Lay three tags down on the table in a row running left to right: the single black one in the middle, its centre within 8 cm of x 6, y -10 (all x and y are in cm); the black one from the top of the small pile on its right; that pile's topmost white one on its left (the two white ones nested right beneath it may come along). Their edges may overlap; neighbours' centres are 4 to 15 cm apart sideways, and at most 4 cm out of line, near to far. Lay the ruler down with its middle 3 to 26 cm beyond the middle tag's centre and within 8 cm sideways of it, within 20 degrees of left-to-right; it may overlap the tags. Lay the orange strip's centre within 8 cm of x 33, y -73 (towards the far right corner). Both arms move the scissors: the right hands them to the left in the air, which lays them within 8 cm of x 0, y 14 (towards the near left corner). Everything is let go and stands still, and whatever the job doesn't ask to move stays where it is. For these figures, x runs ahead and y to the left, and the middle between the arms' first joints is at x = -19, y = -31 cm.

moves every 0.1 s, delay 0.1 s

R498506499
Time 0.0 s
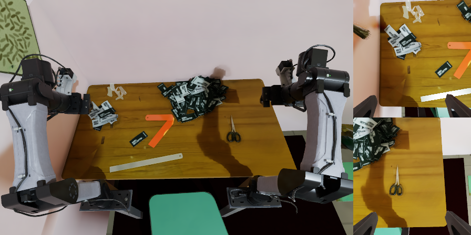C558 R584642354500589546600500499092 L405640347497588548600502503092

R496513498502500500500
R492523497504501500500
R489524496508501499500
R487522498511501499500
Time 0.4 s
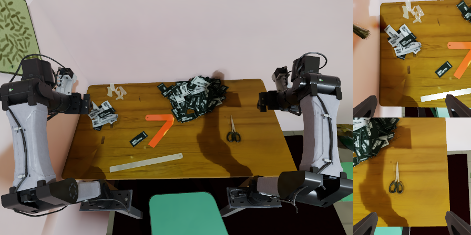C558 R583651352499591542600501500092 L405640347497588548600502503092

R489521502513502499500
R491523505513503499500
R491524506513504499500
R490523506514504499500
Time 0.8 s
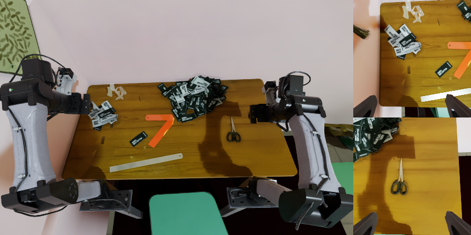C558 R578663349498589546600502501092 L405640347497588548600502503092

R490522506514504499500
R491522507515504499500
R492522508514504499500
R492522508514505499500
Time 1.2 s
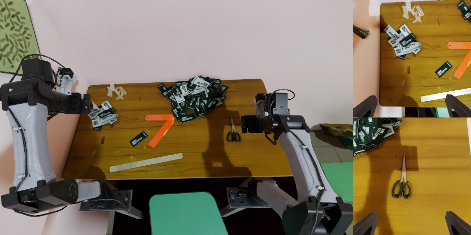C558 R573676347498586551600501501092 L405640347497588548600502503092

R491521508514505499500
R491521508515505499500
R492520509515505500500
R496508511513505500500
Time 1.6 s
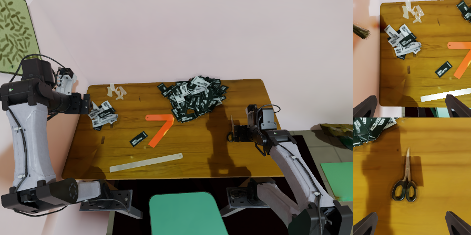C558 R569689345499583556600500501092 L405640347497588548600502503092

R497504512513505500500
R496502512513505500500
R496507508512504500500
R498503508510504500500
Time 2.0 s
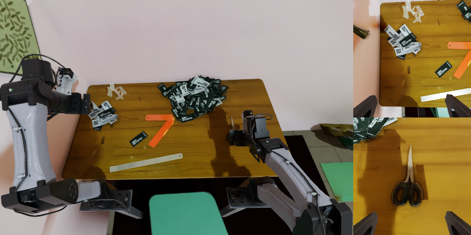C558 R566696345500580560600500500092 L405640347497588548600502503092

R499498510510505501500
R498496510510504501500
R498498508509504501500
R499499506508503500500
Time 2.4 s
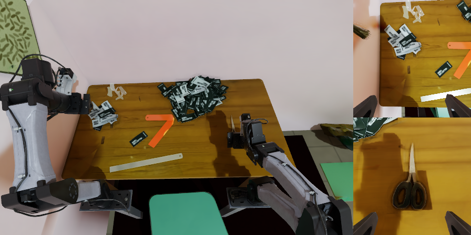C558 R565700346501578563600500499092 L405640347497588548600502503092

R499498507508503500500
R499498507508503500500
R499499507507503500500
R500497507506503500500
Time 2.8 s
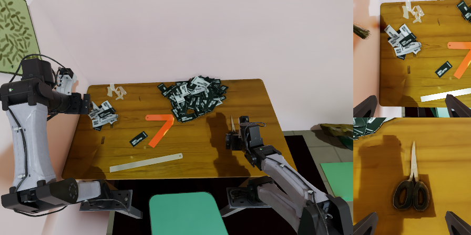C558 R564702345501576565600500499092 L405640347497588548600502503092

R501494507506503500500
R502494506505503500500
R502494505504503500500
R502495504504503500500
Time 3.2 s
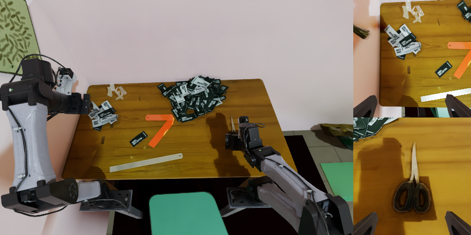C558 R564702346501575566600500498092 L405640347497588548600502503092

R502495505504503500500
R501495504503502500500
R501496503
R501497502
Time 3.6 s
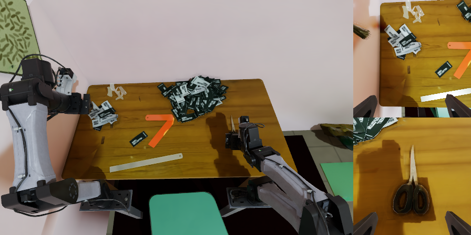C558 R564702347502574568600500496092 L405640347497588548600502503092

R500498501
R500498501
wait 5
R499507503
R499515507
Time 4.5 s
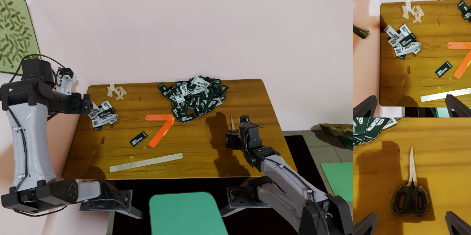C558 R564701347503573568600500496092 L405640347497588548600502503092

R499523508
R499527507
R499520506
R499512507
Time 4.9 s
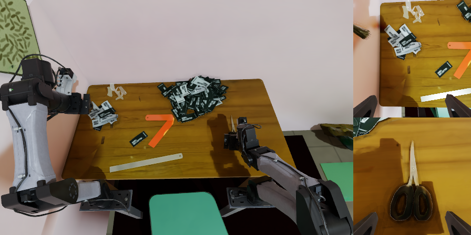C558 R564708348503574567600499496092 L405640347497588548600502503092

R499510507503499501500
R500511503
R501513500
R501512500
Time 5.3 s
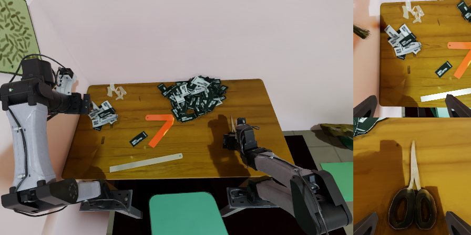C558 R564710350503572569600500496092 L405640347497588548600502503092

R501514499
R501515498
R501514498
R501514498
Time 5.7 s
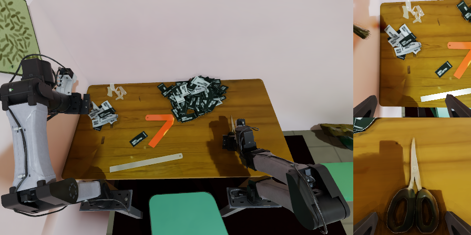C558 R564713350503572569600501496092 L405640347497588548600502503092

R501512498
R501509498
R501507497498499499495
R501507496498499499495
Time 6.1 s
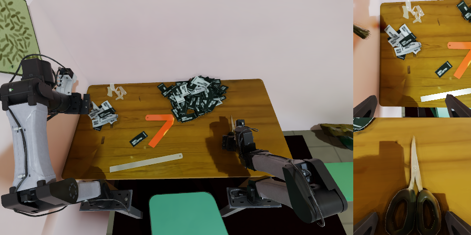C558 R563714351503571570600501495091 L405640347497588548600502503092

R502508496497499499495
R502508495497499499495
R502507496497498499495
R501507496497499499495
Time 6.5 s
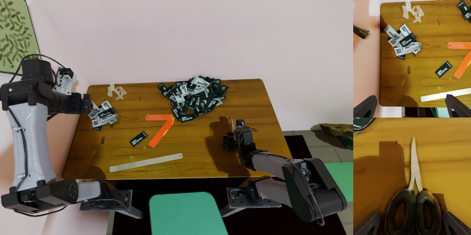C558 R564714351503571570600501496085 L405640347497588548600502503092

R501507495497499499495
R501506495497499499495
R501506494497499499495
R501506494497499499495
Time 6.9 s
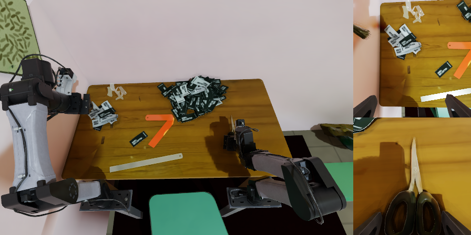C558 R564714352502571571600501496080 L405640347497588548600502503092

R502506494497500499495
R502506494497500499495
R502506494497500499495
R502506494497500499495
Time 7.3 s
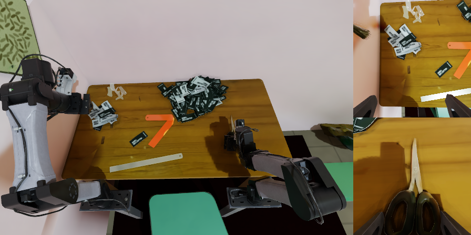C558 R563714352501570571600501497074 L405640347497588548600502503092

R502506494497500499495
R502506495497501499495
R502505495497501499495
R502505496497501499495
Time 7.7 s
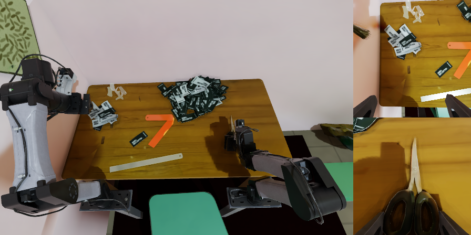C558 R563714352501570571600501497071 L405640347497588548600502503092

R502505496497501499508
R502505496497501499500
R502505496497501499500
R502505496497501499500
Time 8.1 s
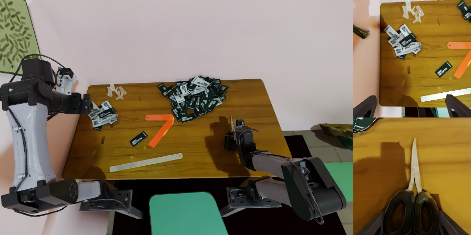C558 R563714352501570571600501497071 L405640347497588548600502503092

R502504496497501499500
R502504496
R502504496
R502504496
R502504496
R502504496
R502504496
R502504496
R502504496
R502504496
R502500495498500499490
R502496494
R502488493
R501479494
R499467497
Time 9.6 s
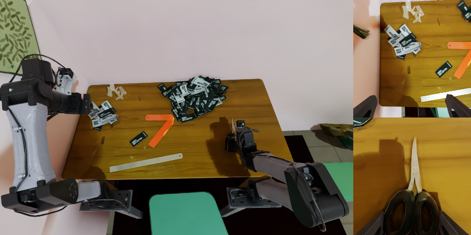C558 R564714349502573568600500497070 L405640347497588548600502503092

R497456501
R495445506506500502490
R493436512510500503490
R490431517513500505490
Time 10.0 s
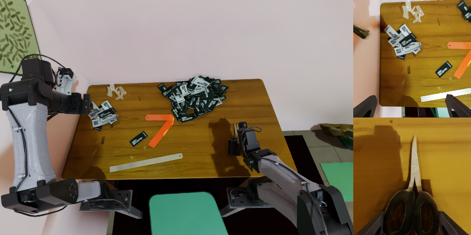C558 R566710341505581559600496497070 L405640347497588548600502503092

R490431519515500505490
R490443520515500505490
R490453522516500506490
R489460525517500506490
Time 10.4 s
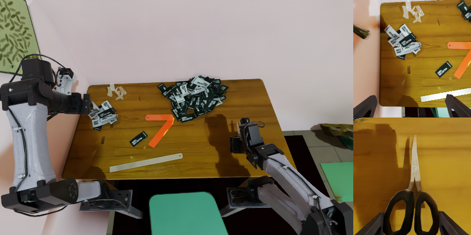C558 R566702339506583556600494497070 L405640347497588548600502503092

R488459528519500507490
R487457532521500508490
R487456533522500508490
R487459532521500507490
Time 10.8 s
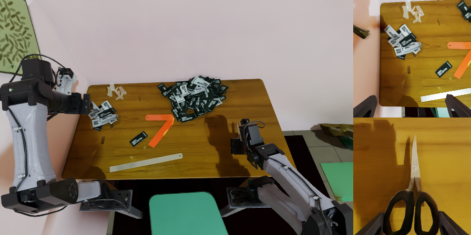C558 R566701338506583555600494497067 L405640347497588548600502503092

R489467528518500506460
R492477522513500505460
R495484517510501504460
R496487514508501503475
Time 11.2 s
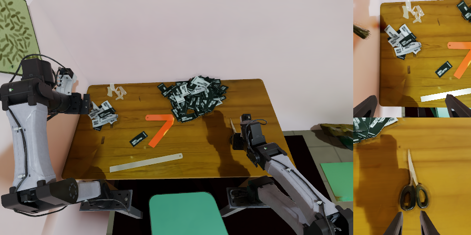C558 R565695343504577564600497497018 L405640347497588548600502503092

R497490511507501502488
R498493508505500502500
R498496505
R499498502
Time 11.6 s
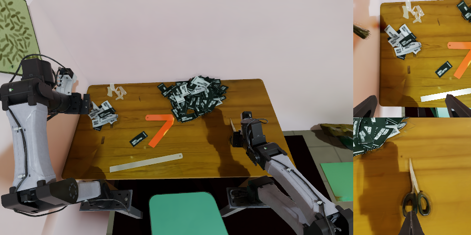C558 R564692346503573568600499496000 L405640347497588548600502503092

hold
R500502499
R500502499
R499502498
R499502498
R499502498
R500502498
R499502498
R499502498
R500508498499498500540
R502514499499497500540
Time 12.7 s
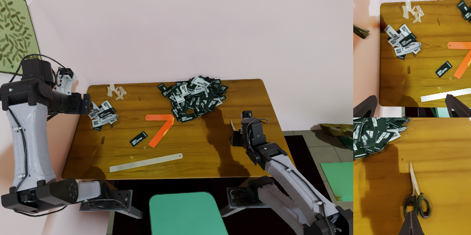C558 R564691346502572569600500496006 L405640347497588548600502503092

R503520499499496499540
R505525499498495499540
R503524499499494499540
R503523500500493500528
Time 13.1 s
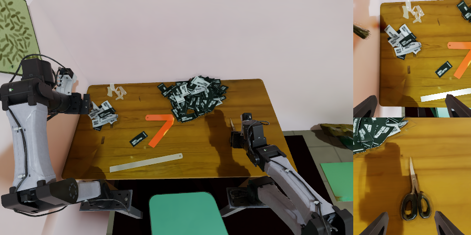C558 R565695346501573569600500499071 L405640347497588548600502503092

R502524500500493500512
R502524501500493500505
R500523501500492499500
R500523501500492499500
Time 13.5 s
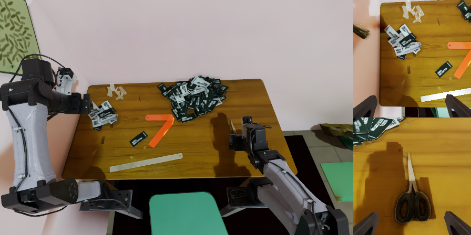C558 R567701346498572569600500503090 L405640347497588548600502503092

R500524501500492499500
R501524500500493500500
R500521500501494500500
R499519501501495500500
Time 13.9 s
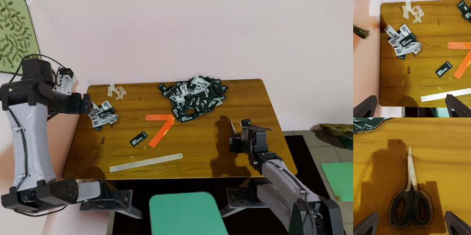C558 R568708346495573568600500508090 L405640347497588548600502503092

R498513501501496500500
R499512501
R500511500
R500515497
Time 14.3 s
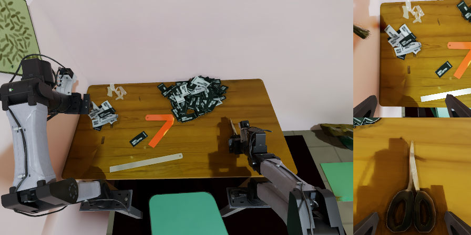C558 R567711347493572569599500511090 L405640347497588548600502503092

R500516496
R500516497
R500515497
R500512497
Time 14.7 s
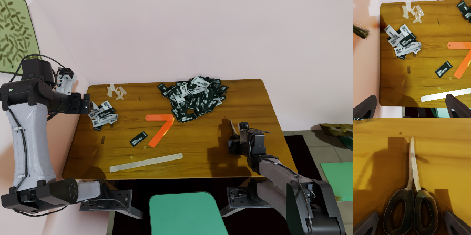C558 R567714347493572569599500511090 L405640347497588548600502503092

R501510496
R501510494
R501510493498500500495
R501510493497500500495
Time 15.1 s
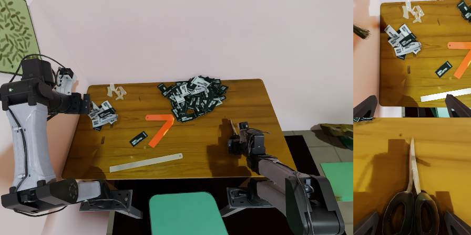C558 R567714348492571570599500511089 L405640347497588548600502503092

R501510493497500500495
R501510493497500500495
R502510492496500499495
R502510492496500499495
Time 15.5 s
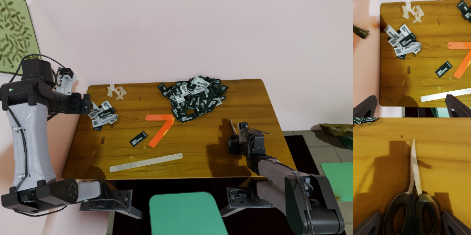C558 R567714348491570571599501512083 L405640347497588548600502503092

R502509492495500499495
R502509492496500499495
R502508493496500499495
R502508492496500499495
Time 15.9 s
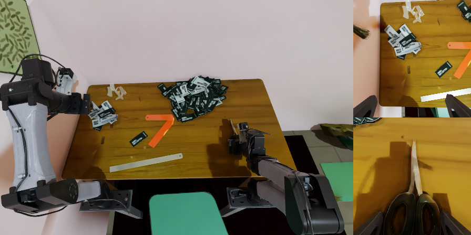C558 R566714348491569571599501512078 L405640347497588548600502503092

R502508493496500499495
R502508493496501499495
R502508493496501499495
R502506494497501499495
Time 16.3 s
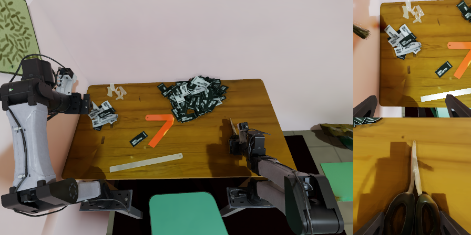C558 R566714348490569572599501512073 L405640347497588548600502503092

R502506494497501499495
R502506494496501499495
R502507494496501499495
R502507494496501499508
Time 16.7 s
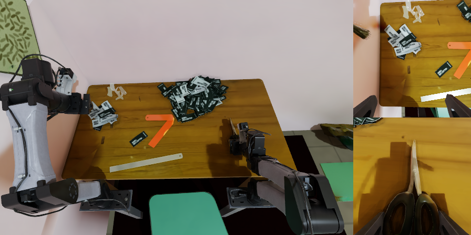C558 R566714348490569572599501512071 L405640347497588548600502503092

R502507494496501499500
R502506494497501499500
R502506494497501499500
R502506494496501499500
R502507494496501499500
R502506494496501499500
R502506494496501499500
R502506494497501499500
R502507494496501499500
R502507494496501499500
R502506494496501499500
R502506495497501499500
R502506494497501499500
R502502494496501499490
R502497494497501499490
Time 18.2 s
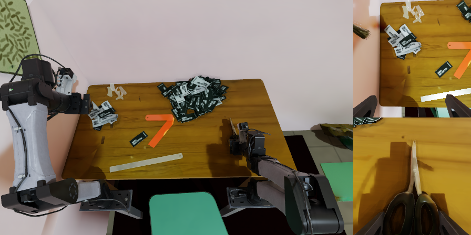C558 R566714348490569572599501512071 L405640347497588548600502503092

R502491493496501499490
R501483495497500499490
R499472498
R497461502
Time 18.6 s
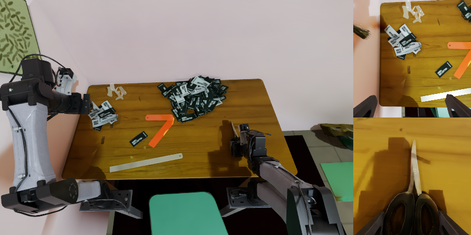C558 R567714344493573567599500511070 L405640347497588548600502503092

R496450508504499501490
R495441513507499502490
R494435518511499503490
R493431523514499504490
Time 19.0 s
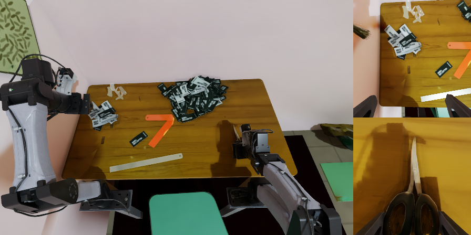C558 R568710338495581558599499510070 L405640347497588548600502503092

R492439526516499504490
R492449528517499504490
R492456529518499504490
R491455532520499504490
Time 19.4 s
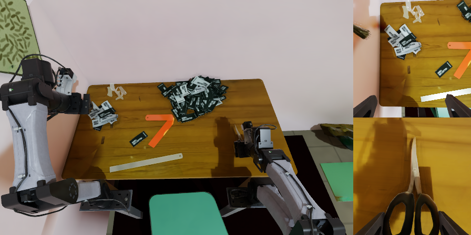C558 R569705336495584554599499510070 L405640347497588548600502503092

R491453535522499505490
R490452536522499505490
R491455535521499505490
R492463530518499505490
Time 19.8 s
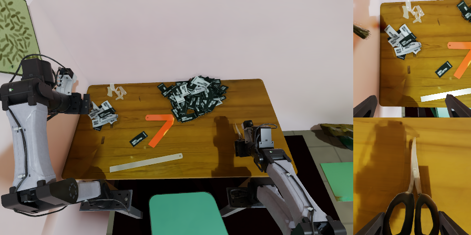C558 R568701338495582557599499510070 L405640347497588548600502503092

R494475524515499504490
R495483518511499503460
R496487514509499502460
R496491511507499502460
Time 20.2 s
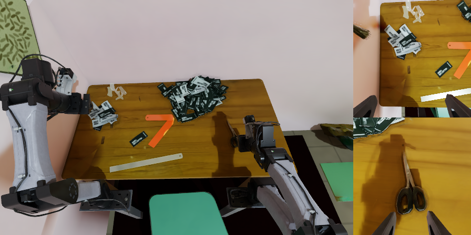C558 R568695342494576565599499510033 L405640347497588548600502503092

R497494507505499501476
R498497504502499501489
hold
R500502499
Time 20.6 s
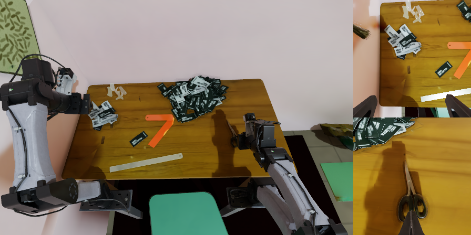C558 R567693345493572569599500511000 L405640347497588548600502503092

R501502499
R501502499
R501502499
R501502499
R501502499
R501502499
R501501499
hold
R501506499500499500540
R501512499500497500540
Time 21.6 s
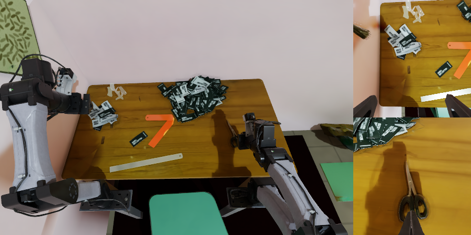C558 R567693345492572569599500511006 L405640347497588548600502503092

R501517498500495499540
R502523498499494499540
R501524498500493499540
R500523499500492500528
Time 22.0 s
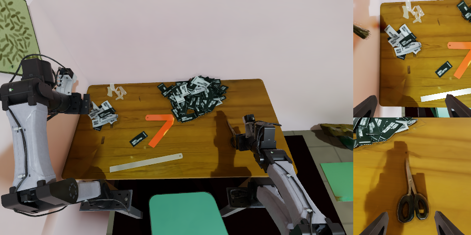C558 R567696345490572568599501514071 L405640347497588548600502503092

R499522499501492500512
R499521500501491500505
R498521500502491499500
R499521500502491499500
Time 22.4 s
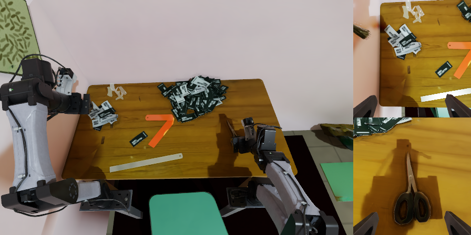C558 R568702344486573567598501520090 L405640347497588548600502503092

R498520499502491500500
R499520500502492500500
R498519500502493500500
R498518499502495500500
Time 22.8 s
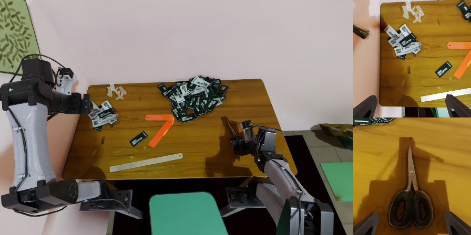C558 R568708345482573566597501526090 L405640347497588548600502503092

R498512499502496500500
R499510499503498500500
R499510499
R500514496
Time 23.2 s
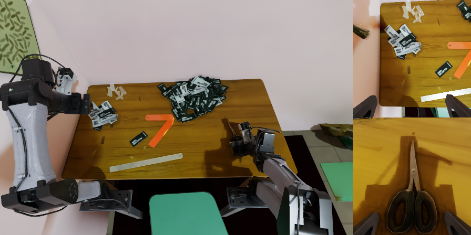C558 R568711345480573566596501528090 L405640347497588548600502503092

R500515496
R500514497
R500514497
R500511496
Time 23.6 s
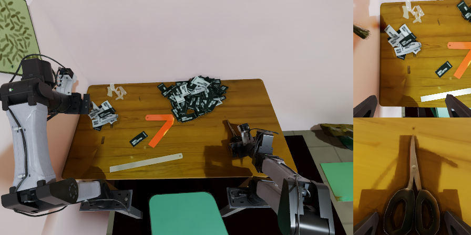C558 R568714345480572566596501528090 L405640347497588548600502503092

R500511493
R500511491
R500511491497499499495
R501511490497499499495
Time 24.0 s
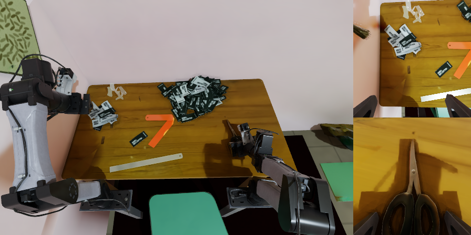C558 R568714346479571568596500529089 L405640347497588548600502503092

R501511490497500499495
R501511490496500499495
R502511491496500499495
R502511491495500499495
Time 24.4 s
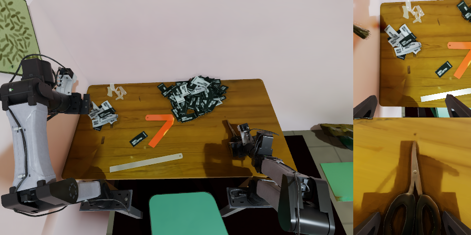C558 R567714346478569569595501530083 L405640347497588548600502503092

R502510491495500499495
R502508492496501498495
R503508493496501498495
R503509492495502498495
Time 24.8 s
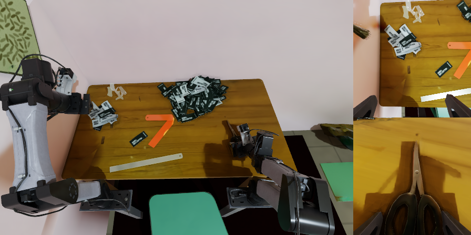C558 R567714346477569569595501531078 L405640347497588548600502503092

R503509493495502498495
R504508494496502498495
R504509493495502498495
R504507494496502498495
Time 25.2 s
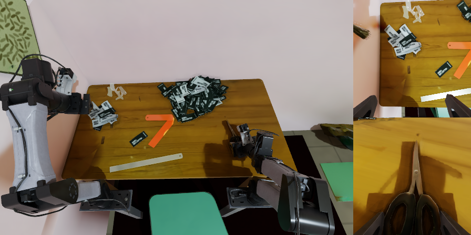C558 R566714346476569569595501532073 L405640347497588548600502503092

R504507494496502498495
R504508494496502498495
R504508494496502498495
R504508494496502498508
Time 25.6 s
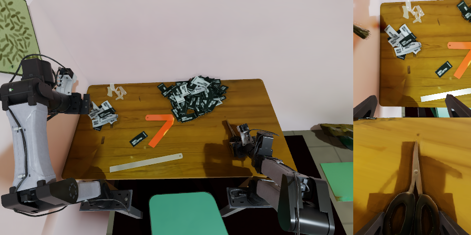C558 R566714346476569569595501532071 L405640347497588548600502503092

R504507494496502498500
R504507494496502498500
R504507494496502498500
R504508494496502498500
R504507494496502498500
R504507494496502498500
R504507494496502498500
R504508494496502498500
R504508494496502498500
R504507494496502498500
R504507495496502498500
R504507494496502498500
R504505494496502498490
R504502495497502498490
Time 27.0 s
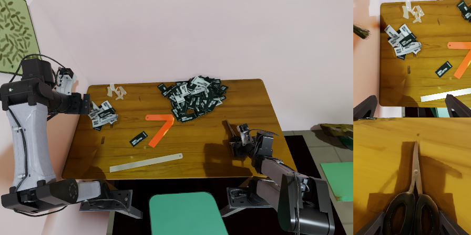C558 R566714346476569569595501532071 L405640347497588548600502503092

R504499494496502498490
R504496494495502498490
R503492495496502499490
R501487498497501500490
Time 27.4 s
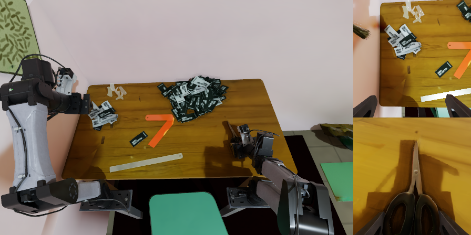C558 R567714345479570568595499530071 L405640347497588548600502503092

R499483500
R498479503
R497479506501500503490
R496479510503499503490
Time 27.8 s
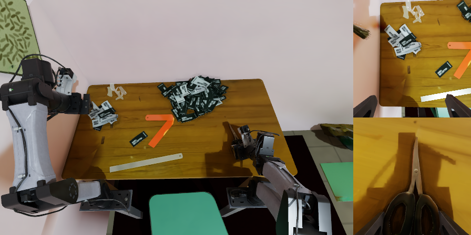C558 R568714341481575563596499529071 L405640347497588548600502503092

R496480512505499504490
R495479514507499504490
R495479515507499504490
R495479515507499504490
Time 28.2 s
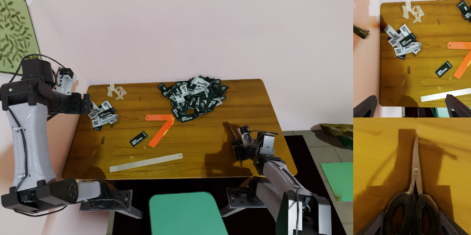C558 R568714340482577561596500529071 L405640347497588548600502503092

R495480514507499504490
R496481514507500503490
R496482514508500503490
R496484513507499503490
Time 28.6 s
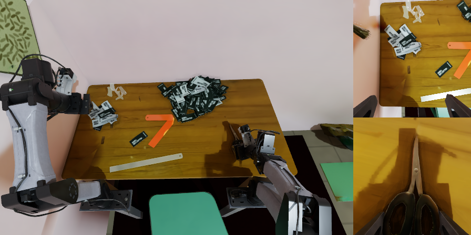C558 R569713341482577561596500529071 L405640347497588548600502503092

R496489510506498502490
R497492508505499502490
R498494507504499501490
R499496505
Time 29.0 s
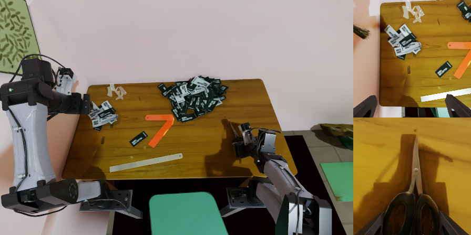C558 R568710343480574564596501529071 L405640347497588548600502503092

R500498503
hold
hold
hold
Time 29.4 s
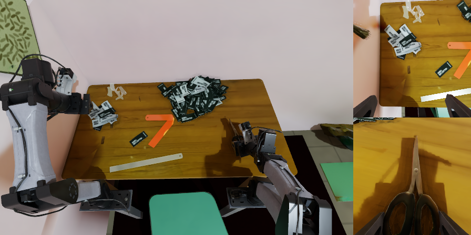C558 R568709344479572566596501530071 L405640347497588548600502503092

hold
R500502499
hold
hold
hold
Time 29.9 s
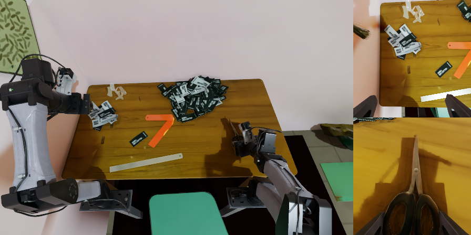C558 R568709344479572566596501530071 L405640347497588548600502503092

R499495499
R498490499
R497483499
R496480497
R493481493496501500490
R493484491495501499490
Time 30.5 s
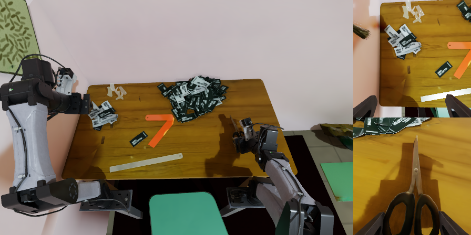C558 R567702347478569569595500531071 L405640347497588548600502503092

R491488489494502499490
R491490490494503499490
R484492491494499498490
R479493493494496498490
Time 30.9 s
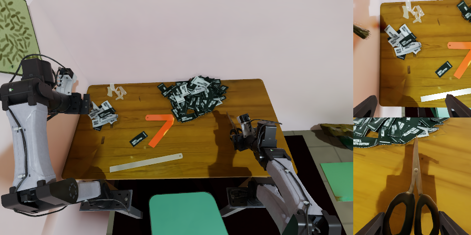C558 R561695347475569568594501534071 L405640347497588548600502503092

R471496496495493498490
R467501497495492497490
R464504499496491497490 L505504502498498499500
R464501502498492497490 L509509505497495498500
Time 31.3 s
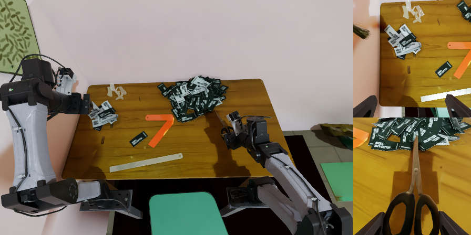C558 R549692346466571562589502546071 L405640347497588548600502503092

R464496507501492498490 L517517509493491496493
R462490511504492499490 L521526513490486495493
R461491511504492500490 L523532515488482494491
R460492511503491500490 L522533515487479494495
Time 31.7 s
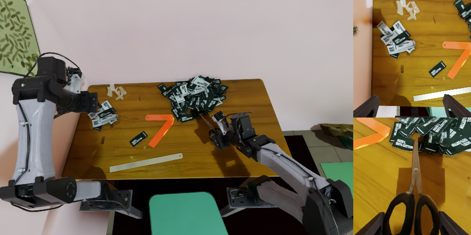C558 R536693346459574553581503559070 L413644350499591542600498506084

R460493510503491500490 L521531515488477494493
R459494510504490500490 L521530515488477494495
R457495509504490500490 L523530515488477494492
R457497509503490500490 L523529514488477495494
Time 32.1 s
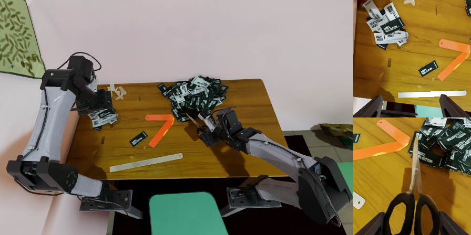C558 R522692349452574548573503569070 L422654354499596529597494523075

R456498509503492500490 L524528515489478495492
R456499509503494500490 L525525515489478495495
R456500508503495499490 L525524515490478495493
R457502508503497500490 L527524515489479494495
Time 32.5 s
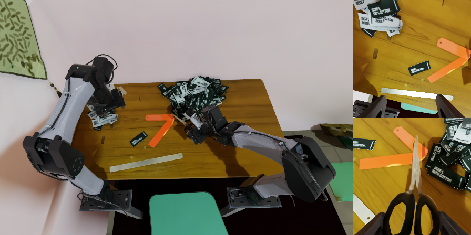C558 R508693351446573542564503577070 L430664359500599515591494541066

R458503509503498500490 L529525513489479493493
R459505509503499499490 L531525514488480492495
R458506510503499499490 L533526513488480492492
R459506510503499499490 L533526513488480491495
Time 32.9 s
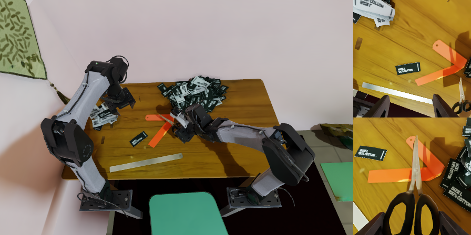C558 R493694354443573539559503581070 L439672365503600505581495558057

R473505508 L524518506490485493500
R477505507502500499490 L522515505491486494495
R479505506 L521513505492488495495
R477506506502500499490 L522514505491489495500
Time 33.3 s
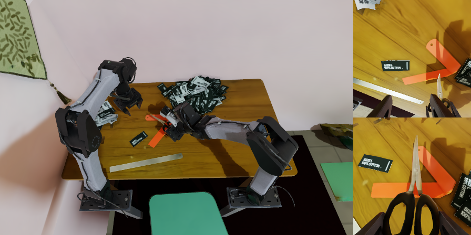C558 R483695356442572537556502583070 L445679368508600498572495569050

R482507503 L518514501491491496500
R486507502 L515512500491492496495
R488505503501501498490 L513509499492493496495
R488505503 L513508499493494497500
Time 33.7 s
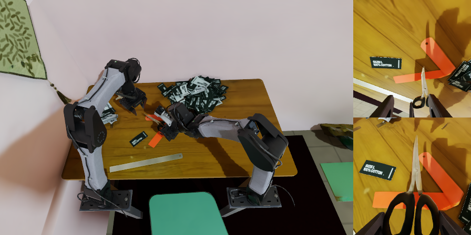C558 R477696357441572536554502584070 L450682371512599495566496575046

R490505503 L512509496492495497500
R492508501501501497490 L512509495492495498500
R492509501500501497490 L511509496492495498500
R492509500500501497490 L511509496492495498500
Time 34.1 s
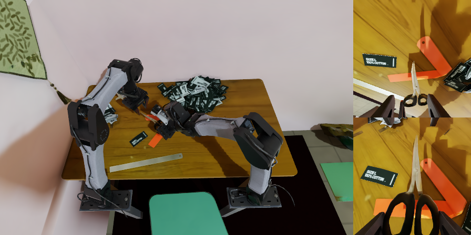C558 R473696358440571536553502585070 L452684372514599493562497578044

R495508500500501497490 L509508495493496498500
R498508499500501497490 L507506493493497499500
R500508498500502497490 L506504493494498499500
R500508498500502497490 L505504493494499499500
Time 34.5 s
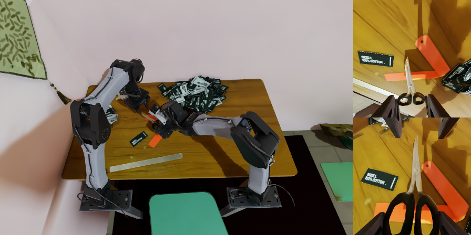C558 R472696359439571536553502585070 L454686373516598491560497580044

R501508498500502497490 L505504492494500499500
R501508499500502497490 L504504492495500500500
R501508499500502497490 L503503492495500500500
R502505500 L501501492495500500500
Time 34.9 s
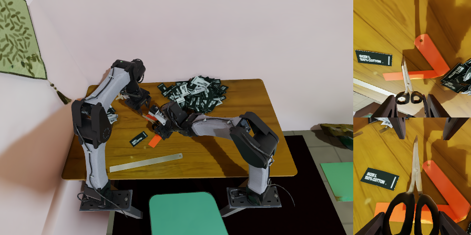C558 R471697358440571536553501585070 L455686373517598490560498580044

R502503500 L500500494496499500500
L499500495
L499500497
L499500498
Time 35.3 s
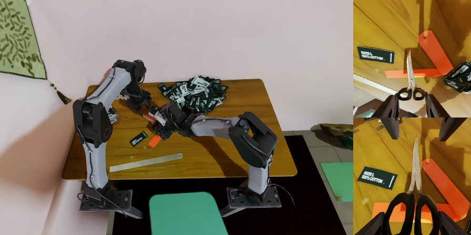C558 R472698359441572537554500584070 L455686371517598487559501581044

hold
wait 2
L502506498
L504513497
L507521496501499500500
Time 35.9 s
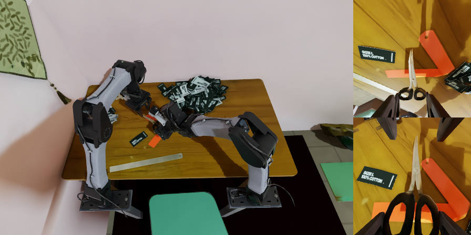C558 R472698359442572537554500584070 L455687370516598485559503581044

L510522500503498500500
L510514505506498499500
L509508509508499498500
L507506510508499498500
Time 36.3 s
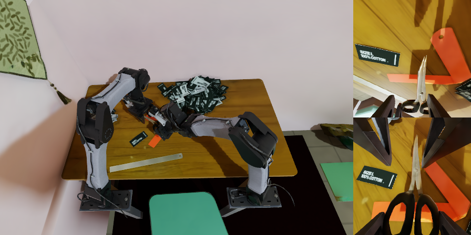C558 R472698359442572537554500584070 L456696367514597480558508581044

L506505509508500498500
L506501509508500498500
L506500508508500498500
L506500508507500498500
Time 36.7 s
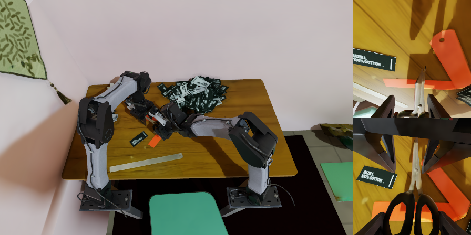C558 R472698359442572537554500584070 L457700367514597481557507582044

L505501507507500498500
L505500507507500498500
L505499507507500498500
L505495508507500498500
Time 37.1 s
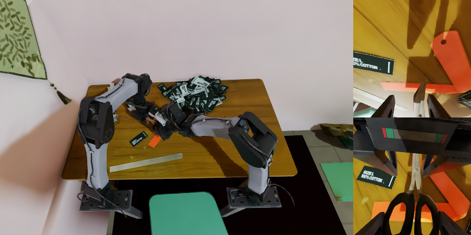C558 R472698359442572537554500584070 L458702366514597481557507582044

L504493508507501498500
L504492508506501498491
L503492507506501498491
L503492507506501498482
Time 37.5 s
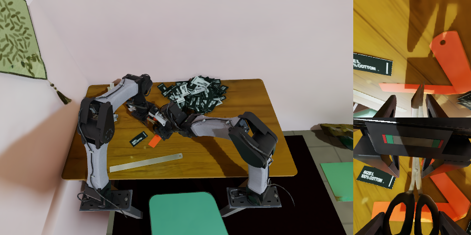C558 R472698359442572537554500584070 L458703367515597482557506582038

L503492506506501498482
L502493504504501499482
L501496502502500499485
L501498500501500500487
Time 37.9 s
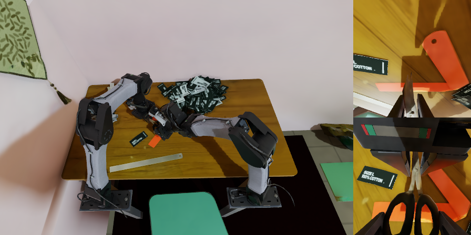C558 R472698358442572537554501584070 L459701368516598487557502582017

L501499500501500500487
L501499500501500500492
L501499500500500500492
L501499500500500500492
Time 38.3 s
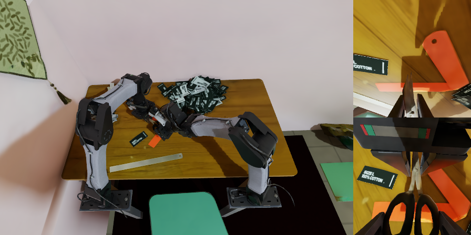C558 R472698358442572537554500584070 L459701368516598487557502582017

L501498500
L501499501
L501499501
L500499500
L500499500
L501499500
L501499500
R500500500500500500522 L500499500
R500500500500500500522 L500499500
R500500500500500500516
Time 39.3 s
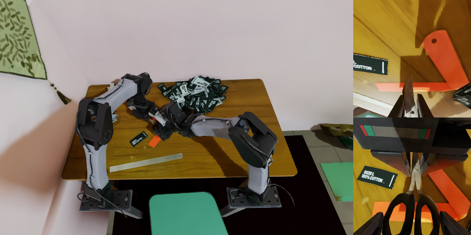C558 R472698358442572537554500584082 L459701368516598487557502582017

L498499501
L497500502
L497500502
R505493497 L497500501
R510486494 L498501500
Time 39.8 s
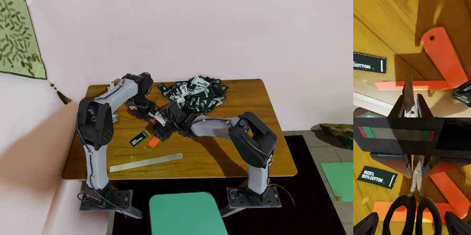C558 R472698358442572537554500584090 L460701368516598487558501582017

R514481495500497499500 L491500495499503500490
R518477497500495499500 L483498491499505500490
R513485503500492499495 L472497484499509500490
R510495510500490498495 L462498477499512500490
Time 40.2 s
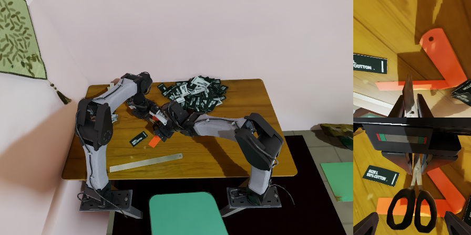C558 R474694357442573536553500585089 L458700368517598488559500581017

R504501514500488498493 L458501473498515501490
R499501515500487498500 L457503472498517501490
R496507515499486498494 L458505472498519502490
R497514513498485497500 L457507471497520502490
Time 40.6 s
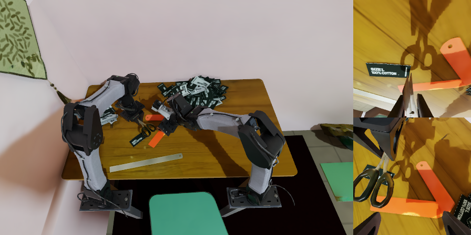C558 R476691362439572533547500588083 L447698363517598487567498574017

R498516512498485496494 L457507471497521502490
R499515512498485497500 L455508470497521503490
R498513512498486497494 L455508468497522503490
R499513512498486497500 L455508468497522504490
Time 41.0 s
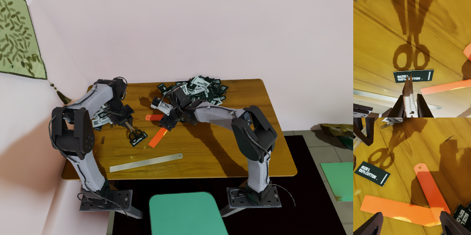C558 R475694368438574526537499593077 L434698357516598486577497563017

R499514512498486497494 L455508468497522504490
R500515512498485497500 L455508468497522504490
R500516512497485497494 L455508468496522503490
R500516511497485497495 L456508468496522503490
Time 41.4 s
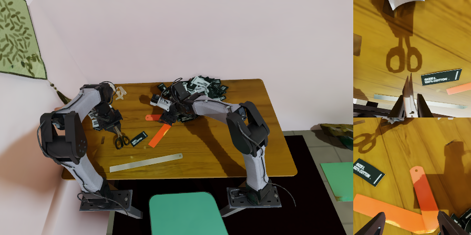C558 R474695373437575520528498596070 L422699351513598485587497550017

R501516510497486497494 L456508468496523503490
R502517509496486497500 L457508466495523503490
R502517509496486497494 L457508467496523503490
R502518509496486497495 L458510467496524502490
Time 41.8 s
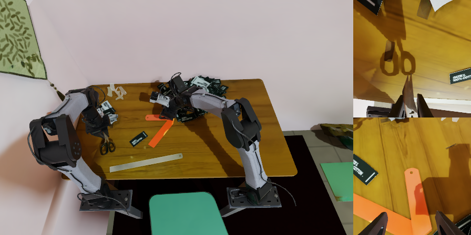C558 R473697379437576514518497598064 L408699345509598484593497536017

R503519508495486497494 L459515468495521502490
R504519507495486497500 L461520471496519502490
R505518501494488498500 L472518480497514503490
R507516495494491498500 L478522484498511503490
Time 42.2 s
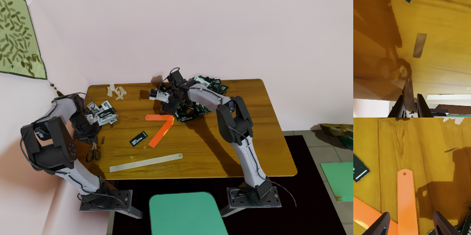C558 R472698385437577508508497600059 L397702337507598480597498522017

R506514491494494498500 L481524488498508503490
R504512493495495499500 L481526487498506502490
R503511495496496500500 L484521490498504502490
R502511496496497500500 L488522491497504502490
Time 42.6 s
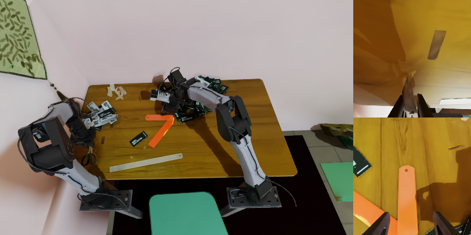C558 R473699384438578504504498600059 L392705335505598482598498517017

R503511497496498500500 L491523492496504502490
R503507498497499500500 L493525490495503501490
R502502499 L493524489495503501490
R500499500 L494524489494502501490
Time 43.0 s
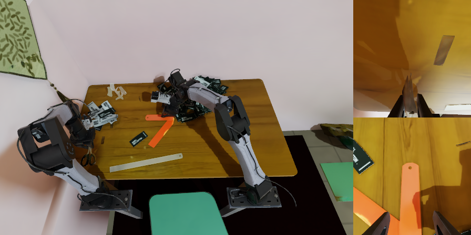C558 R474702383438578500502502600059 L391708336504599483599498516017

L495523489494502501490
L496524490494502501490
L496524489494502501490
L496522489494502501490
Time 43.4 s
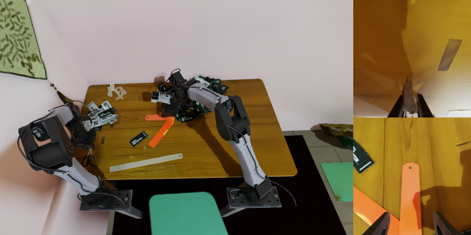C558 R474702383437578499502502600059 L390711336504599483599499516017

L496519489494502501490
L497516489494502501490
L497515488494502500531
L497515488494502500531
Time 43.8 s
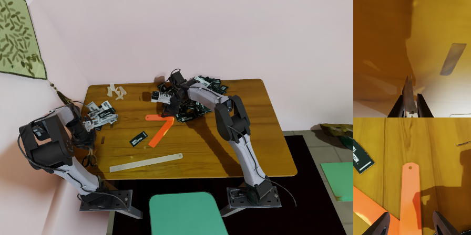C558 R474702383437578499502502600059 L390712336504599483599499516021

L498513489495502500522
L498507494497502501500
L498503498
L499503498
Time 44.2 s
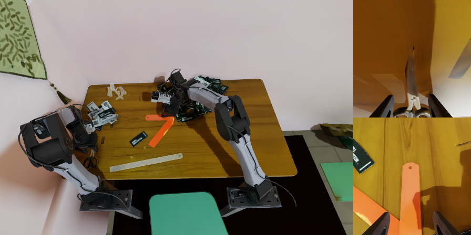C558 R474702383437578499502502600059 L389715333504598479599499514047

L499503498
L499503498
L498503498
L498503498
L499503498
L499503498
L499503498
L499503498
L499503498
L499503498
L499503498
L499503498
L499503498
L499503498
R497506499 L499503498
R493513498 L499503498
R491521497 L499503498
R488529495 L499503498
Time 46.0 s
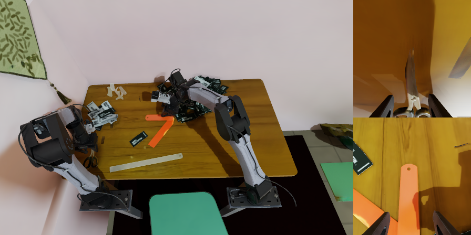C558 R473702384437577501502501600059 L389715333504598479599499514047

R489533494 L499503498
R492534494498500497500 L499503498
R496532496498500497500 L499503498
R499529498499501497500 L499503498
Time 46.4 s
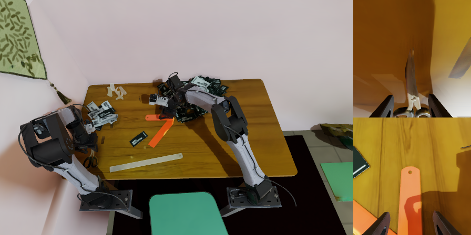C558 R470707383436577501501500600059 L389715333504598479599499514047

R500529498499501497500 L499503498
R500530497498501497500 L499503498
R500526498498501497500 L499503498
R500522497498500497500 L499503498
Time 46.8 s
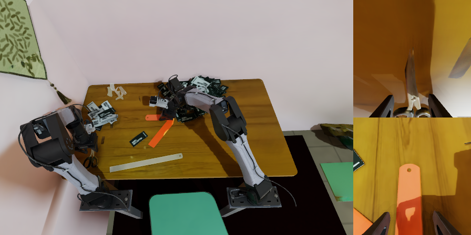C558 R470711383436577501502500600059 L389715333504598479599499514047

R501518496498500497495 L499503498
R501517496498500497495 L499503498
R501516496498500497495 L499503498
R501516496498500497495 L499503498
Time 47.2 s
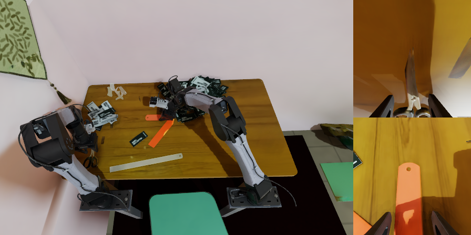C558 R470712383436577501502500600055 L389715333504598479599499514047

R501515496499500497495 L499503498
R500510497499500498495 L499503498
R500506498499500499495 L499503498
R501506498499500499495 L499503498
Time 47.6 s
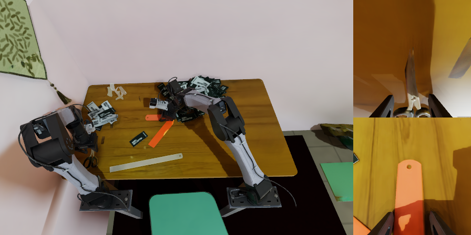C558 R470714383437577500502501600049 L389715333504598479599499514047

R501506498499500499495 L499503498
R502506498499500499495 L499503498
R502506499499500499495 L499503498
R502506499499501499495 L499503498
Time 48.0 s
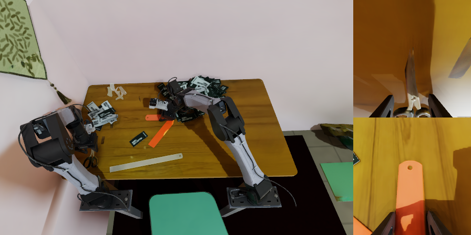C558 R470714383437577500501501600043 L389715333504598479599499514047

R502506499500501498495 L499503498
R502505499500501498495 L499503498
R503505499500500498495 L499503498
R503505499499500498495 L499503498
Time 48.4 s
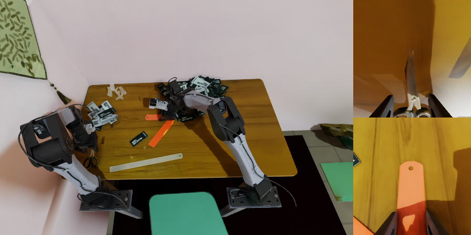C558 R469714382436577500502501600039 L389715333504598479599499514047

R503505499499500498495 L499503498
R503501499499500498508 L499503498
R503498499 L499503498
R503490499 L499503498
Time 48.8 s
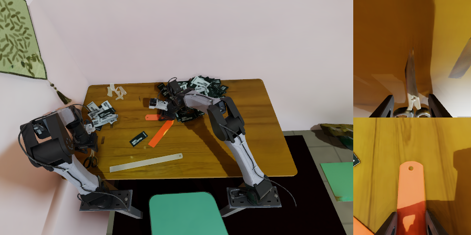C558 R469714382436577500502501600039 L389715333504598479599499514047

R503483499 L499503498
R503473499 L499503498
R502463500 L499503498
R501456501 L499503498
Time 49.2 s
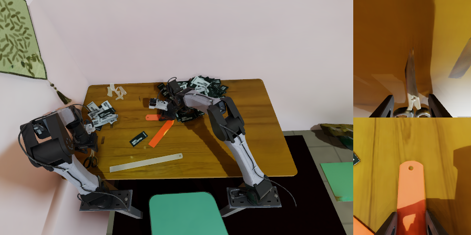C558 R470714382438579500502502600039 L389715333504598479599499514047

R499450501 L499503498
R497454502502500503500 L499503498
R497460501502499504500 L499503498
R496462501503499505500 L499503498
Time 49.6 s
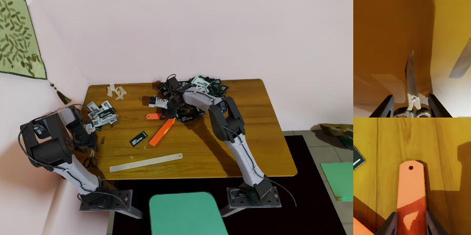C558 R471711382441581498503504600039 L389715333504598479599499514047

R495461502503499506500 L499503498
R494461503504499506500 L499503498
R494461503504499506500 L499503498
R493461503504499506500 L499503498
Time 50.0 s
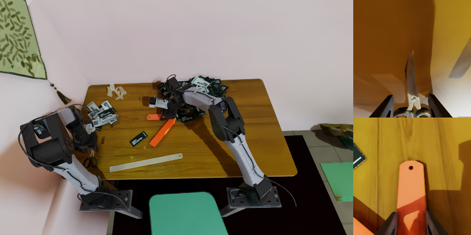C558 R472711381442582498503505600039 L389715333504598479599499514047

R494464503504499506500 L499503498
R495471502503499506500 L499503498
R497484500501499504500 L499503498
R498498498 L499503498
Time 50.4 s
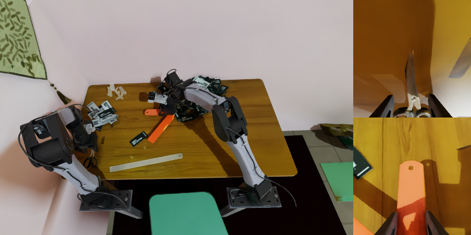C558 R471701383439579501503500600039 L389715333504598479599499514047

R499506498 L499503498
R500507499 L499503498
R500507499 L499503498
R501507500 L499503498
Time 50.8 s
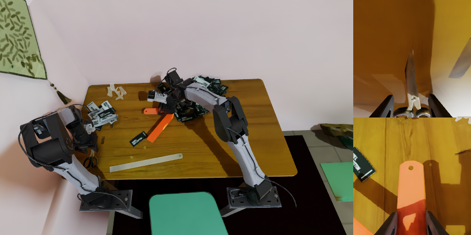C558 R470700383437578501502501600039 L389715333504598479599499514047

R501507500 L499503498
R501507500 L499503498
R501507500 L499503498
R501507500 L499503498
R501507500 L499503498
R508501500499502499500 L499495498
R515496499499503499500 L499488498
R527489498499505499500 L499475498
R536476498500507500500 L499462498
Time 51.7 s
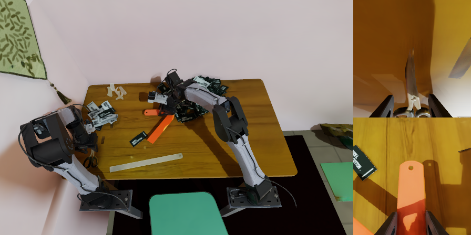C558 R471702381439579499502504600039 L389715333503598479599500514047

R542461504504509503500 L501453507501503499500
R544454508506510504500 L504448516504506498500
R544463507507510504500 L509459526505512496500
R543475505506510503500 L514470532505517494500
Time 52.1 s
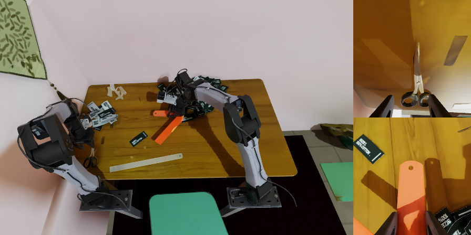C558 R484697378440580501509506599039 L387706337501598480599501511047

R544485503505510502500 L519480538505521492500
R545487505505510502500 L520487541505522491500
R545485506506510503500 L521491542505522489500
R545484506507510503500 L522490543506523489500
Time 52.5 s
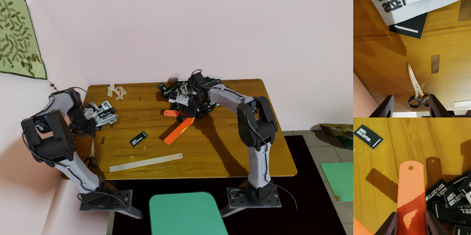C558 R498696376441580505518507598039 L389702349498599485600500490047

R545484505507509503500 L522489545507523489500
R544485504507509503500 L523489546507524489500
R544486504507508503500 L523489545507524488500
R544487504507508502500 L524490545506524488500
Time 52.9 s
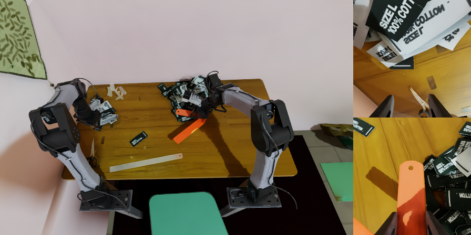C558 R513695375441580512529507595039 L391702363500600491595497468047

R544487505507507502500 L525490544506524488505
R544488506507507502500 L525490543506524488505
R544490508507506502500 L526490542506524488500
R544491508507506501500 L526489541506524488500
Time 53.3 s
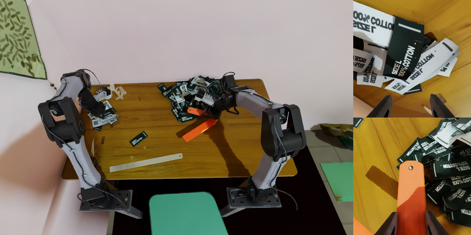C558 R527695375442580518538506592039 L394701379504600497584495447051

R544492510506506501500 L526490538505523488500
R543493510506507501500 L527490535504523488500
R543493512505507500500 L525491519502516489500
R542495512504507500500 L523491505500510490500
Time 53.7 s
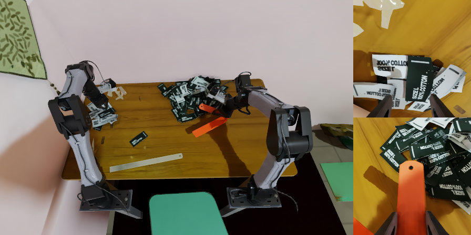C558 R541695379444579526547505588039 L396701393508600503571496430051

R540495515504507500500 L522492494498506491500
R540496518503507500500 L519491496498503492500
R538497522503507500500 L518491498499502492500
R538501525502507500500 L518491500500502492500
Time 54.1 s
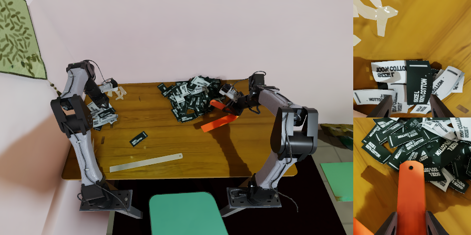C558 R554694384447578534556502583039 L398701393510599501567494426051

R538504524500507500500 L516493500500501493500
R538504524500507500500 L512496500500501495500
R538503524500507500500 L507498500
R538503523500508500500 L502500501
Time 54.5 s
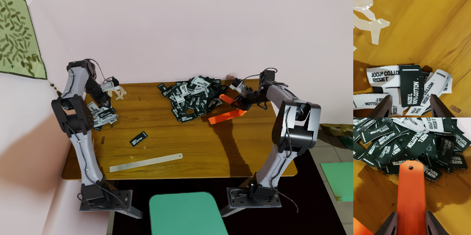C558 R567694392451578539563501578039 L402699393516599500565490425051

R538504523499508500500
R538505522499508500500 L498500501
R538505523499508500500 L498501501
R539506522498509500500 L498501500
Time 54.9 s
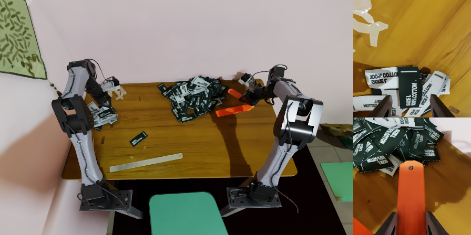C558 R578695400454577544570500572039 L402699393517599500565489425051

R539506522498509500500
R539507522498510501500
R540508521497511501500
R540510521497511501500
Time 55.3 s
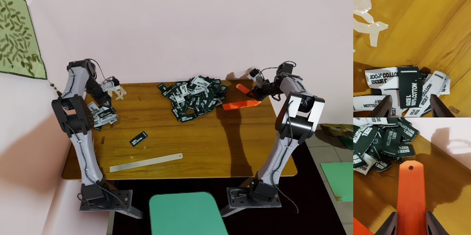C558 R590696409458577549575499566039 L402699393517599500565489425051

R539516520497510501500
R538521518497508500500
R527519510496506500500
R522522506496504500500
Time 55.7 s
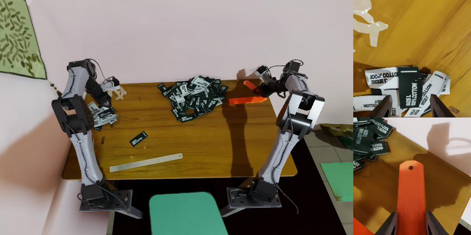C558 R601699416462576552580499560039 L402699393517599500565489425051

R518522504497503500500
R519523506498503500500
R517519503498502500500
R515517502
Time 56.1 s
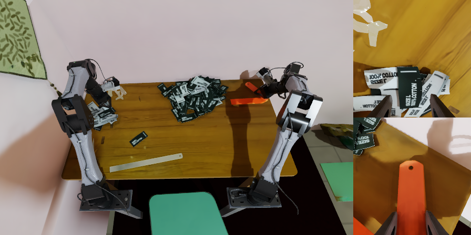C558 R605705418462577551581501559039 L402699392517599500565488425051

R512514502 L499499502
R510514502 L499499502
R510513503 L499499501
R510512503 L499499501
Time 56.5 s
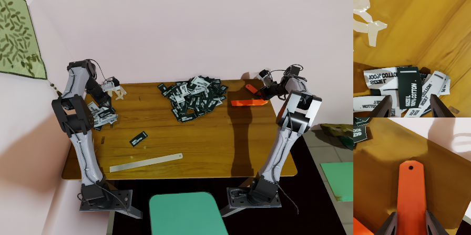C558 R606709418462578549582504558039 L402699392517599500565488425051

R510510504502501498500
R510510505503501498500
R510513504503501498500
R510514502
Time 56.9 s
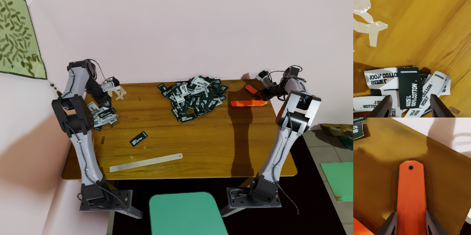C558 R606711418462578550582503558039 L402699393517599500565489425051

R508514500
R508514498
R507514497499501499517
R507514497499501499517
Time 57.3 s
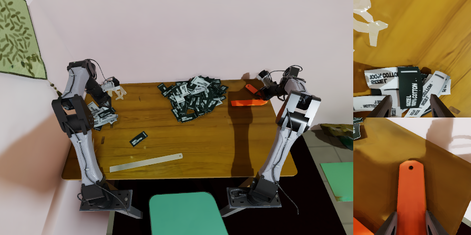C558 R607711419462577551582501558041 L402699393517599500565489425051

R507514497499501500511
R507513497
R505509498
R502503499
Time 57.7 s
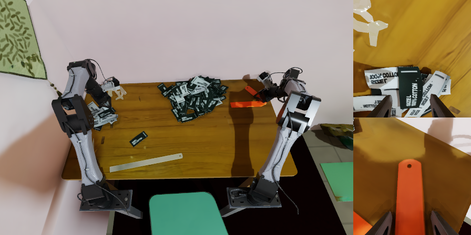C558 R608714419463577551582502557054 L402699393517599500565489425051

hold
hold
hold
hold
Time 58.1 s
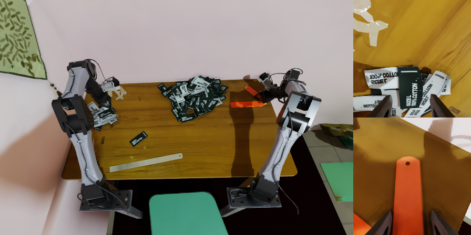C558 R609714419463577551582502557054 L402699393517599500565489425051

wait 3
R499491500
R499484500
R498471499
R496458498
R486454492501497499500
R477452486502494499500
R467456479503492499500
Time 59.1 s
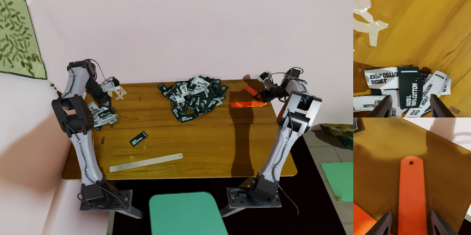C558 R608712417462578549582504557054 L402699393517599500565489425051

R459464475503490499500
R455474473503489500500
R456477475504489500500
R459476479506490500500
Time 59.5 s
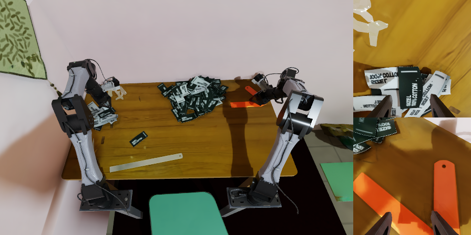C558 R596708407457580543577507564054 L402699393517599500565489425051

R460473483508490500500
R460471484509489500500
R459472484509489501500
R459474483509489501500
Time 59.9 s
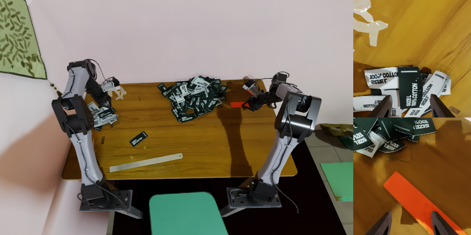C558 R584708399453580538570508571054 L402699393517599500565489425051

R459475482508490501500
R459475482508490501500
R459475482508490502500
R459476482508490502500
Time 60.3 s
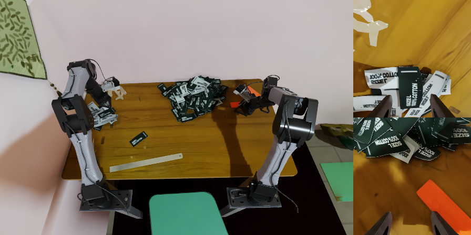C558 R571707391449579534563507577054 L402699393517599500565489425051

R459478481508490502500
R459479481508490502500
R459479480507490503500
R459479481507491503500
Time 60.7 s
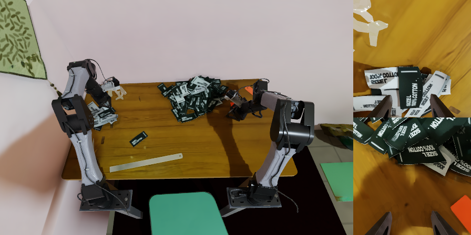C558 R559707383446579529554507584054 L402699393517599500565489425051

R459479481507491503500
R459480480506491503500
R459480480505492504500
R460481480505493504500
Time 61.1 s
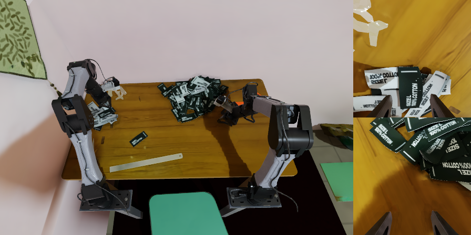C558 R547706375442578524544505590054 L402699393517599500565489425051

R459482479504493504500
R459481479504493504496
R459482480504494504500
R460482479504494504500
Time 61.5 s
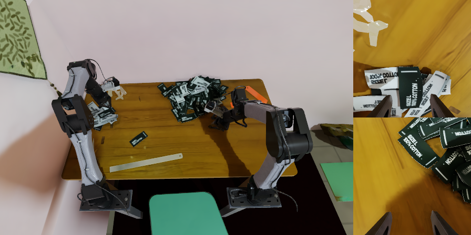C558 R534706367439577518534505594053 L402699393517599500565489425051

R461483480504494504500
R461483480504494503500
R462484481505495503500
R462484480505495503500
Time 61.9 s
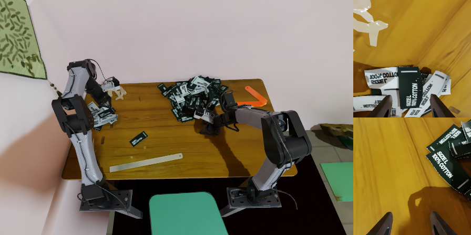C558 R521706359436576511524506597052 L402699393517599500565489425051

R462485481505495503500
R462485483505496503500
R462485483505496503500
R462485483504496502500
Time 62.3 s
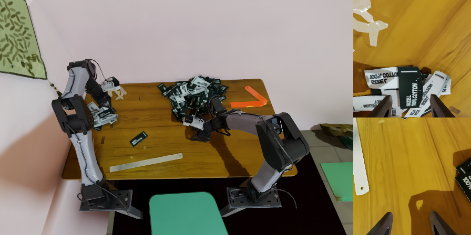C558 R509706350434575505514506599052 L402699393517599500565489425051

R462485483504496502500
R462486483504496503500
R460486485504496503500
R459487486504496503500
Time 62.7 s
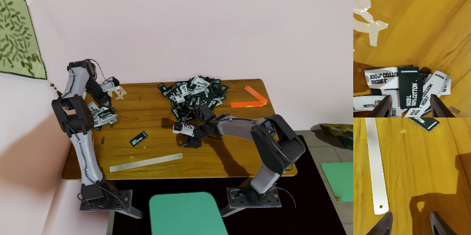C558 R498706341434575499505506600052 L402699393517599500565489425051

R457488486504496503500
R455488487504496503500
R454488487504496504500
R454487488504496504500
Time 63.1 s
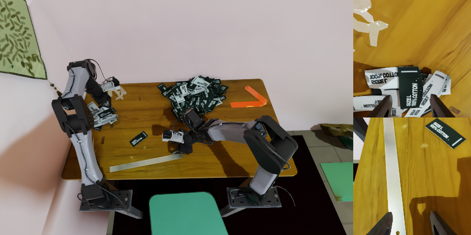C558 R486706333434575493495505600052 L402699393517599500565489425051

R455488488504496504500
R466487495504499504500
R468487496503499504500
R471487497503500504500
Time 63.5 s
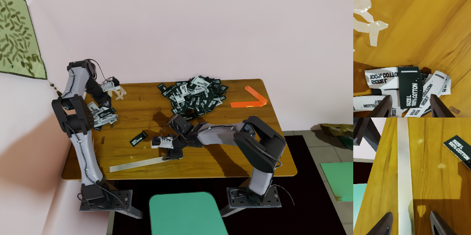C558 R476706326434574488487505599052 L402699393517599500565489425051

R468487497503499504500
R472488496503499503500
R475488499503500503500
R478488500503501503500
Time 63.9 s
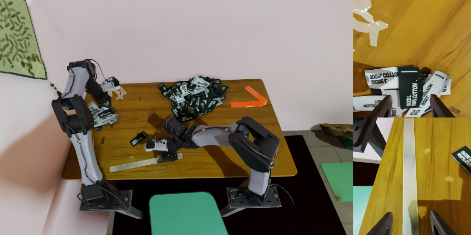C558 R470706323434574485483504598052 L402699393517599500565489425051

R480489500503501503500
R481489500502501503500
R481488501502501503500
R480488502502501503500
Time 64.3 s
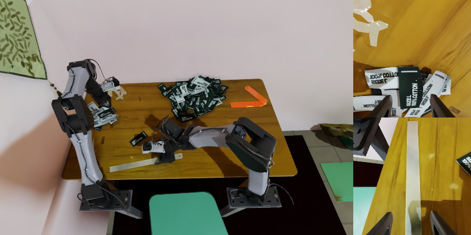C558 R468706321435574484481504598052 L402699393517599500565489425051

R481488501503501503500
R484489502502501503500
R487489503502502503500
R488489505502502503500
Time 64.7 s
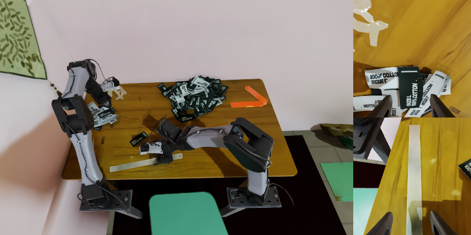C558 R465706320435574484480504598052 L402699393517599500565489425051

R488488505502502503500
R488488505502502503500
R488488505502502503500
R490490504502502502500
R494495502
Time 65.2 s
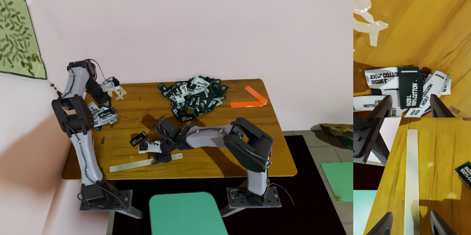C558 R464704321433573485480502598052 L402699393517599500565489425051

R497498501
hold
hold
hold
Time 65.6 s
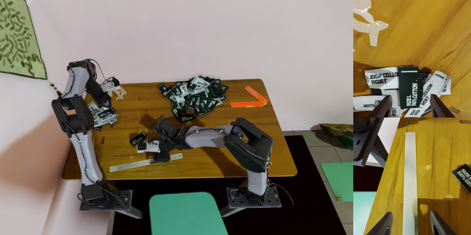C558 R463703322433573486482502598052 L402699393517599500565489425051

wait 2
R495505498
R491511496
R487517494
R486520494
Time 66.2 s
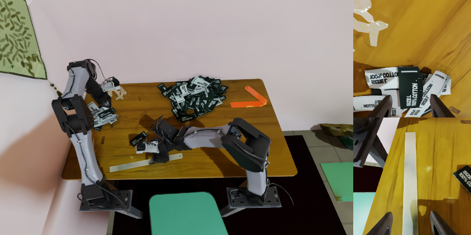C558 R461705321433573486481502598052 L402699393517599500565489425051

R488517497
R491512500
R494509502
R496508502
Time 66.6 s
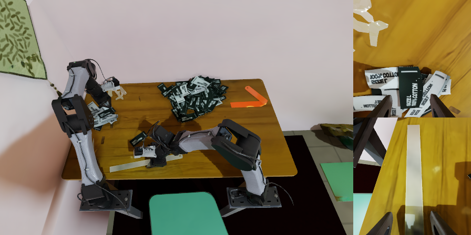C558 R458712319434574485481502598052 L402699393517599500565489425051

R498511501
R500514500
R502512499
R503509498
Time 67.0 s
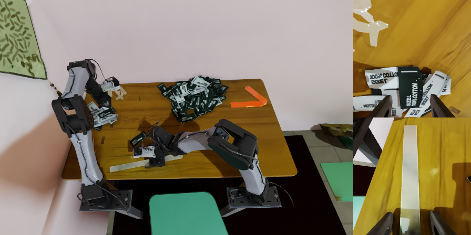C558 R456714320432572487481501598052 L402699393517599500565489425051

R504506498
R506507498
R506507497499500499495
R506507497499499499495
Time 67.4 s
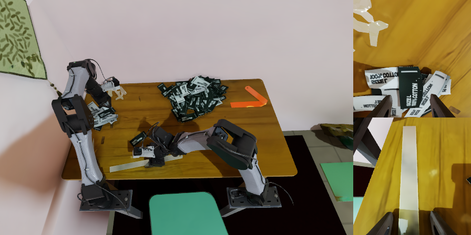C558 R456714320432572487481500598051 L402699393517599500565489425051

R507508497499500498495
R506506498499500498495
R506506498499500498495
R506506498499500498495
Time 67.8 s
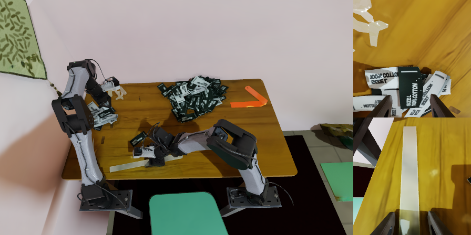C558 R456714320431571487481500598045 L402699393517599500565489425051

R506506499500500497495
R506506499500500497495
R506506500500500497495
R505505500500500497495
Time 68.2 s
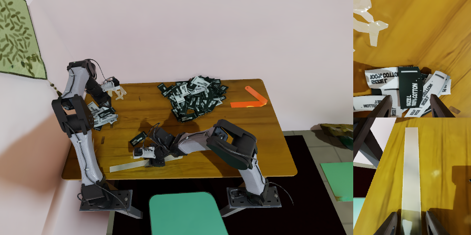C558 R456714319430570486481501598039 L402699393517599500565489425051

R505505500500500497495
R505505501500501497495
R505505501500501497495
R504505501500501497495
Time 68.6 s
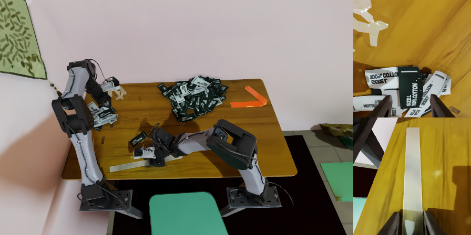C558 R456714319430570485480501598034 L402699393517599500565489425051

R504504502501501498495
R503504501501501497495
R503504502501501498495
R503504502501501498495
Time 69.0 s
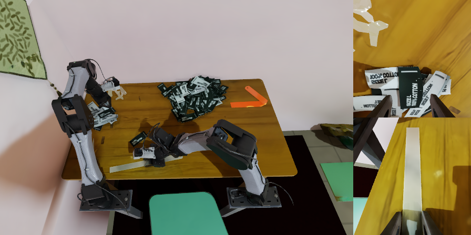C558 R456714319431570485480502598028 L402699393517599500565489425051

R503504502501501498495
R503504502501501498495
R503504502501501498495
R503504502501501498508
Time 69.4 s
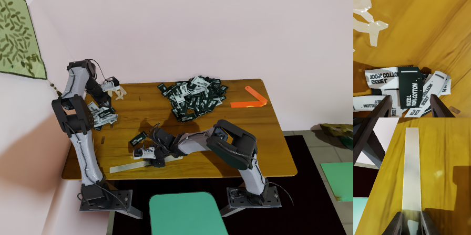C558 R456714319431570484480502598026 L402699393517599500565489425051

R503500502
R503496502
R503487502
R503480502
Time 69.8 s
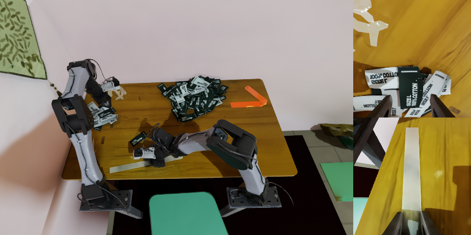C558 R456714319431570485480502598026 L402699393517599500565489425051

R503471502
R500463501
R495463501
R490464501501499505500
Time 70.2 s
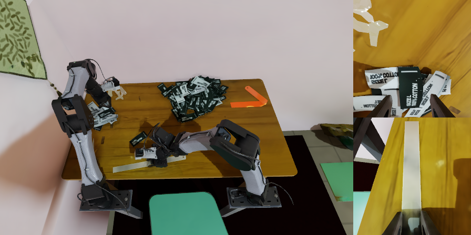C558 R460714318437576486482504598026 L402699393517599500565489425052

R486464503501498508500
R484464503501498509500
R483464503501498510500
R483464503502498510500
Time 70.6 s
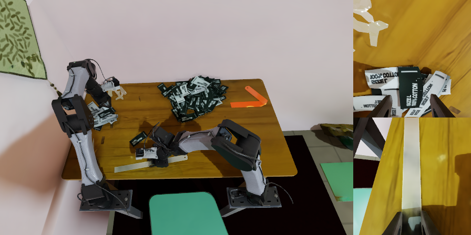C558 R461714318440578485483505598026 L402699393517599500565489425052

R482465503502498511500
R483468503502498511500
R487478501501498509500
R492490499500498506500
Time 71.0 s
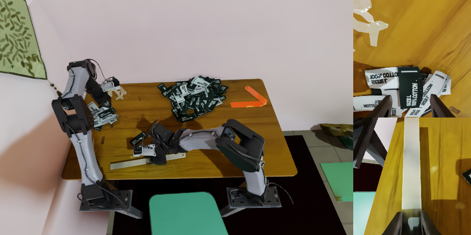C558 R459707319436576487482502598026 L402699393517599500565489425052

R494496499499499504500
R495498499499499503500
R496500500
R498501500
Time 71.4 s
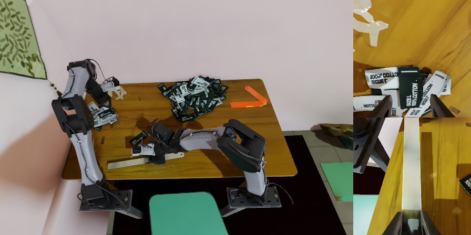C558 R457705319433573486481502598026 L402699393517599500565489425052

R499502501
R500503501
R501504501
R501504501
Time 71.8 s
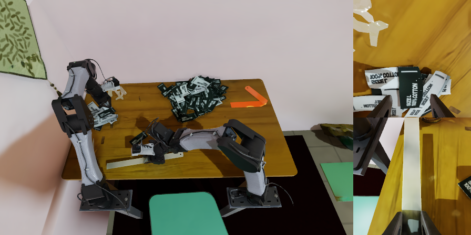C558 R457704319432572485480501598026 L402699393517599500565489425052

R501504501
R501504501
R501504501
R501504501
R499499507
R497495514500502499500
R494490525500503499500
R496491530499503497500
R497497533498503495500
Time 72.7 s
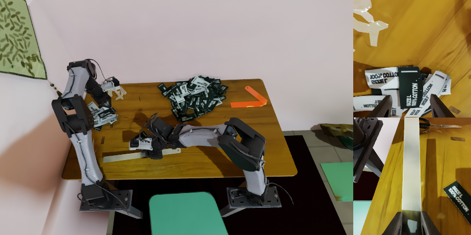C558 R453699325429569489483498599026 L402699393517599500565489425052

R499502532497503494500
R499509531497503493500
R500513530496502493500
R499516531496503493500
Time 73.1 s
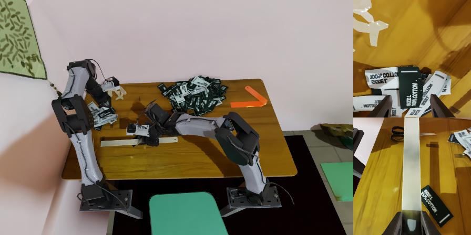C558 R450695339427569494489497599026 L402699393517599500565489425052

R499517532496503494500
R498518531497503494500
R497519531497503494500
R497523530497502494500
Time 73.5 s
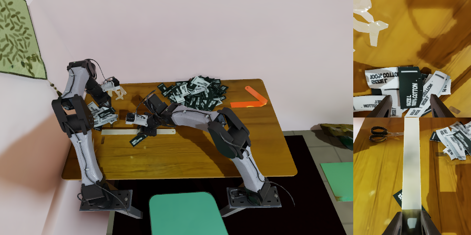C558 R447696352428569497494498600026 L402699393517599500565489425052

R498527528496502494500
R503526516496500494500
R504530510496499494500
R504530506496498495500
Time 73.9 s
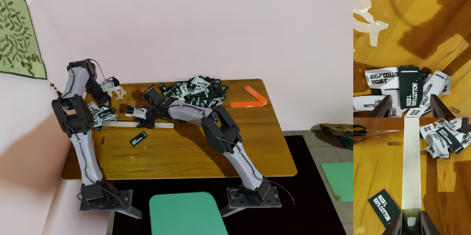C558 R445700363428569500497498600026 L402699393517599500565489425052

R501530506497498496500
R504526503497499496500
R505524501497499496500
R503520500498499497500
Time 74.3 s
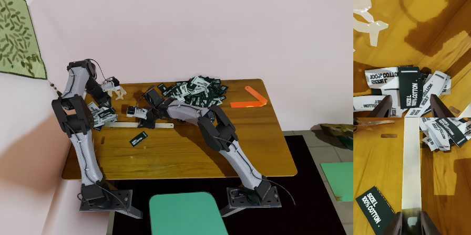C558 R444705366429570499497499600026 L402699393517599500565489425052

R502521500498499497500
R502520500498499497500
R502519500498499498500
R502517500
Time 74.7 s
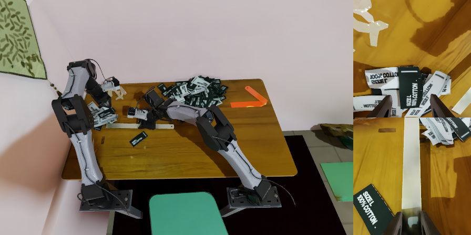C558 R445709366430571498497500600026 L402699393517599500565489425052

R502517500
R502519500
R502518499
R503517498
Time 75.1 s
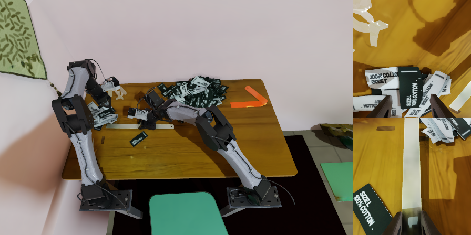C558 R444710366430571498497500600026 L402699393517599500565489425052

R504517498499499498519
R504516498499499498519
R505517497498499497512
R505518496498499497500
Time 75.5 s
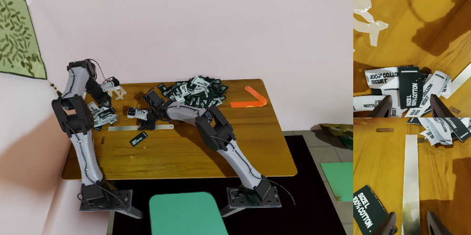C558 R444710367429570498497499600044 L402699393517599500565489425052

R506517496498499497500
R505514497498499497500
R504509498
R503505498
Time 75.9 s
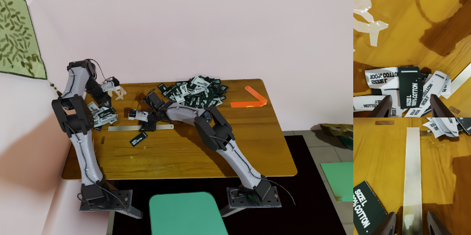C558 R445713366430571497496500600044 L402699393517599500565489425052

R502501498
R501501498
R502501498
R501501498
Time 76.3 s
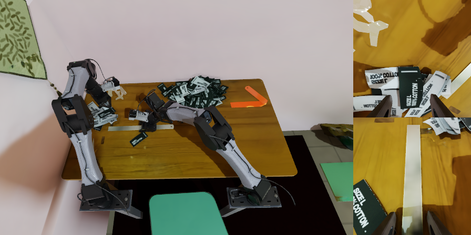C558 R445714366430572497496501600044 L402699393517599500565489425052

R501501498
R501501498
R501501499
R501501499
R501501499
R501501499
R501500499
R505497499 L502507502
R508493499 L504514503
R516485501 L505523505
R523477501 L508530505
R532468502 L508529505
R536460504 L507527505
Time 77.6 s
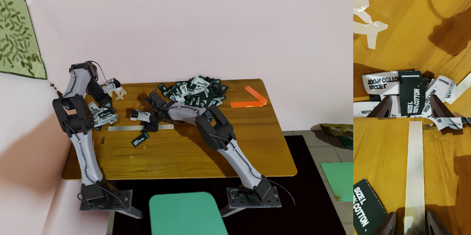C558 R449714365431572494495503600044 L403703394517599501565490425052

R539457504503504501500 L505525504
R539455504504507502500 L504525502
R538457502505510502500 L504527500
R536459504506512502500 L504528499
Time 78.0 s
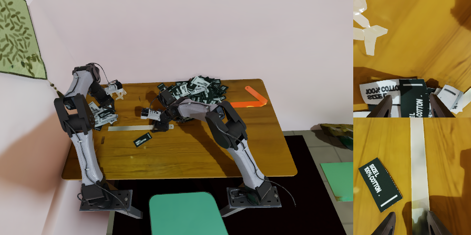C558 R463710363436576493500508600044 L403707395516599502565491424052

R536464507507514501500 L504523500
R536466512507515502500 L504518500
R536467514508516502500 L504517499497499500495
R537467515509516502500 L505517497497499499495
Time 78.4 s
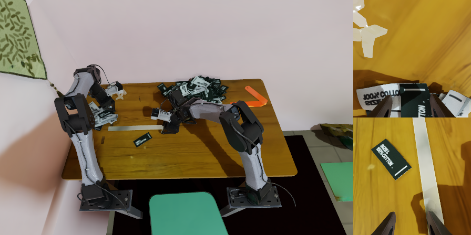C558 R477707359439579497510511599044 L403709395516599503565492424051

R537467514509517501500 L505517497496500499495
R537468514509516501500 L504517496496500499495
R538469514509517501500 L504514497497500499495
R539471513508517501500 L503513497497500499495
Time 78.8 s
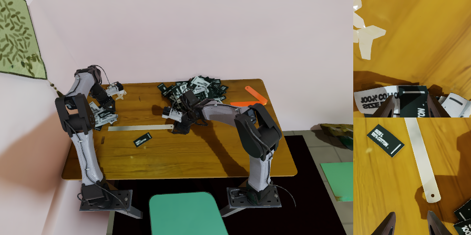C558 R491703358443582505523510597044 L404710395516599503565491425043

R541473511508517500500 L501509498498500500495
R541474511508516499500 L500505499499500500495
R543476509507516498500 L500502499499500500495
R544478507506516497500 L500502499499500500495
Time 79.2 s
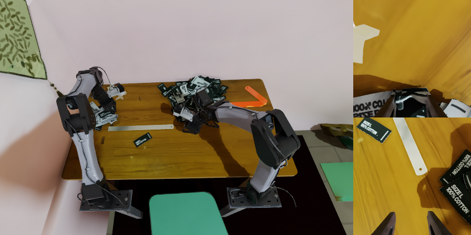C558 R504700358446583513536508593044 L405712395517599501565490425039

R546480504505516497500 L501497499500500500495
R547481503504516497500 L502492499501500499508
R548482502504516496500 L504482500503500499500
R547483502504516496500 L506474500504500498500
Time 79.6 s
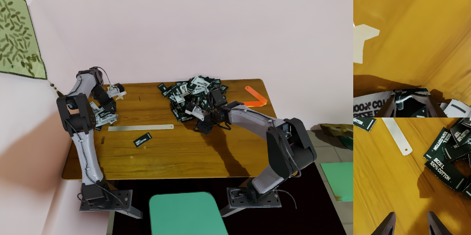C558 R518697358451585520548507588044 L405713395517599501565490425039

R533485502504512497500 L506473500504500498500
R530487502504511497500 L508464500506500498500
R527488502504510497500 L509457500507499497500
R529488501504510497500 L510451500508499497500
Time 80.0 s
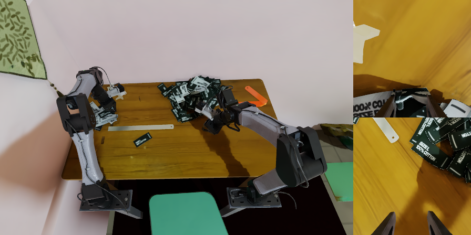C558 R528695357456586524556506582044 L405712395517599501565490425039

R525487502505509497500 L509452500508500497500
R521488502505507497500 L508455498507500497500
R518489502505507497500 L508460497505500497500
R517490503505506498500 L508462497505500497500
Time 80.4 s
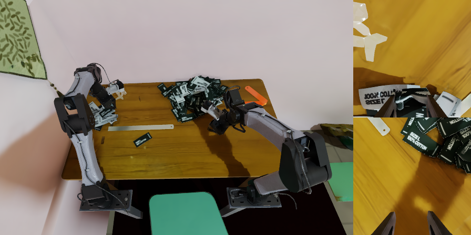C558 R534694356459588525562506578044 L406706396518598506566493425039

R517489503506506498500 L508462498505500497500
R516489503506506498500 L507460499506500498500
R515489503506505498500 L507458500507500498500
R515489503506505498500 L507456501507500498500
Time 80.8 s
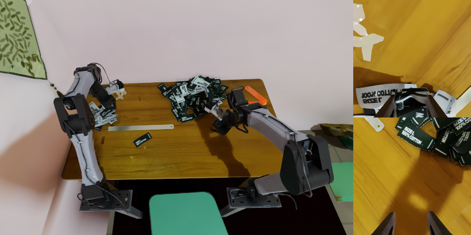C558 R537693355461588526565506576044 L407705395519598505566491425039

R512490503506504498500 L506458501507500498500
R509491503506503498500 L505461501507500498500
R507491503506502498500 L505463501507500498500
R506491504507502498500 L505464500506500498500
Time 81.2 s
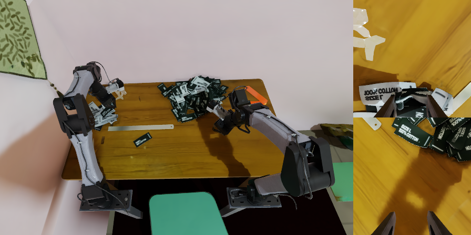C558 R539693355462588527566506575044 L407703395519598506566491425039

R506491504507502498500 L504465500506500498500
R506491505507502498500 L504465500506500499500
R504490506506502499500 L503468501506500499500
R503494506505501499500 L502476502505500499500
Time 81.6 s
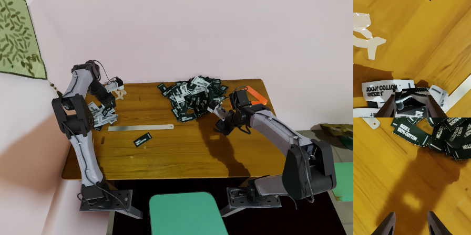C558 R540692355463588529567504574044 L408699395520598508566493425039

R501497505503501499500 L502489501
R500498504
R499498504 L500506499
R498498503 L499506499
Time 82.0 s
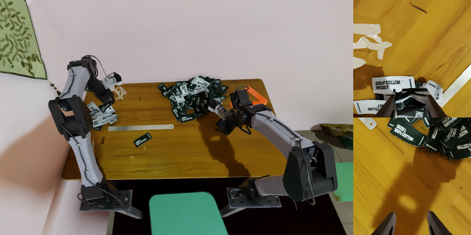C558 R541691355465588531568501574044 L409693395521597512566495425039

R498498502 L499506500
R498499501 L499506500
R499499500 L499506500
L499506500
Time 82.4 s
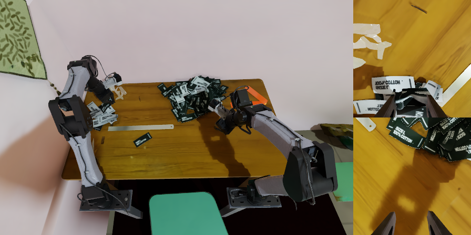C558 R541691356465588532568500574044 L409693395521597512566495425039

L499506500
L499505500
L499506500
L505505496499502500500
L511506492500504500500
L522505486501507499500
L531496486505510499500
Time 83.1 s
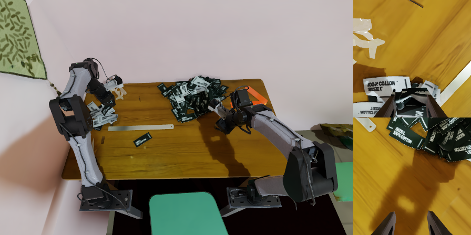C558 R541691356465588532568500574044 L410698392522597506565490425039

L536483488510513499500
L537476491513514499500
L537479490512514499500
L536484489511514498500
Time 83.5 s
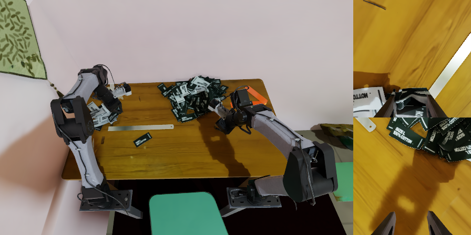C558 R541691356465588532568500574044 L421698383524597503557489418039

L536488487510514498500
L536488487510514497500
L537487487510514497500
L538486488511514497500
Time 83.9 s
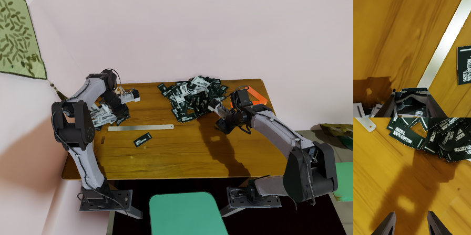C558 R541691356465588532568500574044 L432699376527596502546489412039

L538487487510514497500
L538488486510514497500
L537489486510514497500
L538489485510513496500
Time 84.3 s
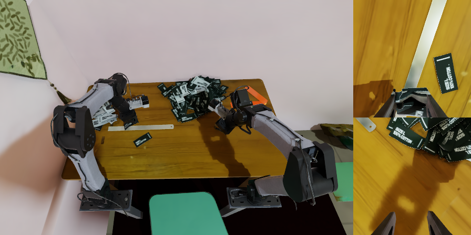C558 R541691356465588532568500574044 L443698368529596501533491406039

L538489486510513496500
L538489486509513496500
L539489486509513495500
L539491485509513495500
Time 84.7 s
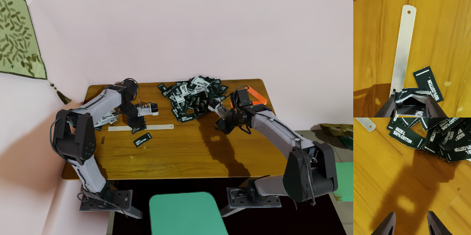C558 R541691356465588532568500574044 L455699360531595499520493402039

L539495487508512495500
L539499490508511495500
L538507497508507495500
L535514501507503496500
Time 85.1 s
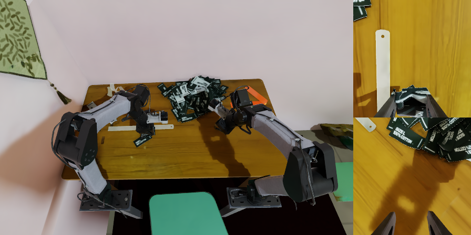C558 R541691356465588532568500574044 L466701353533594497506494400039

L525509506506500496500
L521513510505498497500
L519517511504498498500
L519520508503499499500
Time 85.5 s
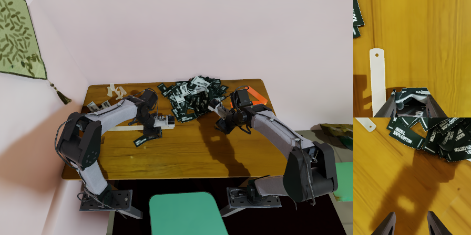C558 R541691356465588532568500574044 L473704352535594499504497400039

L514515506
L511511508503499499500
L509510508503498499500
L509512507503499499500
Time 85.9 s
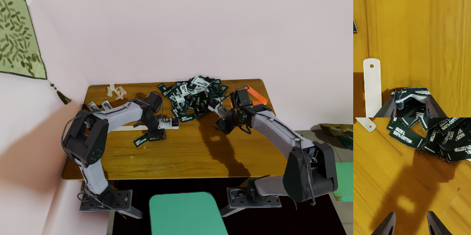C558 R541691356465588532568500574044 L477708352535593498504497400039

L509510506503499500500
L508509506503500500500
L508509506503500500500
L507510506503500500500
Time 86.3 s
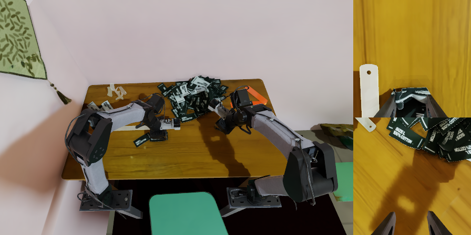C558 R541691356465588532568500574044 L479711352536593498505496400039

L507510506503499500500
L506508506503499500500
L504506506503500500500
L503504505503500500500
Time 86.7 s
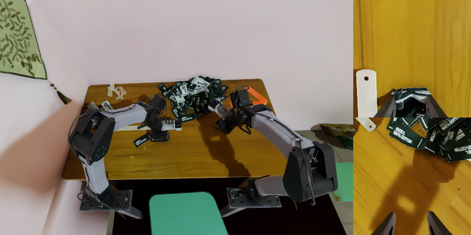C558 R541691356465588532568500574044 L481713352536593498505497400039

L502503505503500500516
L502503505503500500516
L502503504503500501510
L501503504
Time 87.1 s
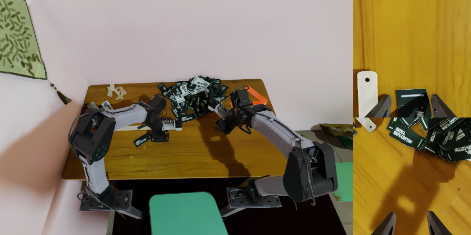C558 R541691356464588532568500574044 L481713353537593499505497400054

L500503503
L499502502
L498501501
hold
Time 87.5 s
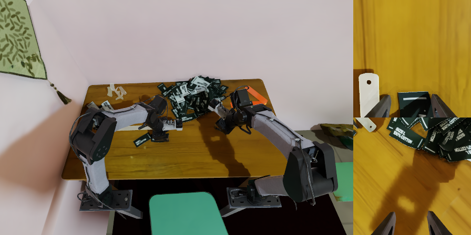C558 R541691356464588532568500574044 L481714354536593501505499400055

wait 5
L500492500
L500484500
L499471501
L497458502
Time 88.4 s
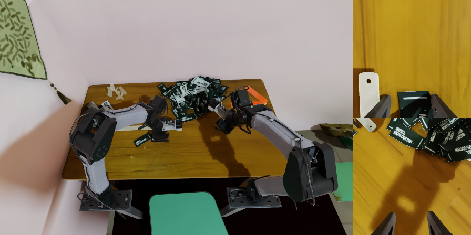C558 R541691356464588532568500574044 L481714353535594501505499400055

L486455506501499500500
L473456508500498501500
L460467509499498503500
L452476510498497504500
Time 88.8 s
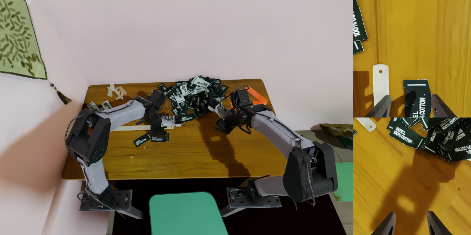C558 R541691356464588532568500574044 L478706355534594501507498400055

L450481509498499505500
L452482508499500505500
L453481509500500505500
L453483509499500505500
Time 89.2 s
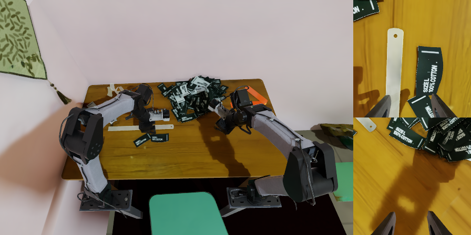C558 R541691356464588532568500574044 L464704360530595500512496401055

L452484508499500505500
L451485509498501505500
L451488507497501505500
L451491506496501506500
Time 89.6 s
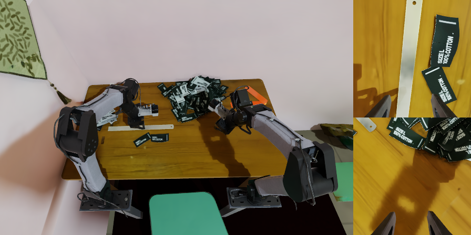C558 R541691356464588532568500574044 L450701365526597501516497401055

L452494503495501506500
L452495502494501506500
L452495503494500506500
L451494503494500506500
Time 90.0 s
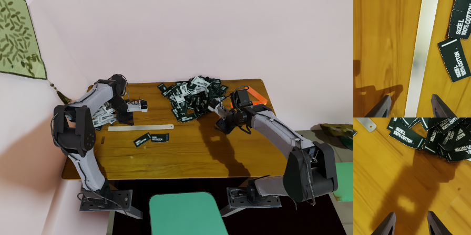C558 R541691356464588532568500574044 L436700370521598501519497402055

L451494502493500506500
L451494501493500505500
L452494500493500505500
L453494498493500505500
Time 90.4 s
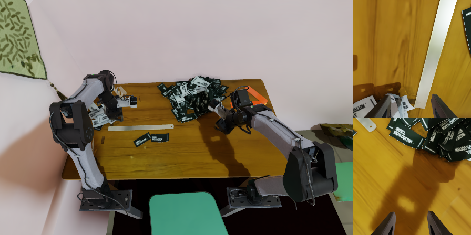C558 R541691356464588532568500574044 L421700375515599500523497403055

L467495495493501504500
L471495494493501503500
L474495494493501502500
L472495495493501502500
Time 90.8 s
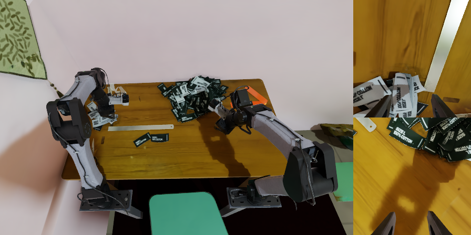C558 R541691356464588532568500574044 L411699378511599499525496403055

L475496493494501502500
L479496491494501502500
L483496490494501501500
L484495492494501501500
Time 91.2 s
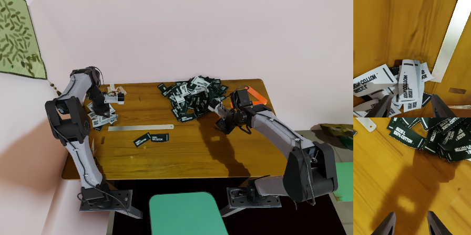C558 R541691356464588532568500574044 L405699380508600497526495404055

L484496492494501501500
L485496491494501500500
L486496491494500500500
L486496491495500500500
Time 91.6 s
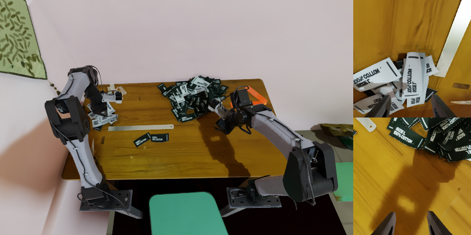C558 R541691356464588532568500574044 L402699381507600497527495404055

L489496490495500500500
L492497489495501500500
L494497490495501500500
L494497490495501500500
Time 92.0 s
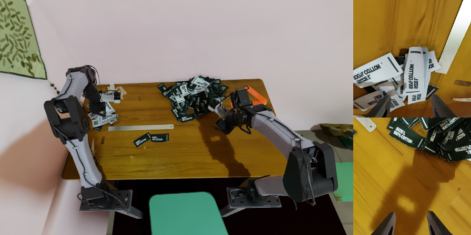C558 R541691356464588532568500574044 L400699381506600496528495404055

L495496491495501499500
L495496491495501499500
L496497491496501499500
L498499491497501499500
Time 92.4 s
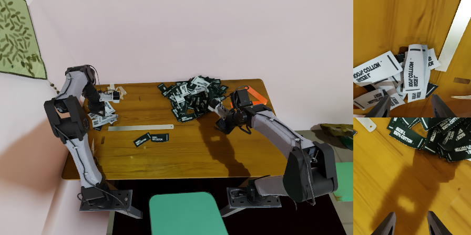C558 R541691356464588532568500574044 L399698381506600495527493404055

L499500494
L500500497
hold
hold
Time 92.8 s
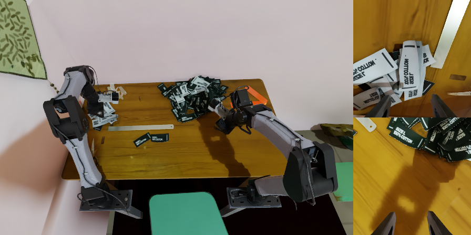C558 R541691356464588532568500574044 L398698379507599492526491404055

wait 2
L504508501
L508516502
L509522503
L509523508
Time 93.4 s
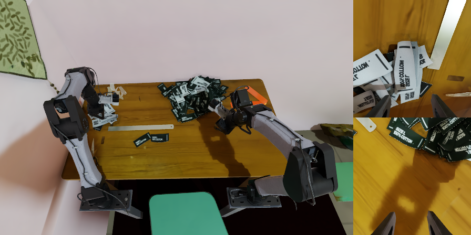C558 R541691356464588532568500574044 L399701377508599489526488404055

L507520512504499501500
L507519513504499501500
L506519513504499501500
L506522510503499501500
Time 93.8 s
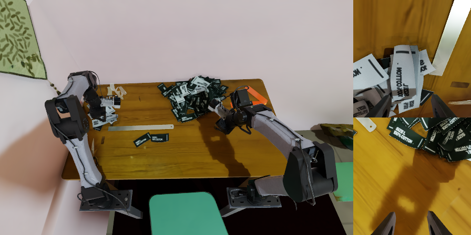C558 R541691356464588532568500574044 L399705377507599490526488404055

L506517509503499501500
L506512510503499501500
L505508510503499501495
L505507510503500501495
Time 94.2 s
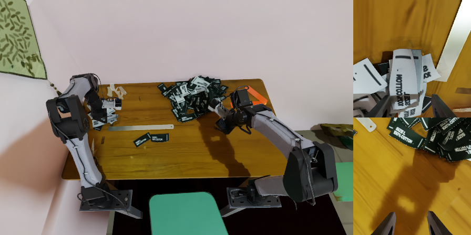C558 R541691356464588532568500574044 L399709377507599490527488404054

L506506509502500501495
L506506508502500501495
L505505507502500501495
L502503504502499500495
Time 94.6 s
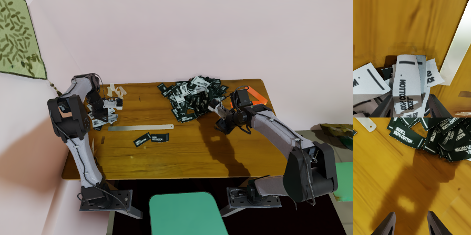C558 R541691356464588532568500574044 L400710378507599491526490404047

L500502502501499500495
L499501500500499500495
L499499500500500500495
L499499500500500500495
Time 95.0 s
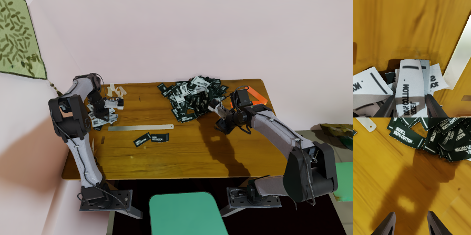C558 R541691356464588532568500574044 L401710379507599492527491404040

L499499499500500500495
L500500499500500500495
L500499499499500500495
L500500498499500500495
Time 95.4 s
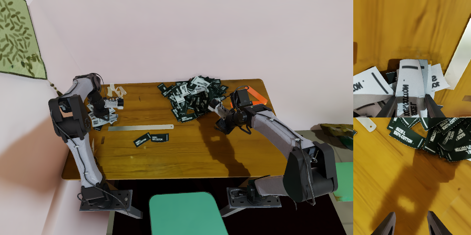C558 R541691356464588532568500574044 L401710379506600493527491404036

L500499499500500500508
L500495499
L500491498
L500483499
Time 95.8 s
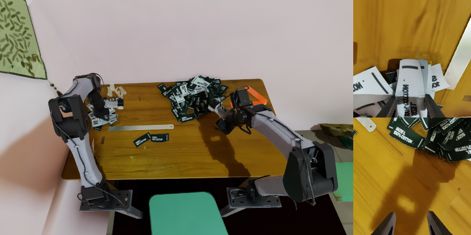C558 R541691356464588532568500574044 L401710379506600493527491404036

L500475499
L500467499
L500463499
L501470496
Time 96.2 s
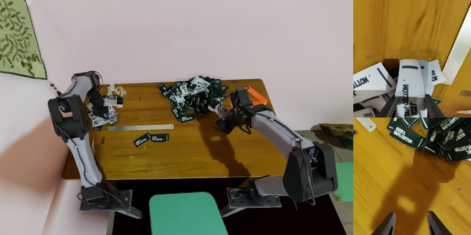C558 R541691356464588532568500574044 L401706380506600493527491404036

L501478495
L501483495
L500484497
L500484499
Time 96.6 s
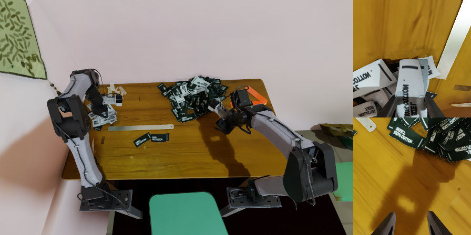C558 R541691356464588532568500574044 L401704379507599491527490404036

L500484500
L500485500
L500488500
L500490500
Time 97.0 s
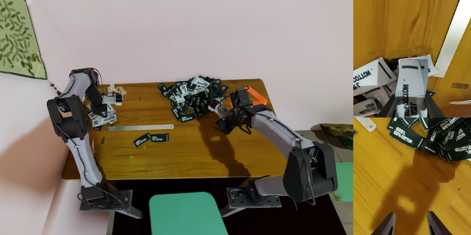C558 R541691356464588532568500574044 L401702379507599491527489404036

L500492501
L500496501
hold
hold
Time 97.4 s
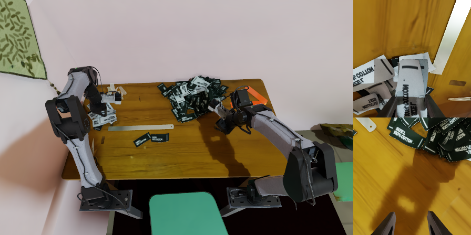C558 R541691356464588532568500574044 L401700379506599492527491404036

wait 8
L504503493500502500500
L508504485501504500500
L514505475503508500500
L518504473506511501500
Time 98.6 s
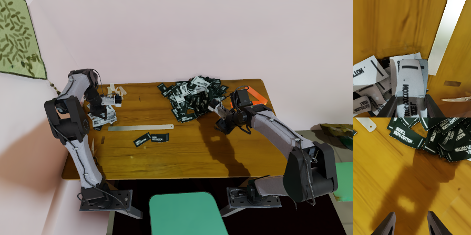C558 R541691356464588532568500574044 L402701374507599490527488404036

L522504474509514501500
L522506476510515502500
L521509477510514502500
L519512478509514502500
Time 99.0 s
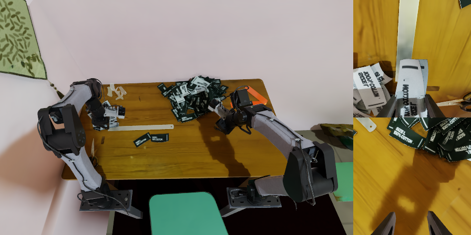C558 R541691356464588532568500574044 L409702360506600492516492402036

L512510490508510501500
L510512494506507501500
L509514496505504501500
L511517491504503501500
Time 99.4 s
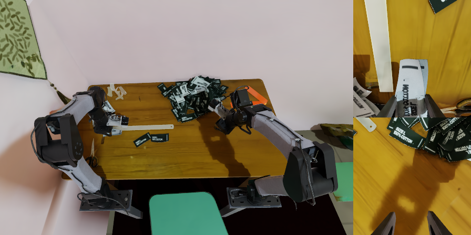C558 R541691356464588532568500574044 L413704353505600497508496400036

L508511495503502501500
L505511501504501501500
L503512504504500501500
L504514501
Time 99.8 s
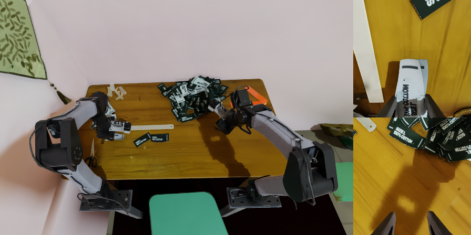C558 R541691356464588532568500574044 L415708349505600497505497400036

L503512502
L502510505
L501510506
L501512504
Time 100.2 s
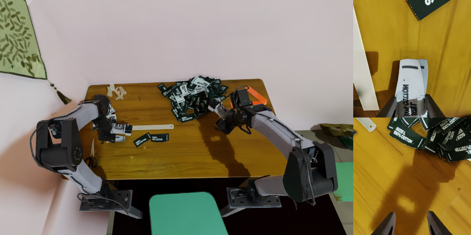C558 R541691356464588532568500574044 L415711348504600498505498400036

L502513503
L502512503
L502510504
L501509503
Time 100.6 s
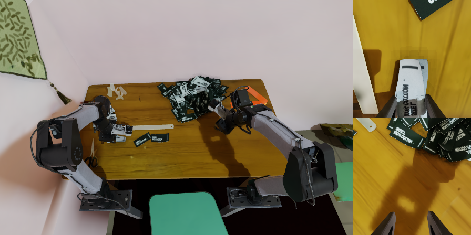C558 R541691356464588532568500574044 L415712349504600500505500400036

L501508502499500500518
L502508501499500500518
L502508501499500500511
L501508500
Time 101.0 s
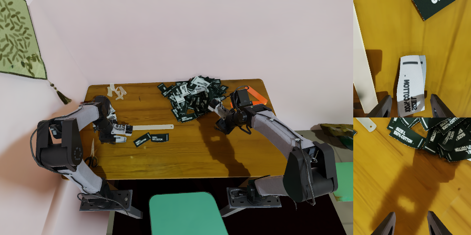C558 R541691356464588532568500574044 L415712349504600501505501400053

L501508500
L501507499
L501505499
L501502499
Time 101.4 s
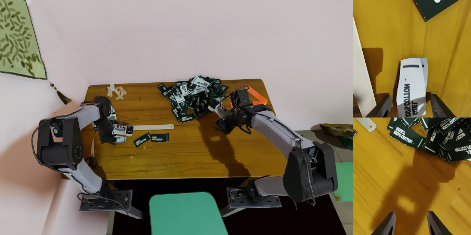C558 R541691356464588532568500574044 L416714349504600500505500400053

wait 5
L500495500
L500490500
L499479500
L499468500
L496455500
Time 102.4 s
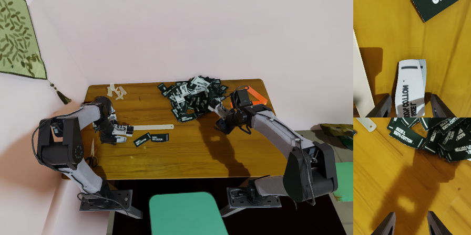C558 R541691356464588532568500574044 L416714349504600499505499400053

L493447499501500499500
L489443496501500498500
L486444493500501497500
L485448490499501496500
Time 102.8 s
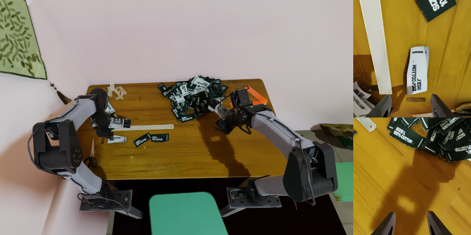C558 R541691356464588532568500574044 L414701352504600501506501400053

L487450488498502496500
L494463488498502496500
L500474488499502496500
L503483489499502496500
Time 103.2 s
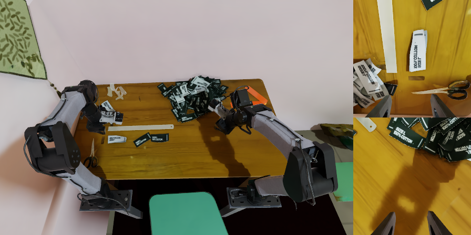C558 R541691356464588532568500574044 L409691352504600500506500400053

L503485491500502496500
L502485494502502496500
L502485496502501496500
L502486498502501497500
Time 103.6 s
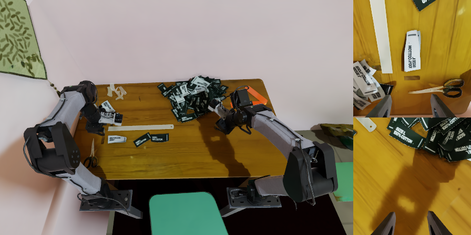C558 R541691356464588532568500574044 L410690350506600498505498400053

L502490499
L502496499
hold
hold
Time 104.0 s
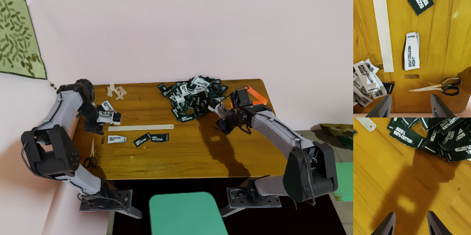C558 R541691356464588532568500574044 L410687349508600499504499400053

hold
hold
hold
hold
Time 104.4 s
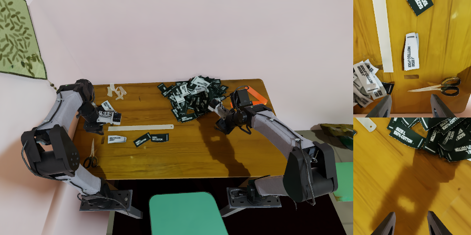C558 R541691356464588532568500574044 L410687349508600499504499400053

hold
hold
hold
hold
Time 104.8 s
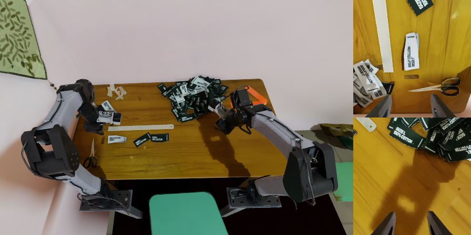C558 R541691356464588532568500574044 L410687349508600499504499400053

hold
hold
hold
hold
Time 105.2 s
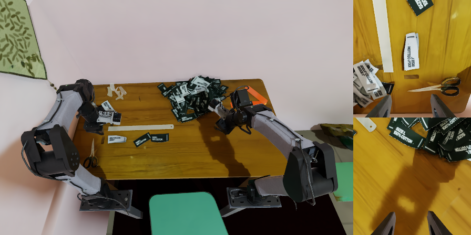C558 R541691356464588532568500574044 L410687349508600499504499400053

done
